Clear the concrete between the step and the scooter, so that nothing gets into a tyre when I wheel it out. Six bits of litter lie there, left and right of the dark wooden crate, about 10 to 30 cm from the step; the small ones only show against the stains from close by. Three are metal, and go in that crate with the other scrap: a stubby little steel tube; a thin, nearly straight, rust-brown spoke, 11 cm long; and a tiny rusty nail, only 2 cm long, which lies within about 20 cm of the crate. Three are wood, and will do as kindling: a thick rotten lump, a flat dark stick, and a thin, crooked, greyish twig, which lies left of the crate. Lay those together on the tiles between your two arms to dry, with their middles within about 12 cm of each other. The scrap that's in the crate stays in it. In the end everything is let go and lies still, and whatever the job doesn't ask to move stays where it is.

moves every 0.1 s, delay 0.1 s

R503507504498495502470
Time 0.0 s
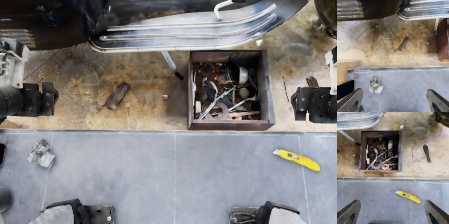C573 R577648307499588547600501500092 L423649310501588547600501497092

R507514508496489503470
R519530516491485506484
R526542522488481509500
R533552526485480511500
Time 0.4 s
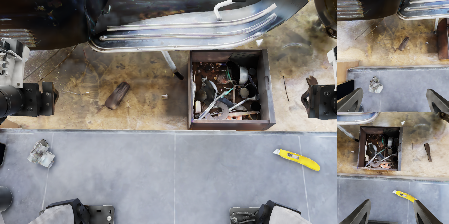C573 R583654309495591541600504505062 L423649310501588547600501497092

R536554527485479511500
R537551528487481510500
R537550527488482509500
R536551525489485508500
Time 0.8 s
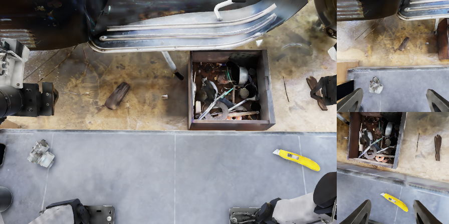C573 R596672319483596524598513516062 L423649310501588547600501497092

R536553524490487507500
R536556523492489505500
R537558522494491503500
R539560522498493499500
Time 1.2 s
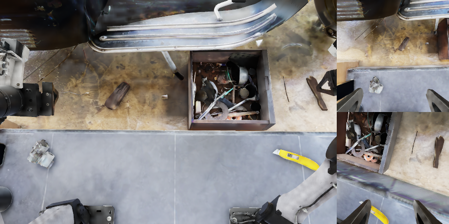C573 R612693332476596512595520525062 L423649310501588547600501497092

R542561525501495496500
R545563528506497493500
R548564532509498491500
R548566531511500489500
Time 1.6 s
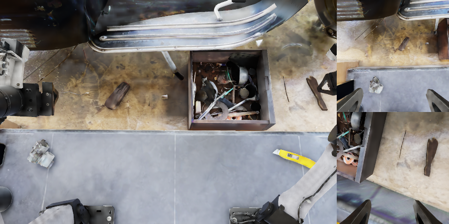C573 R625714339479597511594517528062 L423649310501588547600501497092

R548567533513501488500
R545568530513502488500
R541572526512503489500
R532571518509503492500
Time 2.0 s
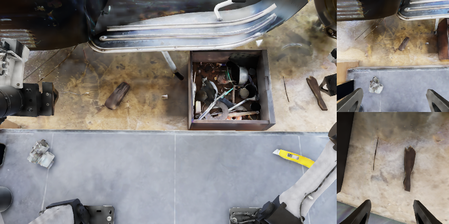C573 R638734349490597523596504527062 L423649310501588547600501497092

R524568513506503495500
R515552508503503497500
R509539505501502499500
R507520505
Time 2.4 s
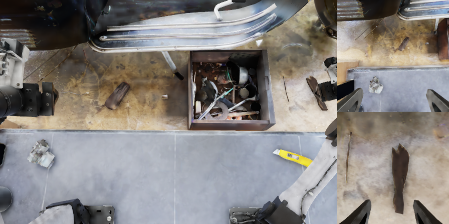C573 R643754351494596527597499526062 L423649310501588547600501497092

R507507506
R505503503
R503504501
R502505499
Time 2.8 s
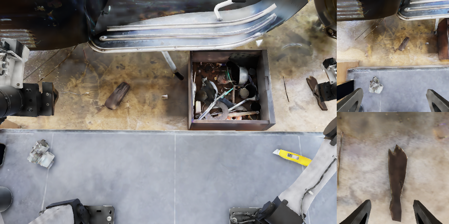C573 R644756353495596529597497526062 L423649310501588547600501497092

R502505499
R501505498
R500506497
R500505497
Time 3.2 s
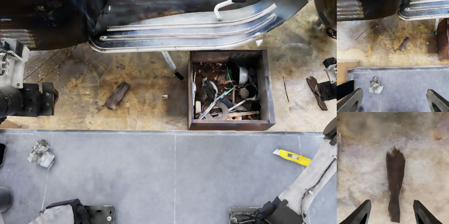C573 R645757353496596529597497525062 L423649310501588547600501497092

R500503498
hold
hold
hold
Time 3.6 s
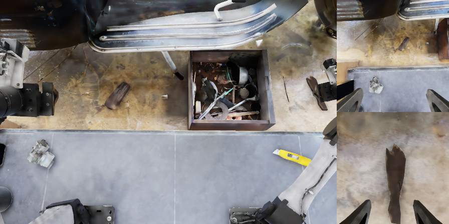C573 R645758353496596529597497524062 L423649310501588547600501497092

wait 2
R501508503
R503516508
R502524509
R497529505
R493526500497500502500
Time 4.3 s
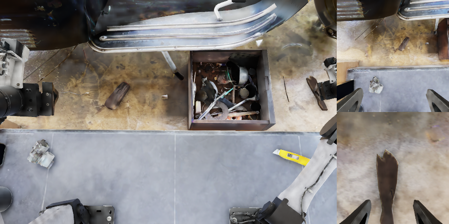C573 R648762356498595531597495524062 L423649310501588547600501497092

R493519500
R494510499
R495504499
R494502499
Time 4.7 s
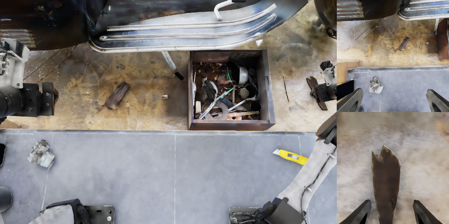C573 R648768356497595530597496523062 L423649310501588547600501497092

R494502499
R494501499
R494502499
R495502499
R495501499
R495501499
R496501500
R498501500
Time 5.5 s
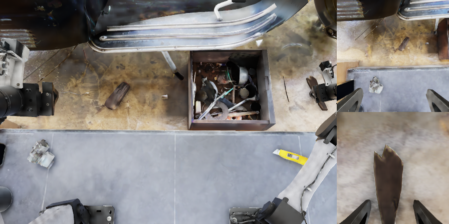C573 R647768356497596529597496523062 L423649310501588547600501497092

hold
hold
hold
hold
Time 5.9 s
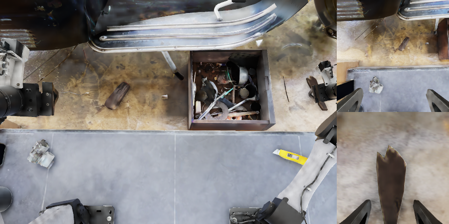C573 R646768356496596529597497524062 L423649310501588547600501497092

R501500500500500500460
R501500500500500500460
R501500500500500500460
R500500500500500500468
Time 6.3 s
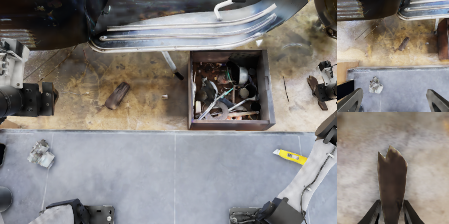C573 R646768356496596529597497524032 L423649310501588547600501497092

R501500500501500500468
R501500500501500500468
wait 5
R498500499
R498501499
R498500499
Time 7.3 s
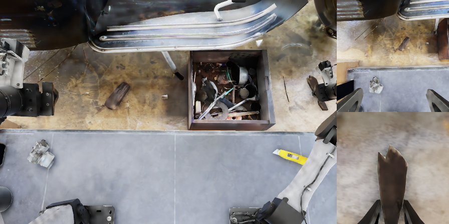C573 R646768356496596529597497524032 L423649310501588547600501497092

hold
R498501499
hold
R501476503501499498490
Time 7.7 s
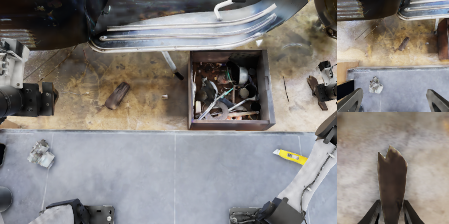C573 R646768356496596529597496524032 L423649310501588547600501497092

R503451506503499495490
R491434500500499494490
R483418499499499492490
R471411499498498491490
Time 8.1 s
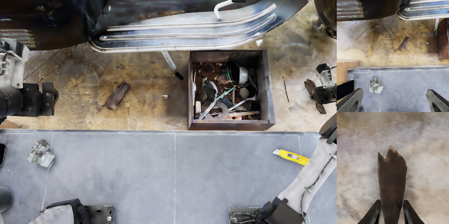C573 R641764350493597524597501524032 L423649310501588547600501497092

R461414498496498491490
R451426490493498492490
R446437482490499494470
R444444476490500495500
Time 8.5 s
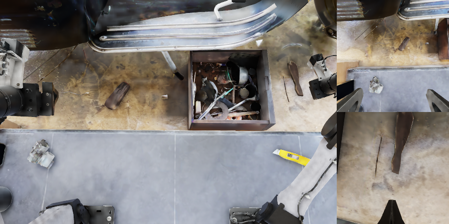C573 R628744348497598520596497529000 L423649310501588547600501497092

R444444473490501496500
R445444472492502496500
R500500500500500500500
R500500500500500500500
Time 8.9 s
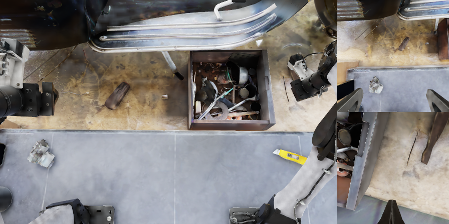C573 R605730340496600508594501534000 L423649310501588547600501497092

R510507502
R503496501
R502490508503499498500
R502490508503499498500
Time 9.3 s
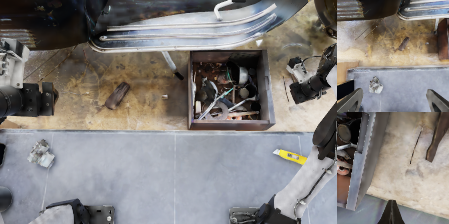C573 R606734338495600506595503532000 L423649310501588547600501497092

R502490508503499498500
R502480509503500498540
R503470509503500499540
R511471521507503499540
R518473531511505499518
R528493545514509500510
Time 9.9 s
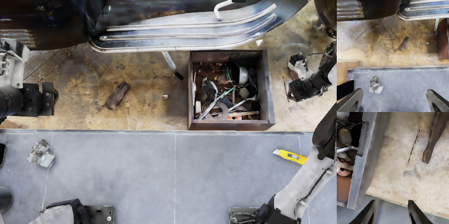C573 R607732340495600508595502532046 L423649310501588547600501497092

R535515553516513501500
R542540558516516502500
R544556557515517502500
R540554553514514501500
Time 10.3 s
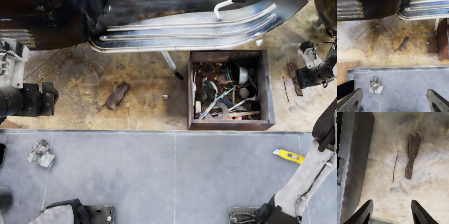C573 R616735355497598522597498522056 L423649310501588547600501497092

R535545551514512500500
R525531540511508499500
R519523530509506499500
R513512518506504500500
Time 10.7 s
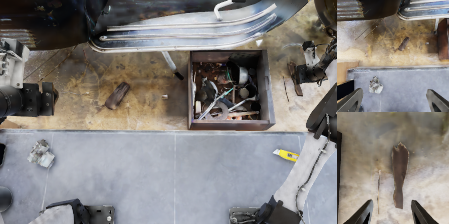C573 R623752367499596530599497513056 L423649310501588547600501497092

R510505513505503500500
R509501510504502500500
R509500509504502499500
R508502507503502500500
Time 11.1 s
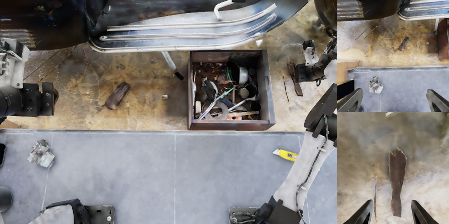C573 R624753370499595531599497512056 L423649310501588547600501497092

R507503506503502500500
R507503505503502500500
R506502503
R504500503
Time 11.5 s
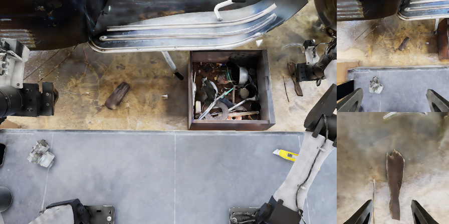C573 R625754371499595533599497511056 L423649310501588547600501497092

R502499503
R500499502
hold
hold
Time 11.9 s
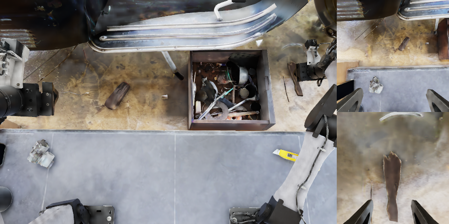C573 R626754371500594534599497510056 L423649310501588547600501497092

hold
hold
R499510498498500501500
R498519498497500502500
R498528499497500502500
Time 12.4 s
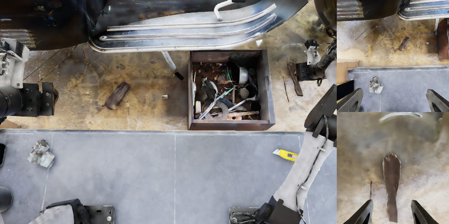C573 R626754371500594535599496510056 L423649310501588547600501497092

R497532498496500502500
R497529498497500502500
R497523499
R496516499
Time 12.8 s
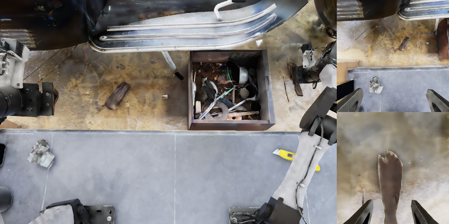C573 R627765372499594533600497510056 L423649310501588547600501497092

R497511501
R497506501
R498502500
R497501498
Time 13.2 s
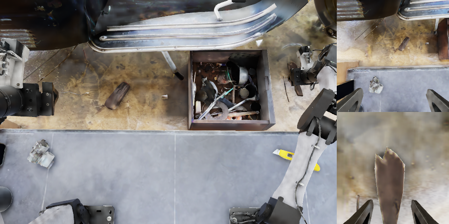C573 R627768373499594533600498509056 L423649310501588547600501497092

R497501498
R496501498
R497501498
R497501498
R498501498
R498501498
R498501497
R498502497
R499502498
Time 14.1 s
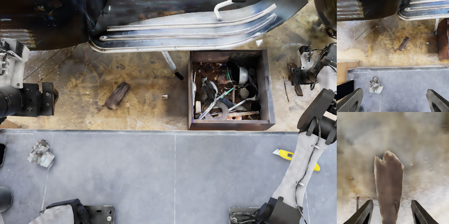C573 R627768373499594534600498509056 L423649310501588547600501497092

R499501498
R499501498
hold
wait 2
R500500500500500500460
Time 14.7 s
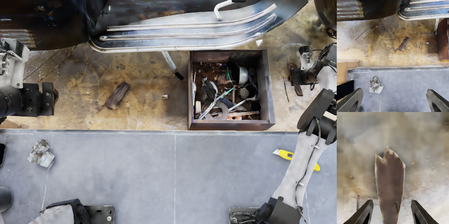C573 R627768373499594533600498509056 L423649310501588547600501497092

R500500500500500500460
R500500500500500500463
R500500500500500500468
R500500500500500500468
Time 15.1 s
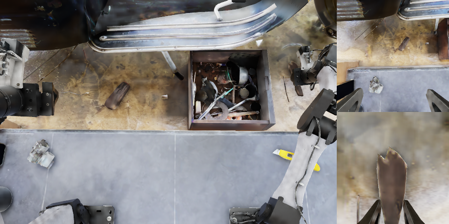C573 R627768373499594533600498509033 L423649310501588547600501497092

R500500500500500500468
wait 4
R502472505503500498490
R504444510507500496490
R494425499506500497490
R486407493507500497490
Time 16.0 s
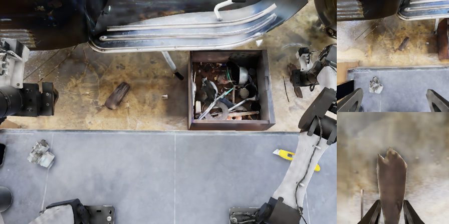C573 R625767369497595530600500509033 L423649310501588547600501497092

R476401487507499497490
R468406484507499498490
R459420476504499499490
R454433468501499501490
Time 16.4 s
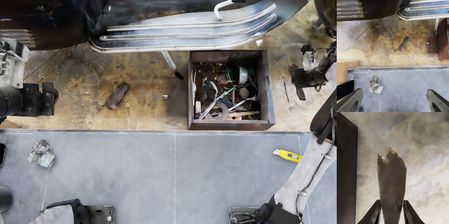C573 R617746360495596528600503509033 L423649310501588547600501497092

R450440463499499501490
R449441461498499501490
R446443459498499500490
R445446456498499500490
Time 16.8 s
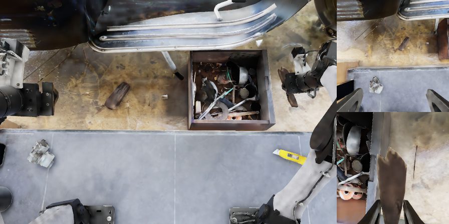C573 R598729346491597524599506512033 L423649310501588547600501497092

R443454453498499499490
R443460451498500498490
R442468450499500497490
R442473449500501496490
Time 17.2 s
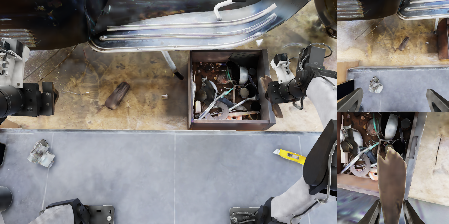C573 R577716332488597521598509516033 L423649310501588547600501497092

R443478449502502496490
R445482450503503495490
R446487450505504495490
R447491452507504495490
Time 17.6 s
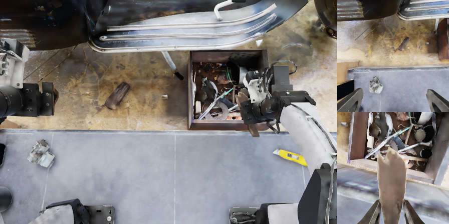C573 R557712317487597519597509521033 L423649310501588547600501497092

R448496453509505496490
R449498456510506496490
R449501461512507497490
R447502466514507498490
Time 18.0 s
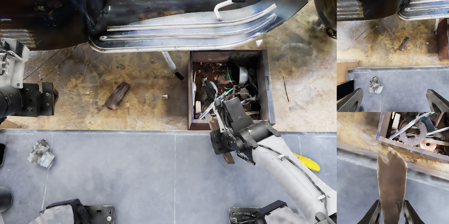C573 R536712296490598518596505527033 L423649310501588547600501497092

R448505470515506500490
R447508473516506502490
R458515481514505502490
R468521487511504502490
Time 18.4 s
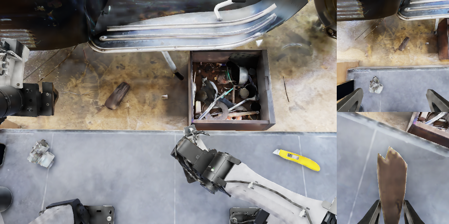C573 R515717277491597523594500535033 L423649310501588547600501497092

R485518498510504502490
R493514504509503501490
R496505508508503502490
R498502509507502501490
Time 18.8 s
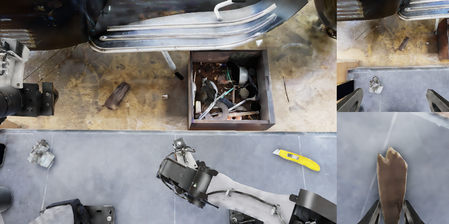C573 R510723272493596526594498534033 L423649310501588547600501497092

R501501507506501501490
R502500506506501500490
R503500506505501500490
R503500506505501499490
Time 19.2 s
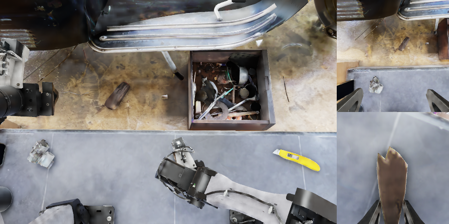C573 R509724273492596527594499533033 L423649310501588547600501497092

R503500505504501499490
R503499504504501499490
R502499503
R500498502
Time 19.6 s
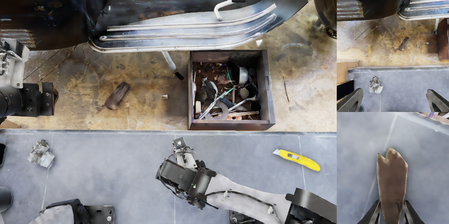C573 R510724274493595530595497532033 L423649310501588547600501497092

R500499502
hold
hold
hold
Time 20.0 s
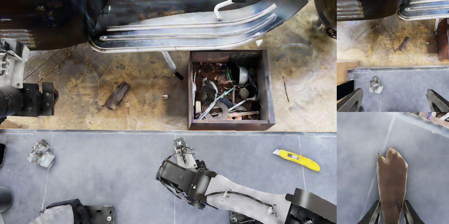C573 R510724274493595532595496532033 L423649310501588547600501497092

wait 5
R499499500499500501516
R499499500499500501516
R499499500499499501514
hold
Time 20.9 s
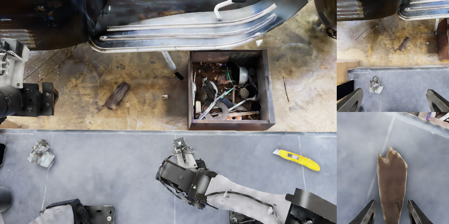C573 R510724274493594532595496532047 L423649310501588547600501497092

R499499498
R499499498
R499499499
hold
hold
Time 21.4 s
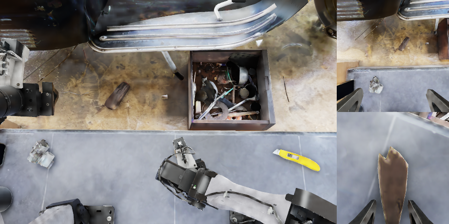C573 R510724274493595532595496532047 L423649310501588547600501497092

hold
hold
hold
hold
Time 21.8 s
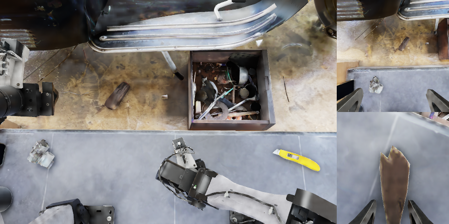C573 R509724274492595531594497533047 L423649310501588547600501497092

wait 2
R504488498499499500500
R507477496498496500500
R519466505497494502500
R530463514496492502500
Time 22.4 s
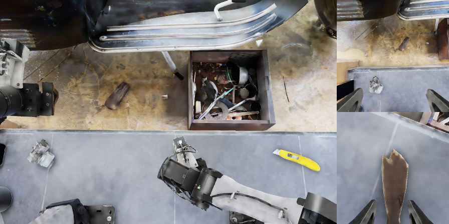C573 R509721274489594531594500534047 L423649310501588547600501497092

R543471527495493502500
R549482531495491501500
R552494531494491500500
R550501529494489500500
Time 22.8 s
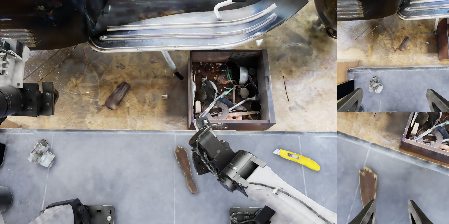C573 R524709288483593532595506531047 L423649310501588547600501497092

R551504530494489501500
R551505533495490502500
R553508537495491503500
R553508542496491504500
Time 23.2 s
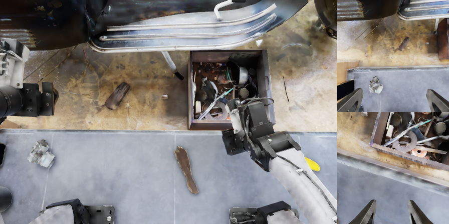C573 R546711299485595528596507528047 L423649310501588547600501497092

R553510544497493505500
R554513544497494505500
R554517544497495505500
R554521544496496505500
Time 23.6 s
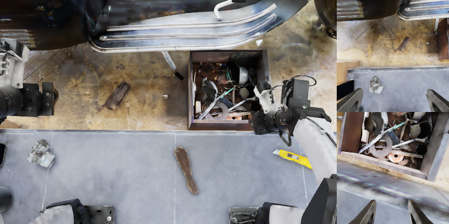C573 R568715313483596523596511525047 L423649310501588547600501497092

R553526543496498505500
R552529542495499504500
R550535539493501503500
R548540538491503503500
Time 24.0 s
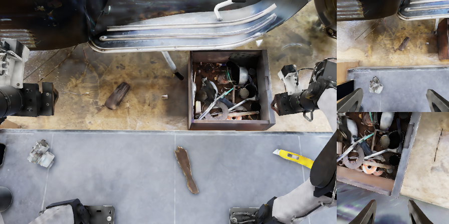C573 R587722327484596523597511522047 L423649310501588547600501497092

R544547536489505500500
R541552534486506498500
R536558532484507494500
R532562531483508492500
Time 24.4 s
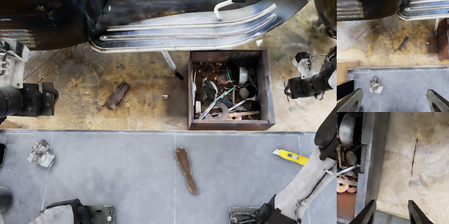C573 R605734344487597520598510517047 L423649310501588547600501497092

R522560524484508493500
R514558517485508493500
R500548507487505496500
R492540503490503498500
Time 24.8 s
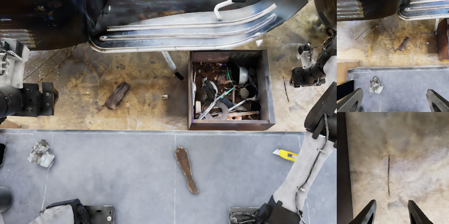C573 R618750359498599514600501510047 L423649310501588547600501497092

R489529495491502500500
R490521491492502501500
R491517489492502501500
R491517489493502501500
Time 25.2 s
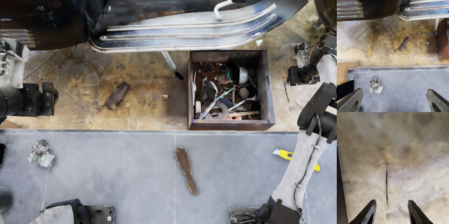C573 R618755363501599512600498509047 L423649310501588547600501497092

R491517490493502502500
R490518489493502502500
R491516490494501502500
R492511492495501501500
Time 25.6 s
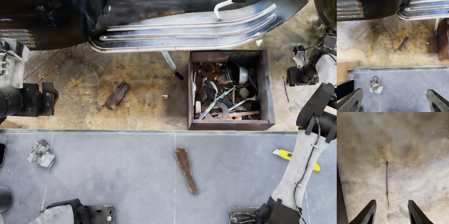C573 R618758362501600509600499507047 L423649310501588547600501497092

R496505496
hold
R502499501
R502498502
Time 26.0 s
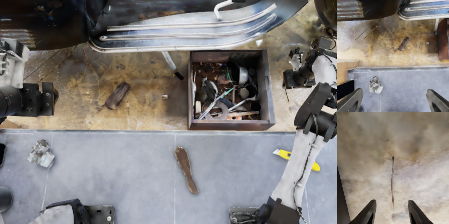C573 R616760360500600505600500507047 L423649310501588547600501497092

R502499501
hold
hold
R501508501501500500484
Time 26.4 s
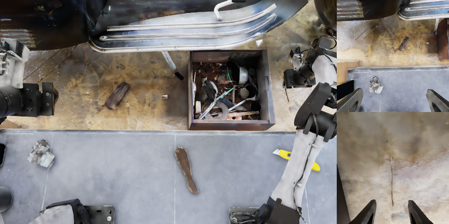C573 R616760360500600505600500507047 L423649310501588547600501497092

R500515502501500500484
R500521502501500500492
R500523504
R502519507503500500500
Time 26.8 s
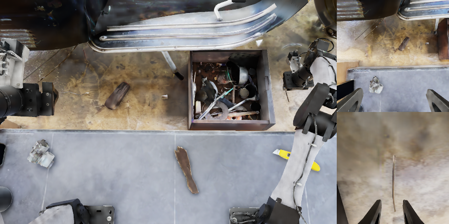C573 R615764358499600502600501507032 L423649310501588547600501497092

R503514511504500499500
R504509512505500499500
R503508510504500499500
R502505509504500499500
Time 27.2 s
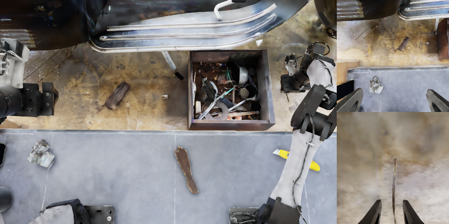C573 R615769358499600501600501507032 L423649310501588547600501497092

R502505507504500499500
R501505506503500499500
R501505505
R500505504
R501505505
R500505504
R500505504
R501505503
R501505503
R501505503
R501505503
R500505503
R501505503
R500505503
R500505503
R500505502
R500505502502500500468
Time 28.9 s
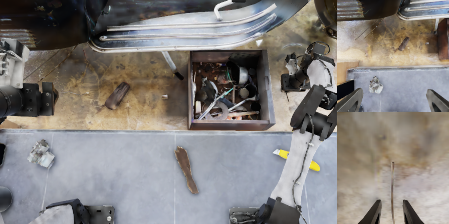C573 R615769359499600503600501506032 L423649310501588547600501497092

R500505502502500500468
R497505499500499501488
R496505498
R497505498
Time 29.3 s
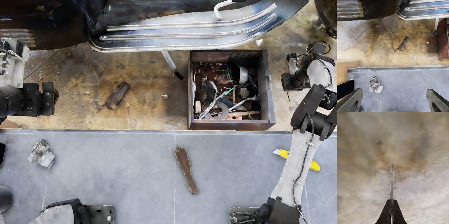C573 R616769360501600505600499506003 L423649310501588547600501497092

R497505498
R496505498
R496505498
R497505497
R497505498
R497505497
R497505498
R496505498
R497505498
R496505497
R496505497
R496505497
R497505497
R496505497
R499479507505499501497
R502454516511498499497
R496434513516496500497
R492414510521494501497
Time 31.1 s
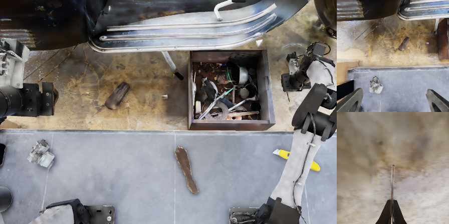C573 R616769359501600507600498506003 L423649310501588547600501497092

R484397504525491502497
R481388503529490502497
R471393498528490502497
R463404491524490503497
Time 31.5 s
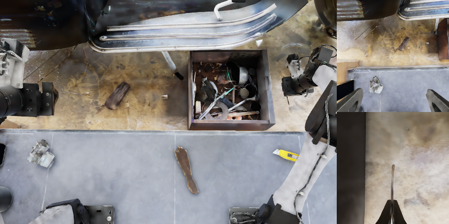C573 R607749351496598519599502512003 L423649310501588547600501497092

R451420492522491502497
R440431494521491502497
R433461495518491501497
R434487495514492501497
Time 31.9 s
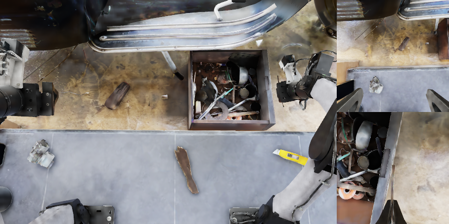C573 R594733343492595531598502519003 L423649310501588547600501497092

R445517494502492497497
R453535496491493493497
R469540506487495490497
R480546506483498489497
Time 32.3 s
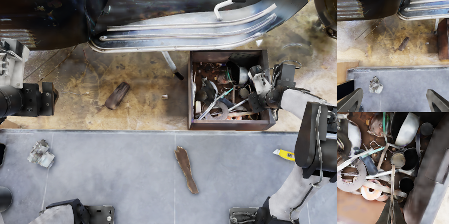C573 R570742337489596527594501534003 L423649310501588547600501497092

R494530510488501491497
R500517510492502494497
R503507505494502496497
R502505503495502497497
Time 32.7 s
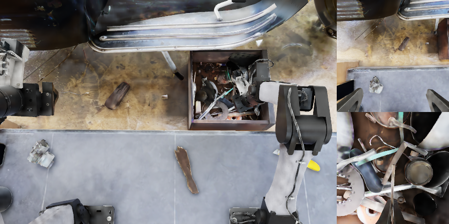C573 R564756340494598517593499537003 L423649310501588547600501497092

R502500500496501497497
R502495499496501498497
R502493499497501498497
R502492500497501499497
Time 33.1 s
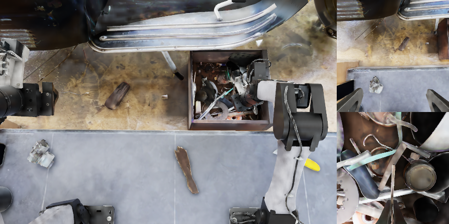C573 R565760340496599515593499536003 L423649310501588547600501497092

R502492500497501499497
R502492500
R502492499
R501494497
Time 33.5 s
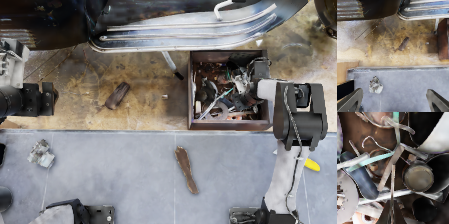C573 R565759341496599514594498535003 L423649310501588547600501497092

R501495497
R500495499
R500495502
R500495504
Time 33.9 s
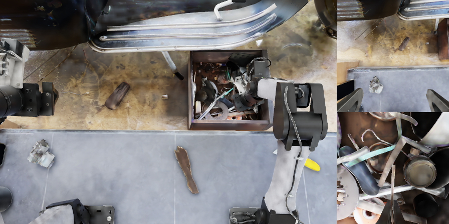C573 R565759339497599511594499535003 L423649310501588547600501497092

R500495505
R500495505
R500496504
R500496504
R500496504
R500496504
R500496503502500500516
R500496503502500500516
R500497503502500500512
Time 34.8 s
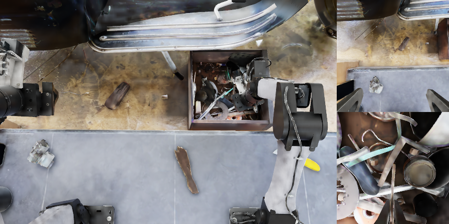C573 R565759340497599511594499535011 L423649310501588547600501497092

hold
hold
hold
R501485498
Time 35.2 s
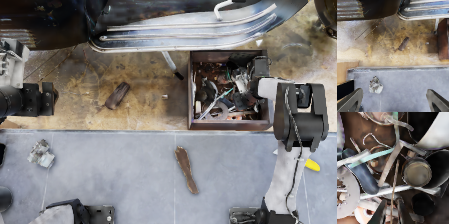C573 R565758340497599512594499535017 L423649310501588547600501497092

R502468496500499500500
R511449487
R520441474497500499500
R534444458492501499500
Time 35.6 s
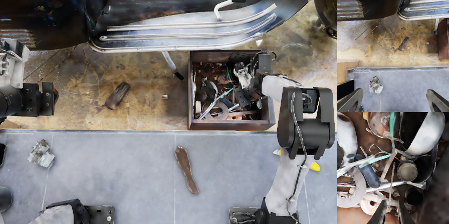C573 R566745342497598518594496535017 L423649310501588547600501497092

R545450449487502500500
R549455446485503500500
R547456445484502501500
R539459454486501501500
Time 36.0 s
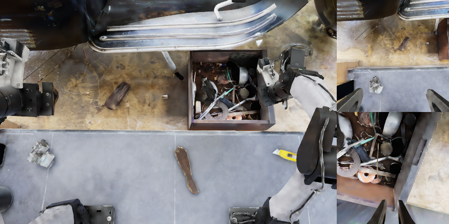C573 R581725334499599516596496528017 L423649310501588547600501497092

R535460465489501501500
R526471477492501501500
R520483483493500501500
R510494487493499501500
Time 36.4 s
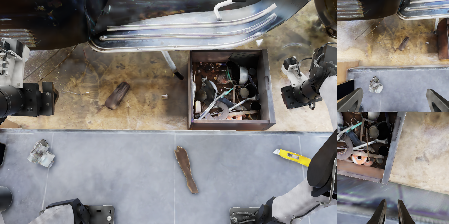C573 R592714327500599512597497524017 L423649310501588547600501497092

R504499489494498501500
R501501491495498501500
R501502492495499501500
R502502493496499501500
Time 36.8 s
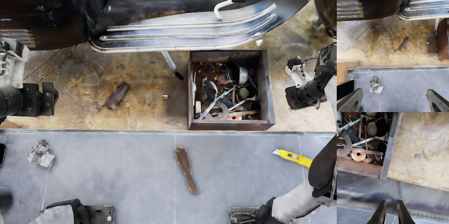C573 R594711326500600509597497524017 L423649310501588547600501497092

R502502494496499501500
R502502495497499501500
R502503497
R501504497
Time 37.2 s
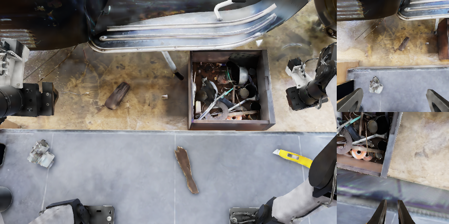C573 R594711325500600508597498524017 L423649310501588547600501497092

R500504498
R500504499
R500504500
R500504500
R500503500
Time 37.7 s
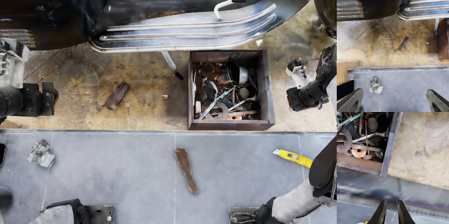C573 R594711324500600507597499525017 L423649310501588547600501497092

hold
hold
hold
L497503509505495500460
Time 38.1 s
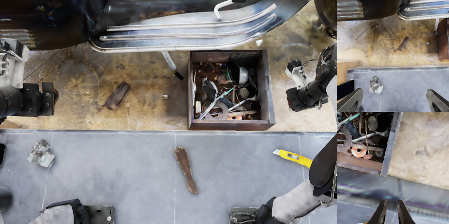C573 R594712324499600506597499525017 L423649310501588547600501497092

L493506517510490500460
L489523527513483500460
L486533535516478500479
L485547542517475500490
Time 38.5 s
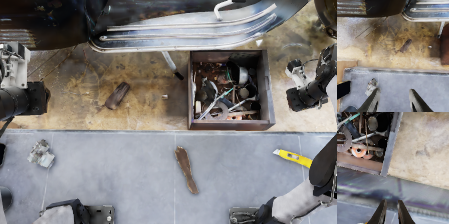C573 R594712324499600506597499525017 L422657313497588548600500506038

L483553547518472500500
L482554549520471501500
L482550549521470501500
L481551550521470502500
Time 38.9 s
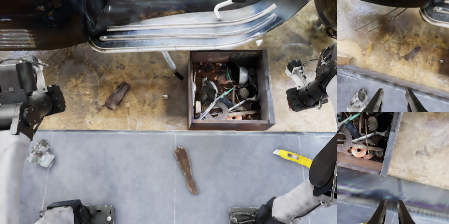C573 R594712324499600506597499525017 L419678319488586550597499526033

L481555550520470502500
L482557547519469502500
L482557545519469503500
L482557542518469504500
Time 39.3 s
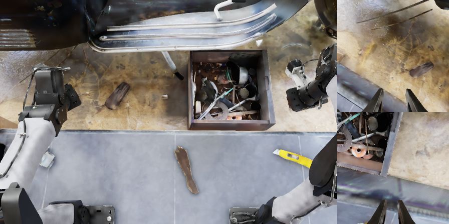C573 R594712324499600506597499525017 L416702328473582550587498549033

L481559538516469505500
L481562534513468506500
L481563531511467507500
L481559536510467508500
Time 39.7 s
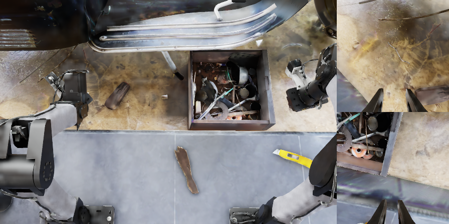C573 R594712324499600506597499525017 L412732336455579541568501573033

L482557536508468508500
L481550532506472508500
L481547523502476507500
L482534511499483506500
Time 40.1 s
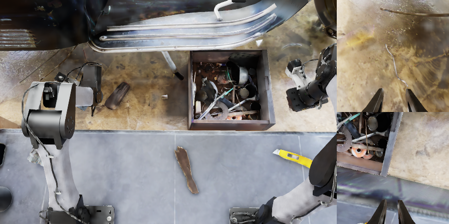C573 R594712324499600506597499525017 L409751349443575533548498588033

L483526505497488505500
L486515495495492505500
L488508492495494505500
L489506487495495505500
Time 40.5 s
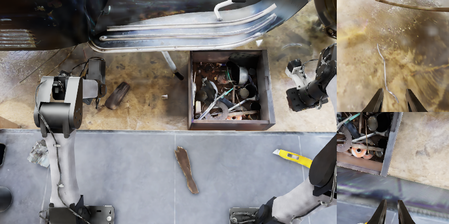C573 R594712324499600506597499525017 L407760356439574529538496592033

L489506486495496505500
L490506487495497504500
L490506487495497504500
L491506489495497504500
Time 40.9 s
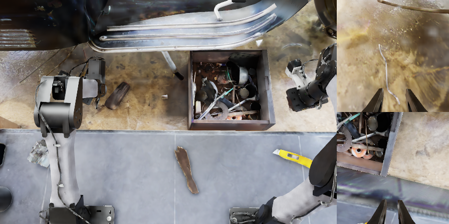C573 R594712324499600506597499525017 L407760356438574527537496593033

L494505492496498503500
L497502496
hold
L500497502
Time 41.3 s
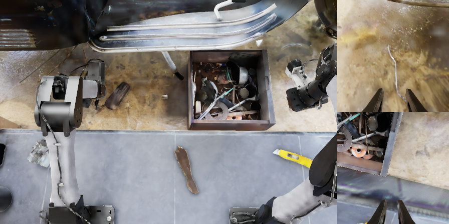C573 R594712324499600506597499525017 L404762352435573522534502594033

L501498503
L501498503
L501498502
hold
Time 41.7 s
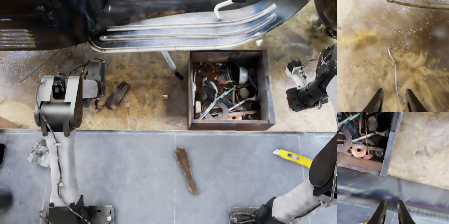C573 R594712324499600506597499525017 L404761353435572522534502594033

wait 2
L495502504501501500500
L489506508501502500500
L485510509
L485515510
L490518508501503500500
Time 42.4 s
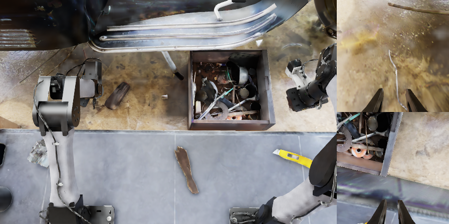C573 R594712324499600506597499525017 L401762353434572521533503594033

L495518508501503499500
L498515508502503499500
L498513509502503499500
L499509508502503499500
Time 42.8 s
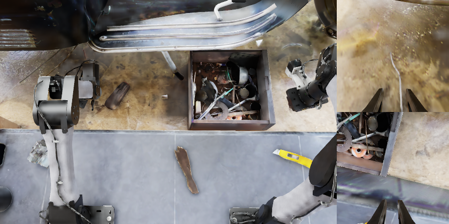C573 R594712324499600506597499525017 L398767353433572520533504594033

L500507508502502498500
L501506505502502498500
L502506505501502498500
L502506504501502498500
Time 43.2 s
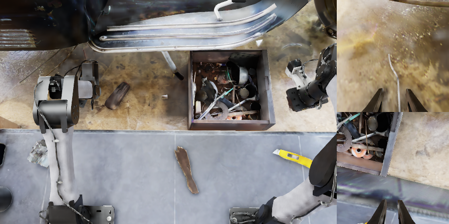C573 R594712324499600506597499525017 L397767354433571521534503594033

L502506504501502498500
L502506504501502498500
L502506502
L502506500
L502505498
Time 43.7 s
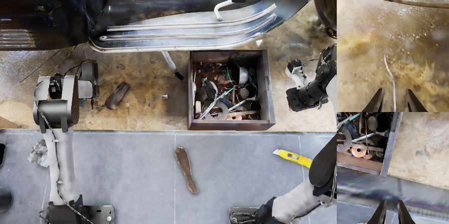C573 R594712324499600506597499525017 L398767356434571523535501594033

L502505497
L501505496
L501505496
L501505496
L501505496
L501504496
L501504496
L501504496499500500467
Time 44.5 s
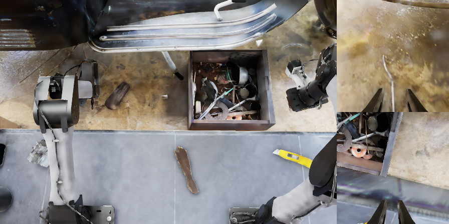C573 R594712324499600506597499525017 L398767356434571524535501594033

L501504496499500500467
L501502497499500500488
L502502497
L502502497
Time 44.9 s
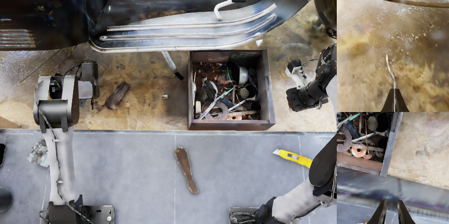C573 R594712324499600506597499525017 L397768356434571524535501594002

L501502498
L501502498
L502502498
L501502498
L501502498
L501502498
L501502498
L502502498
L502502498
L501502498
L501502498
L501502498
L502502498
L502502498
L507482504504504500499
L512462510509508500499
L526446500508514498499
L536431495506518497499
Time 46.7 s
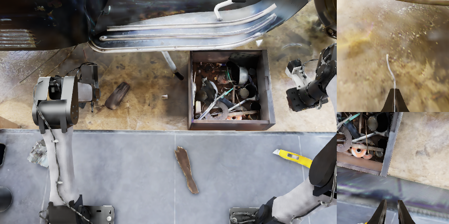C573 R594712324499600506597499525017 L399767353436572526538500593002

L548419494505519497499
L554410499506519496499
L555409496504517496499
L553416485499516496499
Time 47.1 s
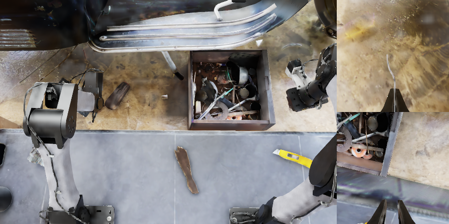C573 R594712324499600506597499525017 L413753344448579534554500584002

L551425474496514498499
L550431466494513499499
L550435461495512501499
L549436459497511501499
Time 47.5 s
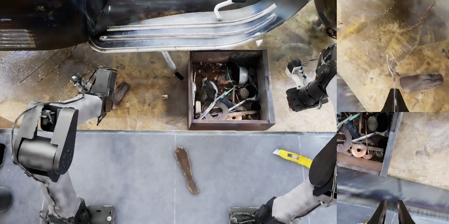C573 R594712324499600506597499525017 L432734337459583537568501573002

L548441455500511502499
L547445452503511503499
L546452448506511504499
L544456448508511504499
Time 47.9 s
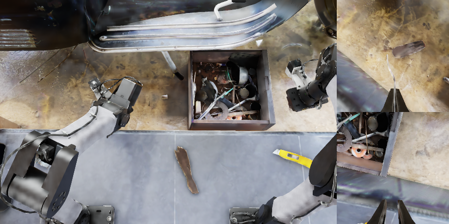C573 R594712324499600506597499525017 L449722325466586539579503562002

L541463447511511505499
L539467448513510505499
L539473448515511505499
L539475450517511503499
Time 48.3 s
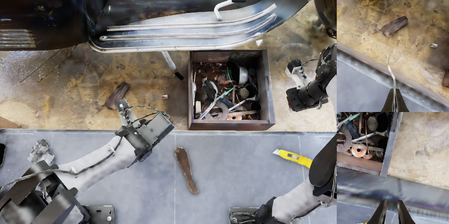C573 R594712324499600506597499525017 L468717306473585546590504544002

L540478450518511501499
L542481451518511499499
L541490455517511498499
L543496459516512497499
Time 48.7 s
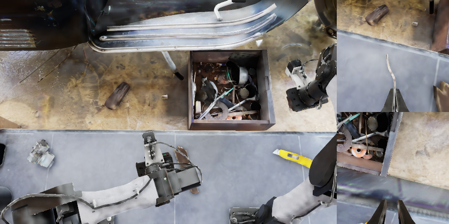C573 R594712324499600506597499525017 L485717285482581556597504525002

L537498472515509495499
L532500482513507494499
L522497495511504494499
L519497498508503493499
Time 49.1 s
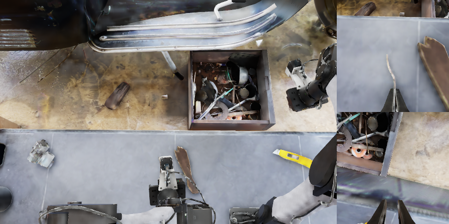C573 R594712324499600506597499525017 L494723271487574566599509511002

L518496499504501492499
L517495499503501491499
L516495499502501492499
L516495498502501492499
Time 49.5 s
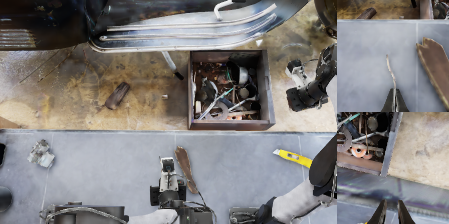C573 R594712324499600506597499525017 L495724271486571569599510510002

L516495498502501492499
L516495498502501492499
L516495499501501491499
L516495498501501491499
L516495498501501492499
L515495498501501492499
L516495498501501492499
L516495498501501492499
L516495498501501491499
L516495499501501491514
L516495498501501491513
L515495498501501492510
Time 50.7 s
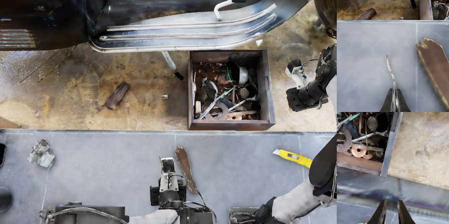C573 R594712324499600506597499525017 L495723271487571569599509510009

L513496498501500493500
L513496498500500493500
L513496498500501493500
L513496498500501493500
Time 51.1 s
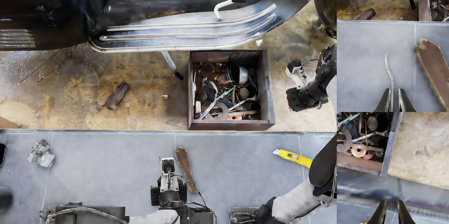C573 R594712324499600506597499525017 L496723271488571570599508510013

L511496498500501494500
L508496498500501496500
L505496499
L503496499
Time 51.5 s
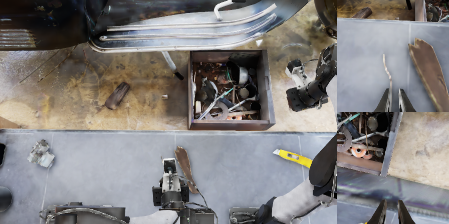C573 R594712324499600506597499525017 L498724271491571570599504510013

L502496499
L501496500
L501496500
L501496500
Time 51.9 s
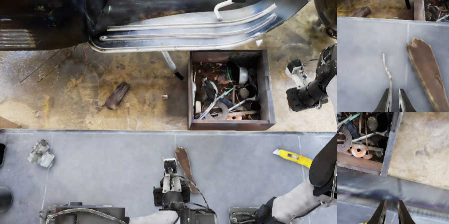C573 R594712324499600506597499525017 L499724271492572569600502509013

L500496500
L499496500
L499496501
L498496502
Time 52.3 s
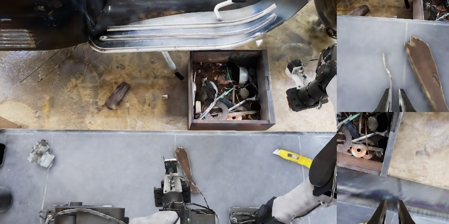C573 R594712324499600506597499525017 L499724270493572569600501509013

L497496502
L497496503
L497496503
L497497503
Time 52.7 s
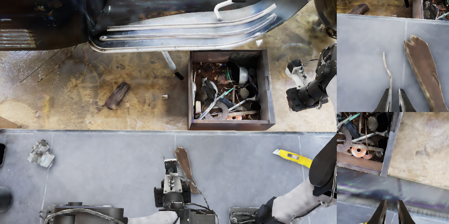C573 R594712324499600506597499525017 L500724270493573568600501509013

L497497503
L497498503
L497498503
L497485502501503502500
L497473502499506502500
L492466516496513501500
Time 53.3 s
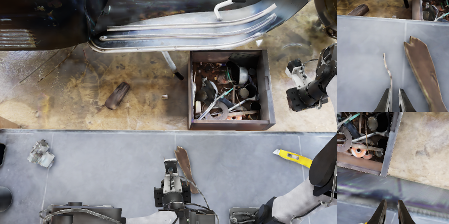C573 R594712324499600506597499525017 L500721270494573568600500508013

L487467530494518501500
L473481547491521504500
L472493555490524504500
L475505555488526504500
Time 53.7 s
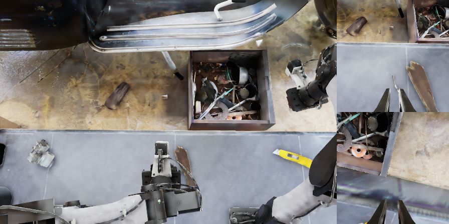C573 R594712324499600506597499525017 L494709279502575566600497500013

L480511552488527503500
L485513552489529501500
L485512554490530499500
L483516558492529498500
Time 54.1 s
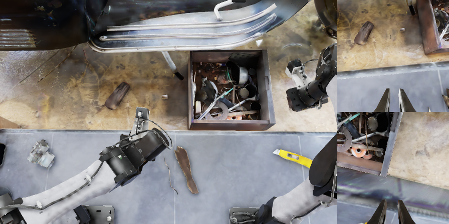C573 R594712324499600506597499525017 L478710299503584555599503489013

L483520563493529498500
L484526567496528498500
L483529569500527497500
L481538565503526498500
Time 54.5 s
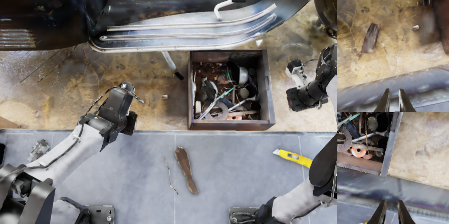C573 R594712324499600506597499525017 L461719319506591540596505473013

L479544562505524499500
L478550556506522499500
L477554553506519499500
L482551548505515498500
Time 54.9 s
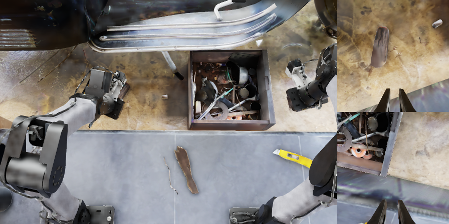C573 R594712324499600506597499525018 L449735333508594534591507459013

L487548544503512497500
L497534538502509495500
L503525534502506494500
L508515522502504494500
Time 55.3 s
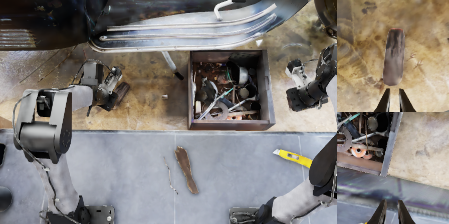C573 R594712324499600506597499525018 L442748345508594532587508452013

L509513509501503494500
L508513499499503494500
L508514498499503494500
L508514498499503494500
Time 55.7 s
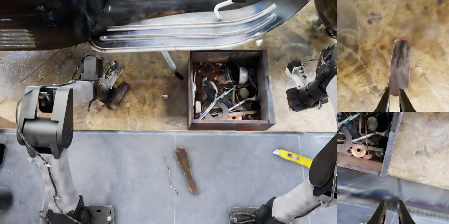C573 R594712324499600506597499525018 L442748349509594534587509452013

L508514498499503494500
L506512499499502495500
L504506502501502497500
L502500506502501498500
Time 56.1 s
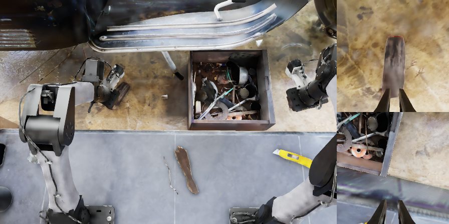C573 R594712324499600506597499525018 L443752347513594530586504450013

L501497506503500499500
L500498505
L500499503
hold
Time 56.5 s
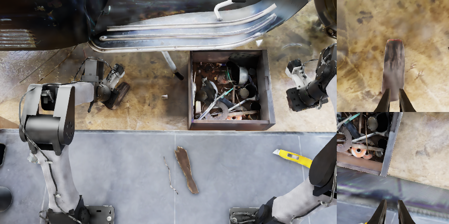C573 R594712324499600506597499525018 L444752348515593532586504449013

hold
hold
hold
L500505502499500500540
L501509504499501501540
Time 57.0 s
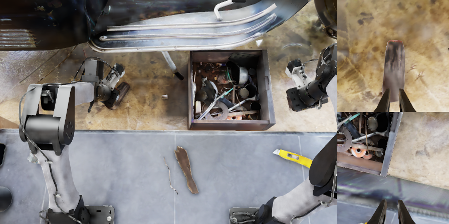C573 R594712324499600506597499525018 L444752349515593533586504449013

L503513507499501501540
L504515506499501501522
L504515506499501501512
L504515507
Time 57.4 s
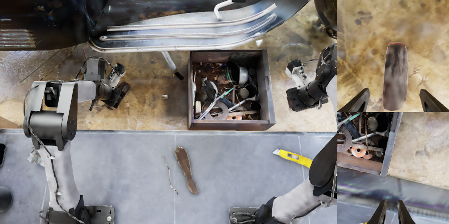C573 R594712324499600506597499525018 L444756351515594532586504449073

L504515507
L504515507
L504516504
L504516504
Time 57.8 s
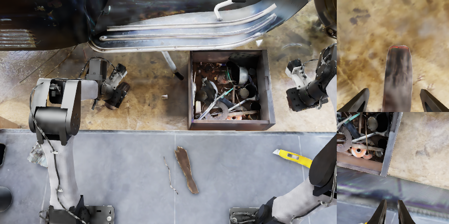C573 R594712324499600506597499525018 L444761352515594531586503449074

L504515502
L504513502500501501500
L504508502
L504503502
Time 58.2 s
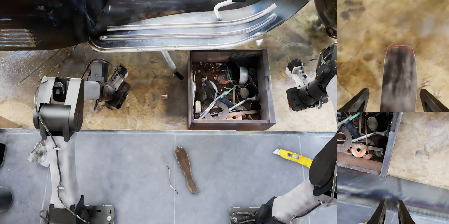C573 R594712324499600506597499525018 L444766353515594530586503449074

L504500501
L504500501
L504500500
L504500500
L503500500
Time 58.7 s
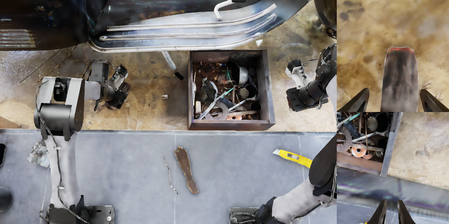C573 R594712324499600506597499525018 L445767353515594531586503449074

hold
hold
hold
hold
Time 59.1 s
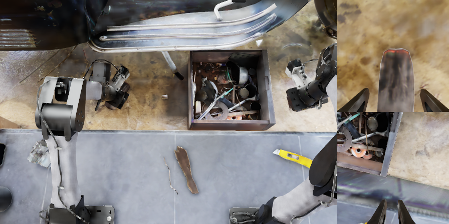C573 R594712324499600506597499525018 L446766353515594531585504448074

hold
L499500500500500500460
L500500500500500500460
L500500500500500500460
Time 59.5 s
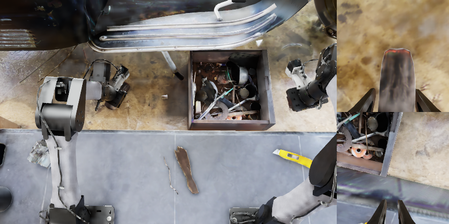C573 R594712324499600506597499525018 L445766353514594531585504448048

L500500500500500500460
L500500500500500500460
L500501500500500500460
hold
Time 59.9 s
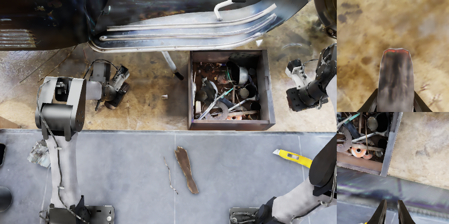C573 R594712324499600506597499525018 L445766353514594531585504448041

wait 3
L500482500502501501490
L499464499504502503490
L503445484503503507490
L507428472502505510490
L515419460498507513490
L518422450493507514490
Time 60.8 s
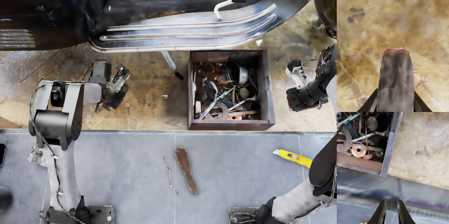C573 R594712324499600506597499525018 L447754348509594532583510446041

L518428444486502514490
L516433439481496514490
L518433442481486510490
L521427448484479506490
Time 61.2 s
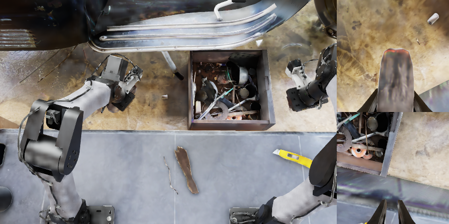C573 R594712324499600506597499525018 L458732337501597525578515440041

L523432444491470500490
L524440437496463496490
L520457424499458494490
L517473417502456493490
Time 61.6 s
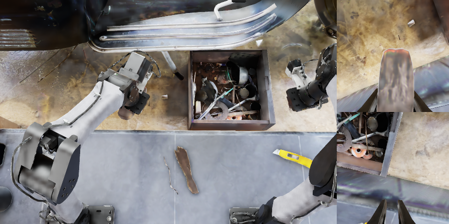C573 R594712324500600506597499525018 L469715328498598521588511454041

L511489412503454495490
L509496414506453496490
L507503421508454498490
L503507425509456499490
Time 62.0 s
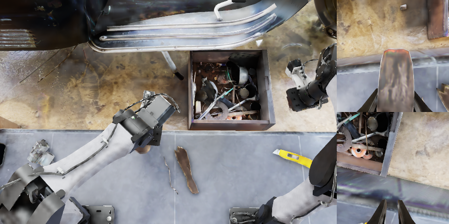C573 R594712324500600506597499525018 L480710302497597523599506487041

L501512433509460500490
L499514440510465500490
L495517457508473502490
L490522470506480504490
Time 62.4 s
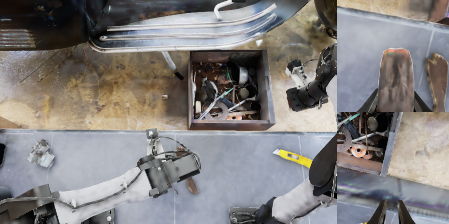C573 R594712324500600506597499525018 L489714277493596528599502517041

L482522484504486507490
L480518493504491507490
L483509498504495505490
L485504501503497504490
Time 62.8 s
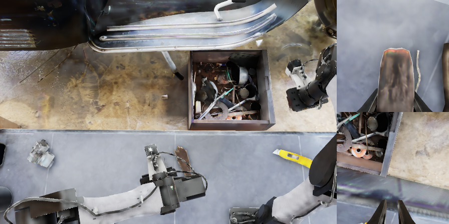C573 R594712324500600506597499525018 L490720268487595529595504530041

L485501502503498504490
L484500502503499505490
L483500502503499505490
L483500501503499506490
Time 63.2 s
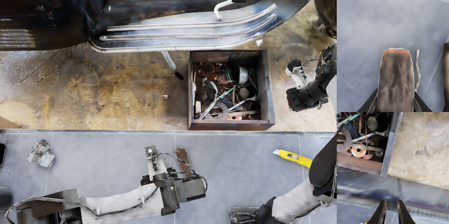C573 R594712324500600506597499525018 L490722268487595530595503531041

L486499501502499505490
L490497500501499503490
L491498499500500503490
L492498499
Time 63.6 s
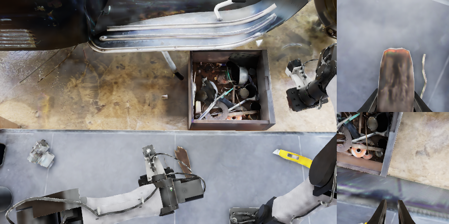C573 R594712324500600506597499525018 L488722269484594532595505532041

L494497499
L496498499
L498498499
hold
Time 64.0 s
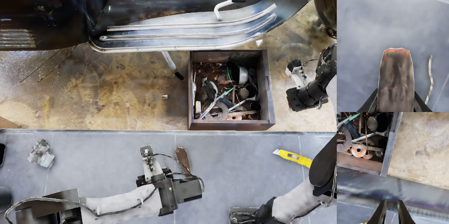C573 R594712324500600506597499525018 L486722268482593531594507532041

L502499500
L502499500
hold
hold
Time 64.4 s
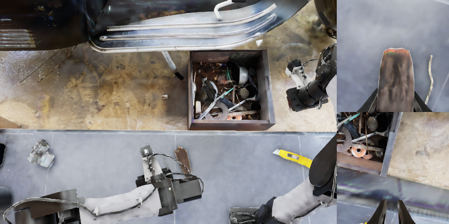C573 R594712324500600506597499525018 L485722268482593531594507532041

hold
hold
L501500500500500500516
L501500500500500500516
L501500500500500500514
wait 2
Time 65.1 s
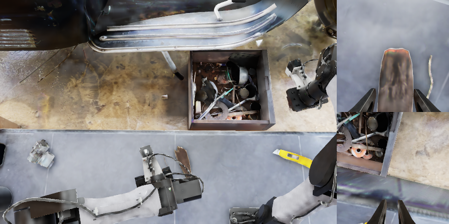C573 R594712324500600506597499525018 L485721268482593531594507532055

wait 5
L499489501499503501500
L497477503499505503500
L499467520498510502500
L501463536497513502500
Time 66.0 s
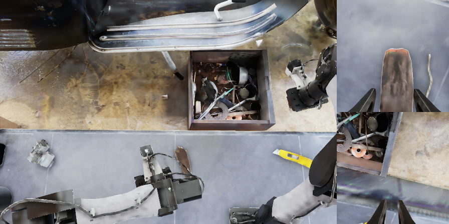C573 R594712324500600506597499525018 L486718269482593532595508529055

L498472559496515501500
L497481571496518501500
L498493577496519500500
L505503579496521498500
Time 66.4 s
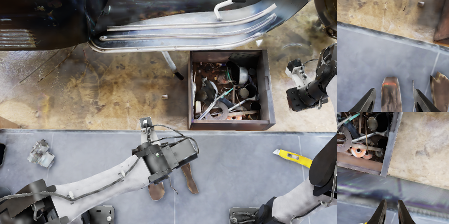C573 R594712324500600506597499525018 L483709288484594531597509522055

L511521579496522496500
L512532580497521495500
L512545574497520493500
L513552571498519492500
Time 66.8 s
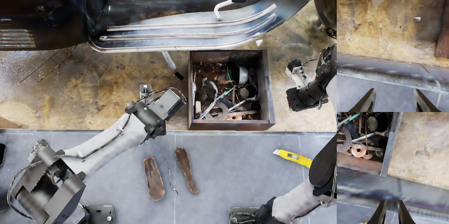C573 R594712324500600506597499525018 L480713308486595526599512510055

L512560563498518492500
L510565559498516491500
L507566555497513491500
L504567555496511490500
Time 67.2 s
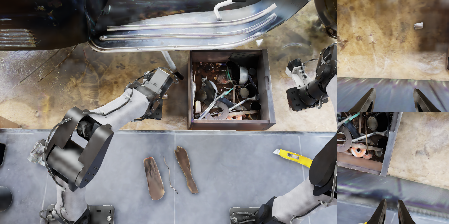C573 R594712324500600506597499525018 L477734327490598518599511495055

L503561550497508491500
L503556544498506491500
L504544531500504492500
L505535522500503493500
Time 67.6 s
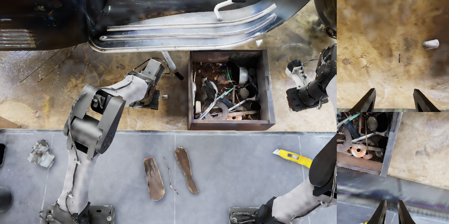C573 R594712324500600506597499525018 L475753340494599512599508489055

L506522515501502494500
L508514512502501494500
L506511509502500494500
L506510508502500494500
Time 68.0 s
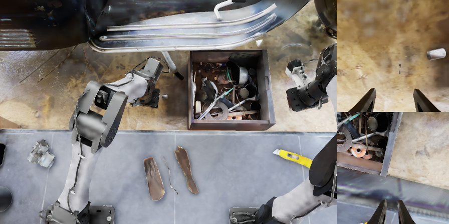C573 R594712324500600506597499525018 L475757342495599512599507487055

L506510508502500495500
L505510508501500495500
L504510506501500496500
L502507505501500497500
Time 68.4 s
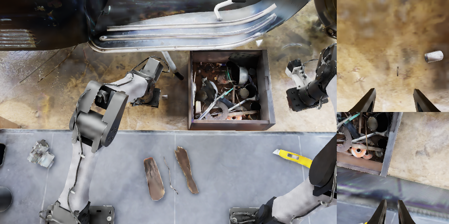C573 R594712324500600506597499525018 L476759343497599512599504487055

L502503503
L502500502
hold
hold
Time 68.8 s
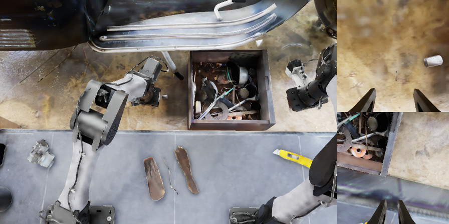C573 R594712324500600506597499525018 L476760344500599513599502487055

hold
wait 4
L501507499499500500477
L502514500499500500477
L503519501499500500488
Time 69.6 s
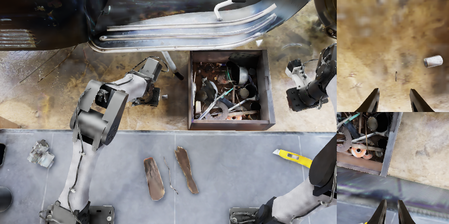C573 R594712324500600506597499525018 L476761344500599513599502487039

L503519502
L504515503
L504512505
L504509505501500499500
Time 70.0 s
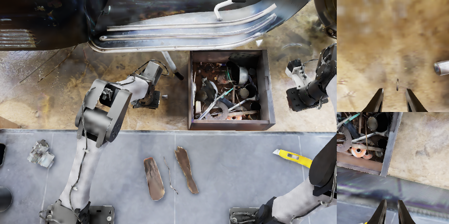C573 R594712324500600506597499525018 L476767343499599511599503487033

L504508504
L504504503
L502504501
L501504500
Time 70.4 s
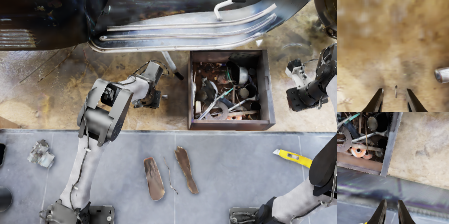C573 R594712324500600506597499525018 L476769345499599512599502487033

L502504500
L502504499
L502504499
L501504499
L500504499
L500504498
L499504498
L499504498
L499504498
L500504498
L500503498499500500467
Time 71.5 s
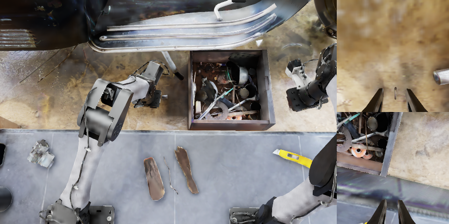C573 R594712324500600506597499525018 L477769345500599512599502487033

L499503498499500500467
L498504496499499501489
L497504494
L497504494
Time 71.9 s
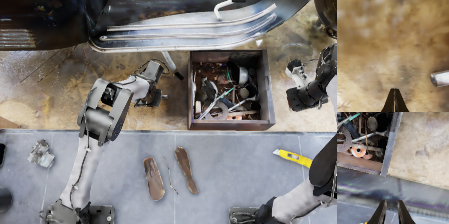C573 R594712324500600506597499525018 L477769346501599513599501487001

L496504495
L496503495
L496503495
L497504495
L497503495
L497503495
L497504495
L497503495
L497503494
L497503494
L497503495
L497503495
L497503495
L497503495
L502483499502498499499
L506463503506497498499
L518444496509496495499
L531424493513495493499
L552409495517496490499
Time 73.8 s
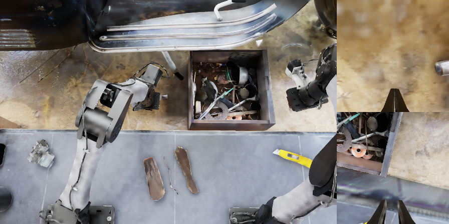C573 R594712324500600506597499525018 L477767340500599511600501490001

L566401500520495487499
L571410502519495486499
L568423497514494488499
L571438498511494487499
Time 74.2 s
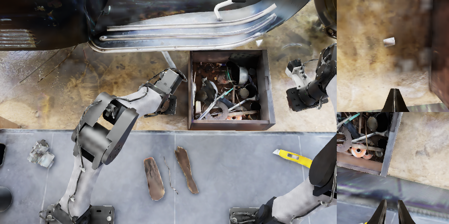C573 R594712324500600506597499525018 L495749334508597521599494490001

L577443501511495487499
L585454509510497485499
L588471511507499485499
L580500514501500486499
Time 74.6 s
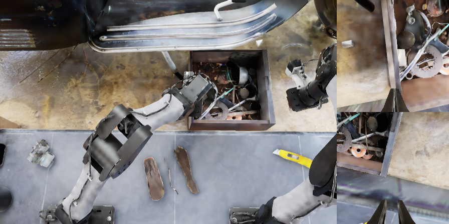C573 R594712324500600506597499525018 L521739332520594529598483490001

L571519515496502488499
L555524517495503489499
L544520518496503489499
L529508515498502491499
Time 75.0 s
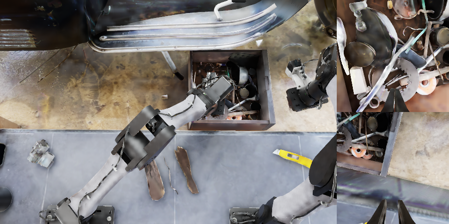C573 R594712324500600506597499525018 L541754336529592525596474488001

L523498513500502492499
L515491512501501494499
L513488513502501494499
L511482513502500494499
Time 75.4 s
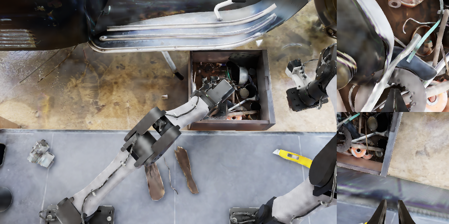C573 R594712324500600506597499525018 L545764337532592521595470488001

L509481512502500495499
L508480512503500496499
L508480512503500496499
L508480511503500496499
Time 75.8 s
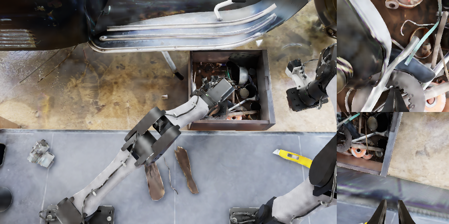C573 R594712324500600506597499525018 L545764337533592521594469488001

L507480511503500496499
L507480511503500497499
L506482510503500497499
L506483509503500497499
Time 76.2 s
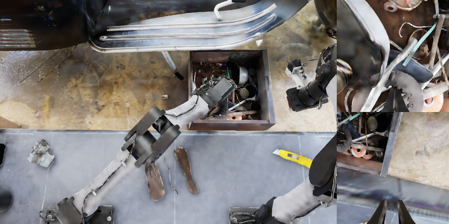C573 R594712324500600506597499525018 L546763338534592521594468488001

L503489505
L504490502
L505490501
L505491501
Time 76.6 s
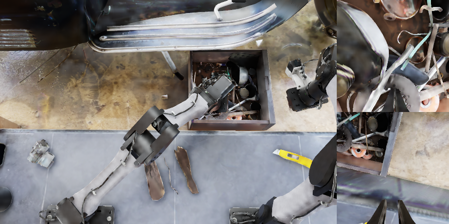C573 R594712324500600506597499525018 L546762340535591522594467488001

L504491501
L504491501
L504491501
L504492501
L502494501
L501498500
L499501499
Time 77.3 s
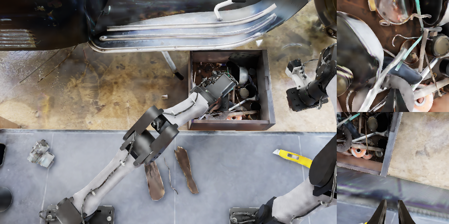C573 R594712324500600506597499525018 L547759341536590523593466487001

L499503499
L498503499
L499502499
L499502499
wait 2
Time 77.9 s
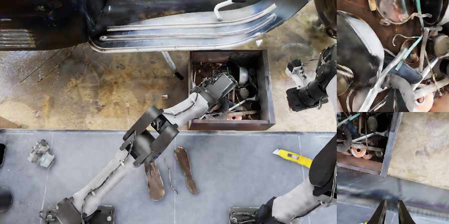C573 R594712324500600506597499525018 L547759340536590523593466487001

L500501500500500500516
L500501500500500501516
L500501500500500501511
hold
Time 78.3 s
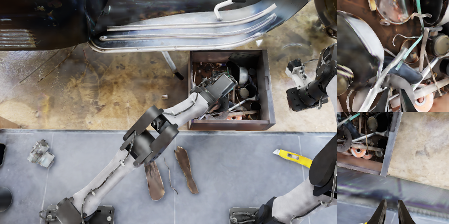C573 R594712324500600506597499525018 L547759340536590523593466487016

hold
hold
hold
hold
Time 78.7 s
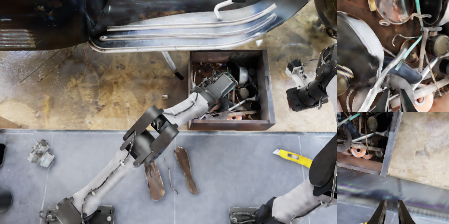C573 R594712324500600506597499525018 L547759341536590524593466487016

L499502499
L497504497
L497505497
L497505498
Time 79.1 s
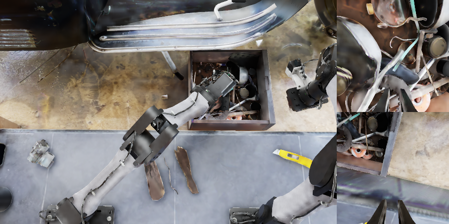C573 R594712324500600506597499525018 L548758341537590524593465487016

L497505498
L498504498
L499504498
L499504499
L498504499
L499504499
L499503499
L499503499
L499503499
L499503499
L499503499
L499503499
L499503499
L499477502503501501500
L499451504507502502500
L489427501514509508500
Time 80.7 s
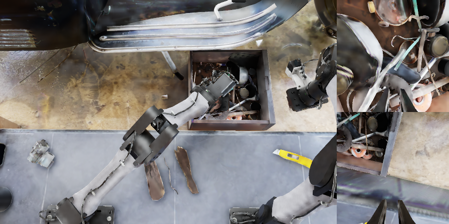C573 R594712324500600506597499525018 L546759340535591523594467487016

L483403499521516511500
L471398501526529511500
L460410501528538512500
L443444508525545511500
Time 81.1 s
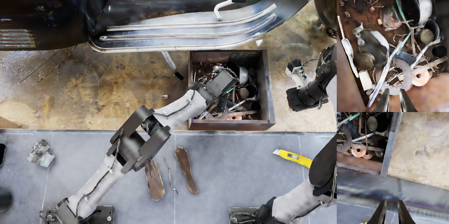C573 R594712324500600506597499525018 L540742338529591529594480472016

L433472517522549510500
L426504527518549508500
L428521528516550506500
L441527526516549502500
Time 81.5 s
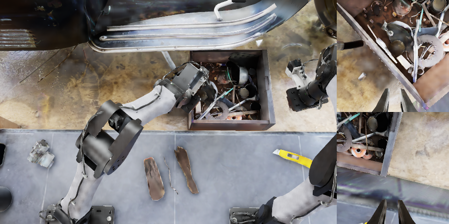C573 R594712324500600506597499525018 L516734338527592529575499433016

L452528524517548499500
L466533522515541497500
L472543517511533498500
L486540509506522498500
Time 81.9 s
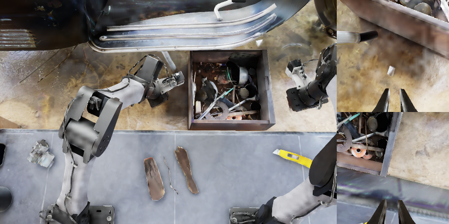C573 R594712324500600506597499525018 L493745346534591526543510410016

L498530505503514497500
L508511507503508495500
L512497511504505493500
L512492511504503493500
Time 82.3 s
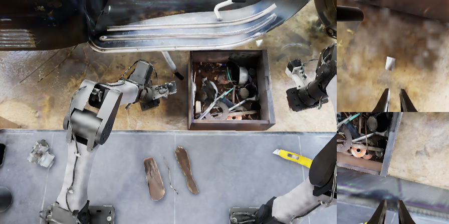C573 R594712324500600506597499525018 L486759346534592520529510405016

L511493508503503494500
L510494506503502495500
L510494506502502495500
L508495505502502495500
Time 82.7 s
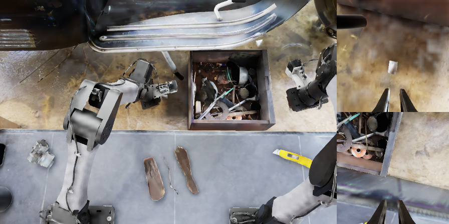C573 R594712324500600506597499525018 L487758347537590521527512404016

L505497504501501497500
L503499501
hold
hold
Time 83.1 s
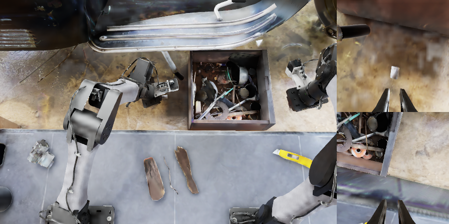C573 R594712324500600506597499525018 L489757349540589522526512404016

L499502499
L499502499
hold
hold
hold
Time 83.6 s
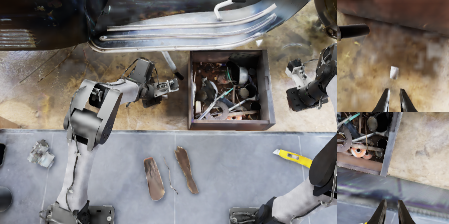C573 R594712324500600506597499525018 L489757349540589522526512404016

hold
L502505501500500502528
L505509503500501504528
L507513505500502505514
L508515503500502506500
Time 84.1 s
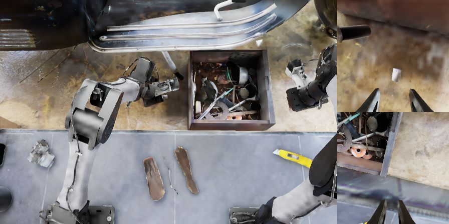C573 R594712324500600506597499525018 L490758350540589523526512404043

L506516499499502506500
L503517496498501505500
L499517495498500505500
L498516495498500504500
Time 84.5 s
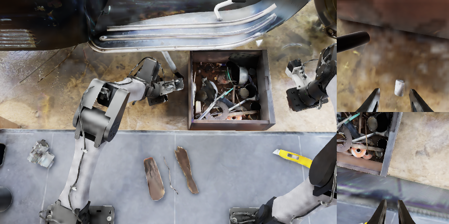C573 R594712324500600506597499525018 L493763352539589523524514404043

L498513496499500504500
L499511498499500503500
L500506499
L500503499
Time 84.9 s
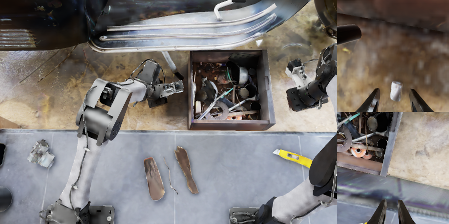C573 R594712324500600506597499525018 L493767351538590522524513404043

L499502498
L499501498
L499501498
L499501498
L499501498
L499501498
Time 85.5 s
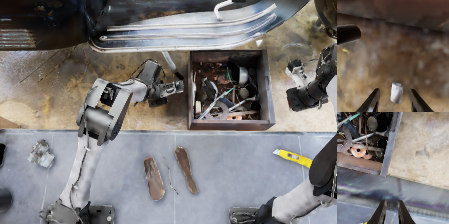C573 R594712324500600506597499525018 L493767352538590522523514404043

L499501498
L498501499
L499501498
L499500498
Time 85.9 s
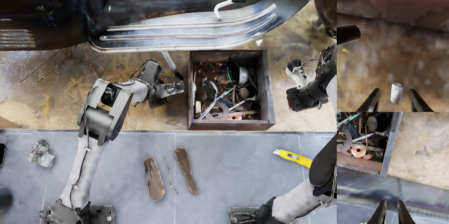C573 R594712324500600506597499525018 L493767352537590522523514404043

hold
L499500498499500500460
L500500499500500500460
L500500500500500500479
L500500499500500500486
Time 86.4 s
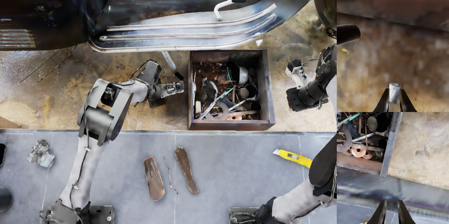C573 R594712324500600506597499525018 L493767352537590522523514404015

L500500499500500500486
L500500499500500500486
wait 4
L502477506505497498490
L505454513511494496490
L510433508515490494490
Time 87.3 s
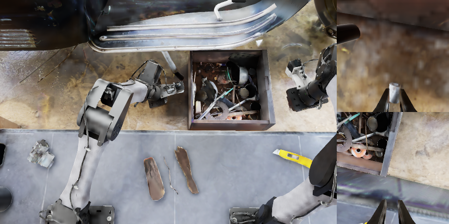C573 R594712324500600506597499525018 L492767350536591522524514404015

L520412512521488491490
L535404512522488488490
L544408509520489487490
L552431505513494488490
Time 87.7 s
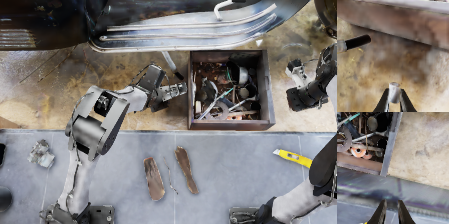C573 R594712324500600506597499525018 L495752345535588531530521407015

L556452501505497491490
L566469505502501491490
L576474511501503491490
L579494511499504492490
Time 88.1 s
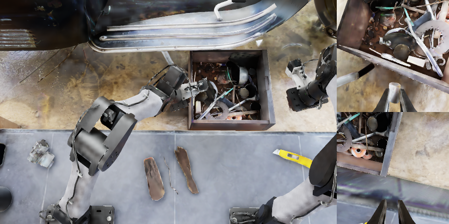C573 R594712324500600506597499525018 L517735344543582538531526409015

L575515504495505494490
L569531500494505495490
L567535500494505495490
L554534502497504494490
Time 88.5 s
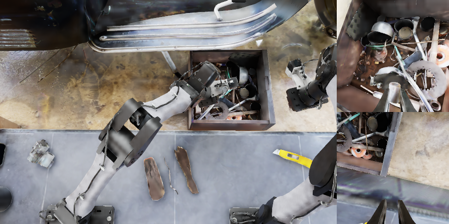C573 R594712324500600506597499525018 L542740346550580534526524406015

L543533504499503494490
L525527503499501495490
L516521505500500495490
L510514505500499495490
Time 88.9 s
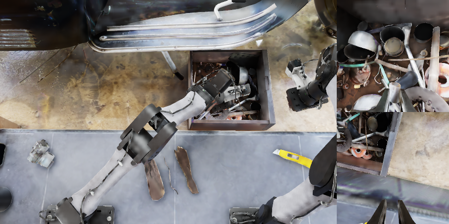C573 R594712324500600506597499525018 L553753346552580530522521405015

L511509506501499495490
L513501507502500494490
L513495507502500494490
L512491507502500494490
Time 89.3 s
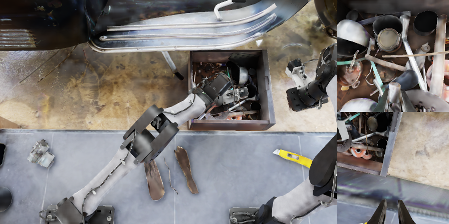C573 R594712324500600506597499525018 L553759345551581529523520405015

L512490507502500494490
L511492507502500494490
L510493506502500494490
L509494505502500495490
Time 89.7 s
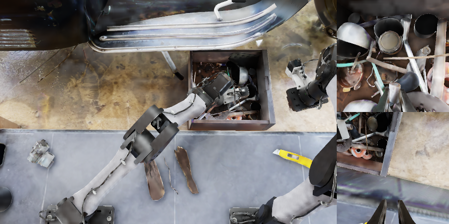C573 R594712324500600506597499525018 L554758346552580529523520405015

L507495504502500496490
L506496504501500497490
L504497503
L502498502
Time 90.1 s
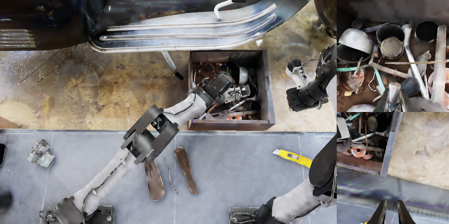C573 R594712324500600506597499525018 L556757347555578530524520405015

hold
hold
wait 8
L499501500500500500516
L499501500500500500516
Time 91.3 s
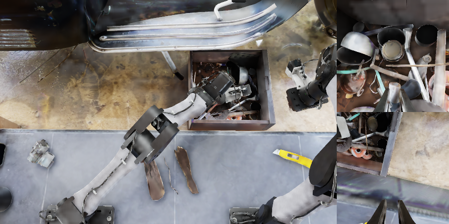C573 R594712324500600506597499525018 L557757347556577530524520405015

L499501499500500500514
hold
hold
hold
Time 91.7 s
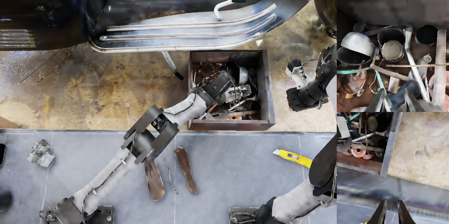C573 R594712324500600506597499525018 L557757347556577530524520405029

L500469503502502498500
L502438506503505495500
L491415503504505494500
L484391504507505492500
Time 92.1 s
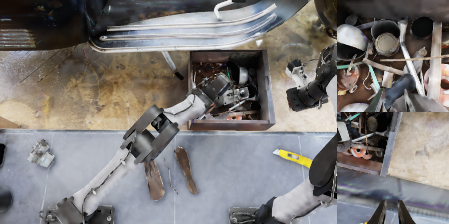C573 R594712324500600506597499525018 L555757344555579527522518404029

L473398499508501493500
L470419494509497494500
L472465485504497499500
L474501481499498503500
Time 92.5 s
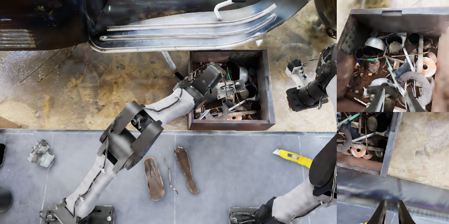C573 R594712324500600506597499525018 L545733341558576529522520405029

L484506491500498503500
L493496498
L502482507504498499500
L503479509505498498500
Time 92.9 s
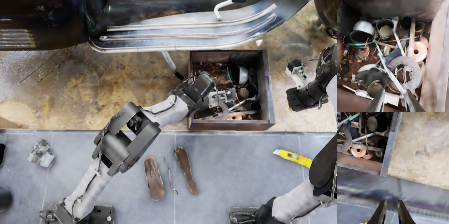C573 R594712324500600506597499525018 L539739335555580526522516404029

L503479509505498498500
L503479509505498498500
L503480508504498498500
L503482506503499498500
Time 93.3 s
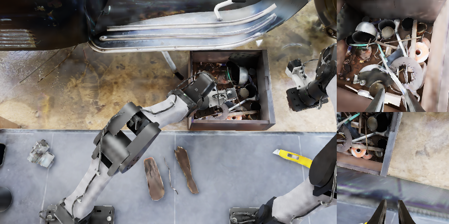C573 R594712324500600506597499525018 L539738336555579527522518404029

L502486505
L502493502
L501498501
hold
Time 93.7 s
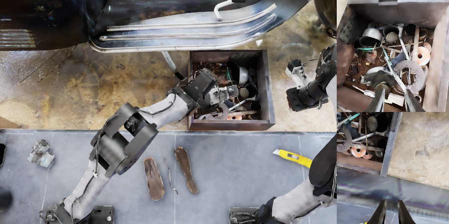C573 R594712324500600506597499525018 L540734337556577530523520405029

hold
hold
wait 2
L500502499
L499503498
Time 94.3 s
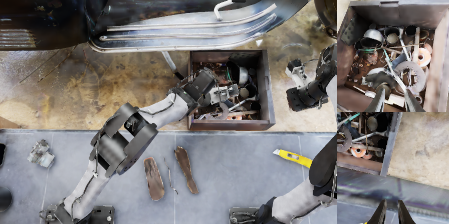C573 R594712324500600506597499525018 L540733338556577531524521405029

L499503498
L499503498
L499504498
L499503498
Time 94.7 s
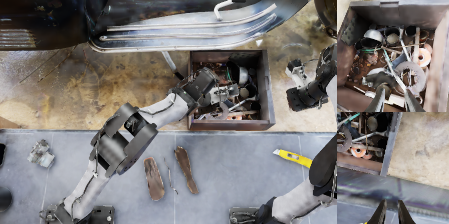C573 R594712324500600506597499525018 L540733338556577531524521405029

L499503498
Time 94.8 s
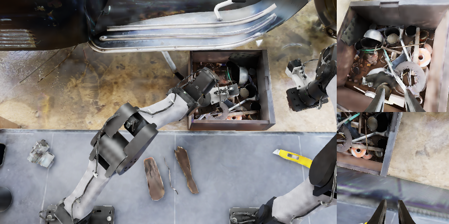C573 R594712324500600506597499525018 L540733338556577531524521405029

done
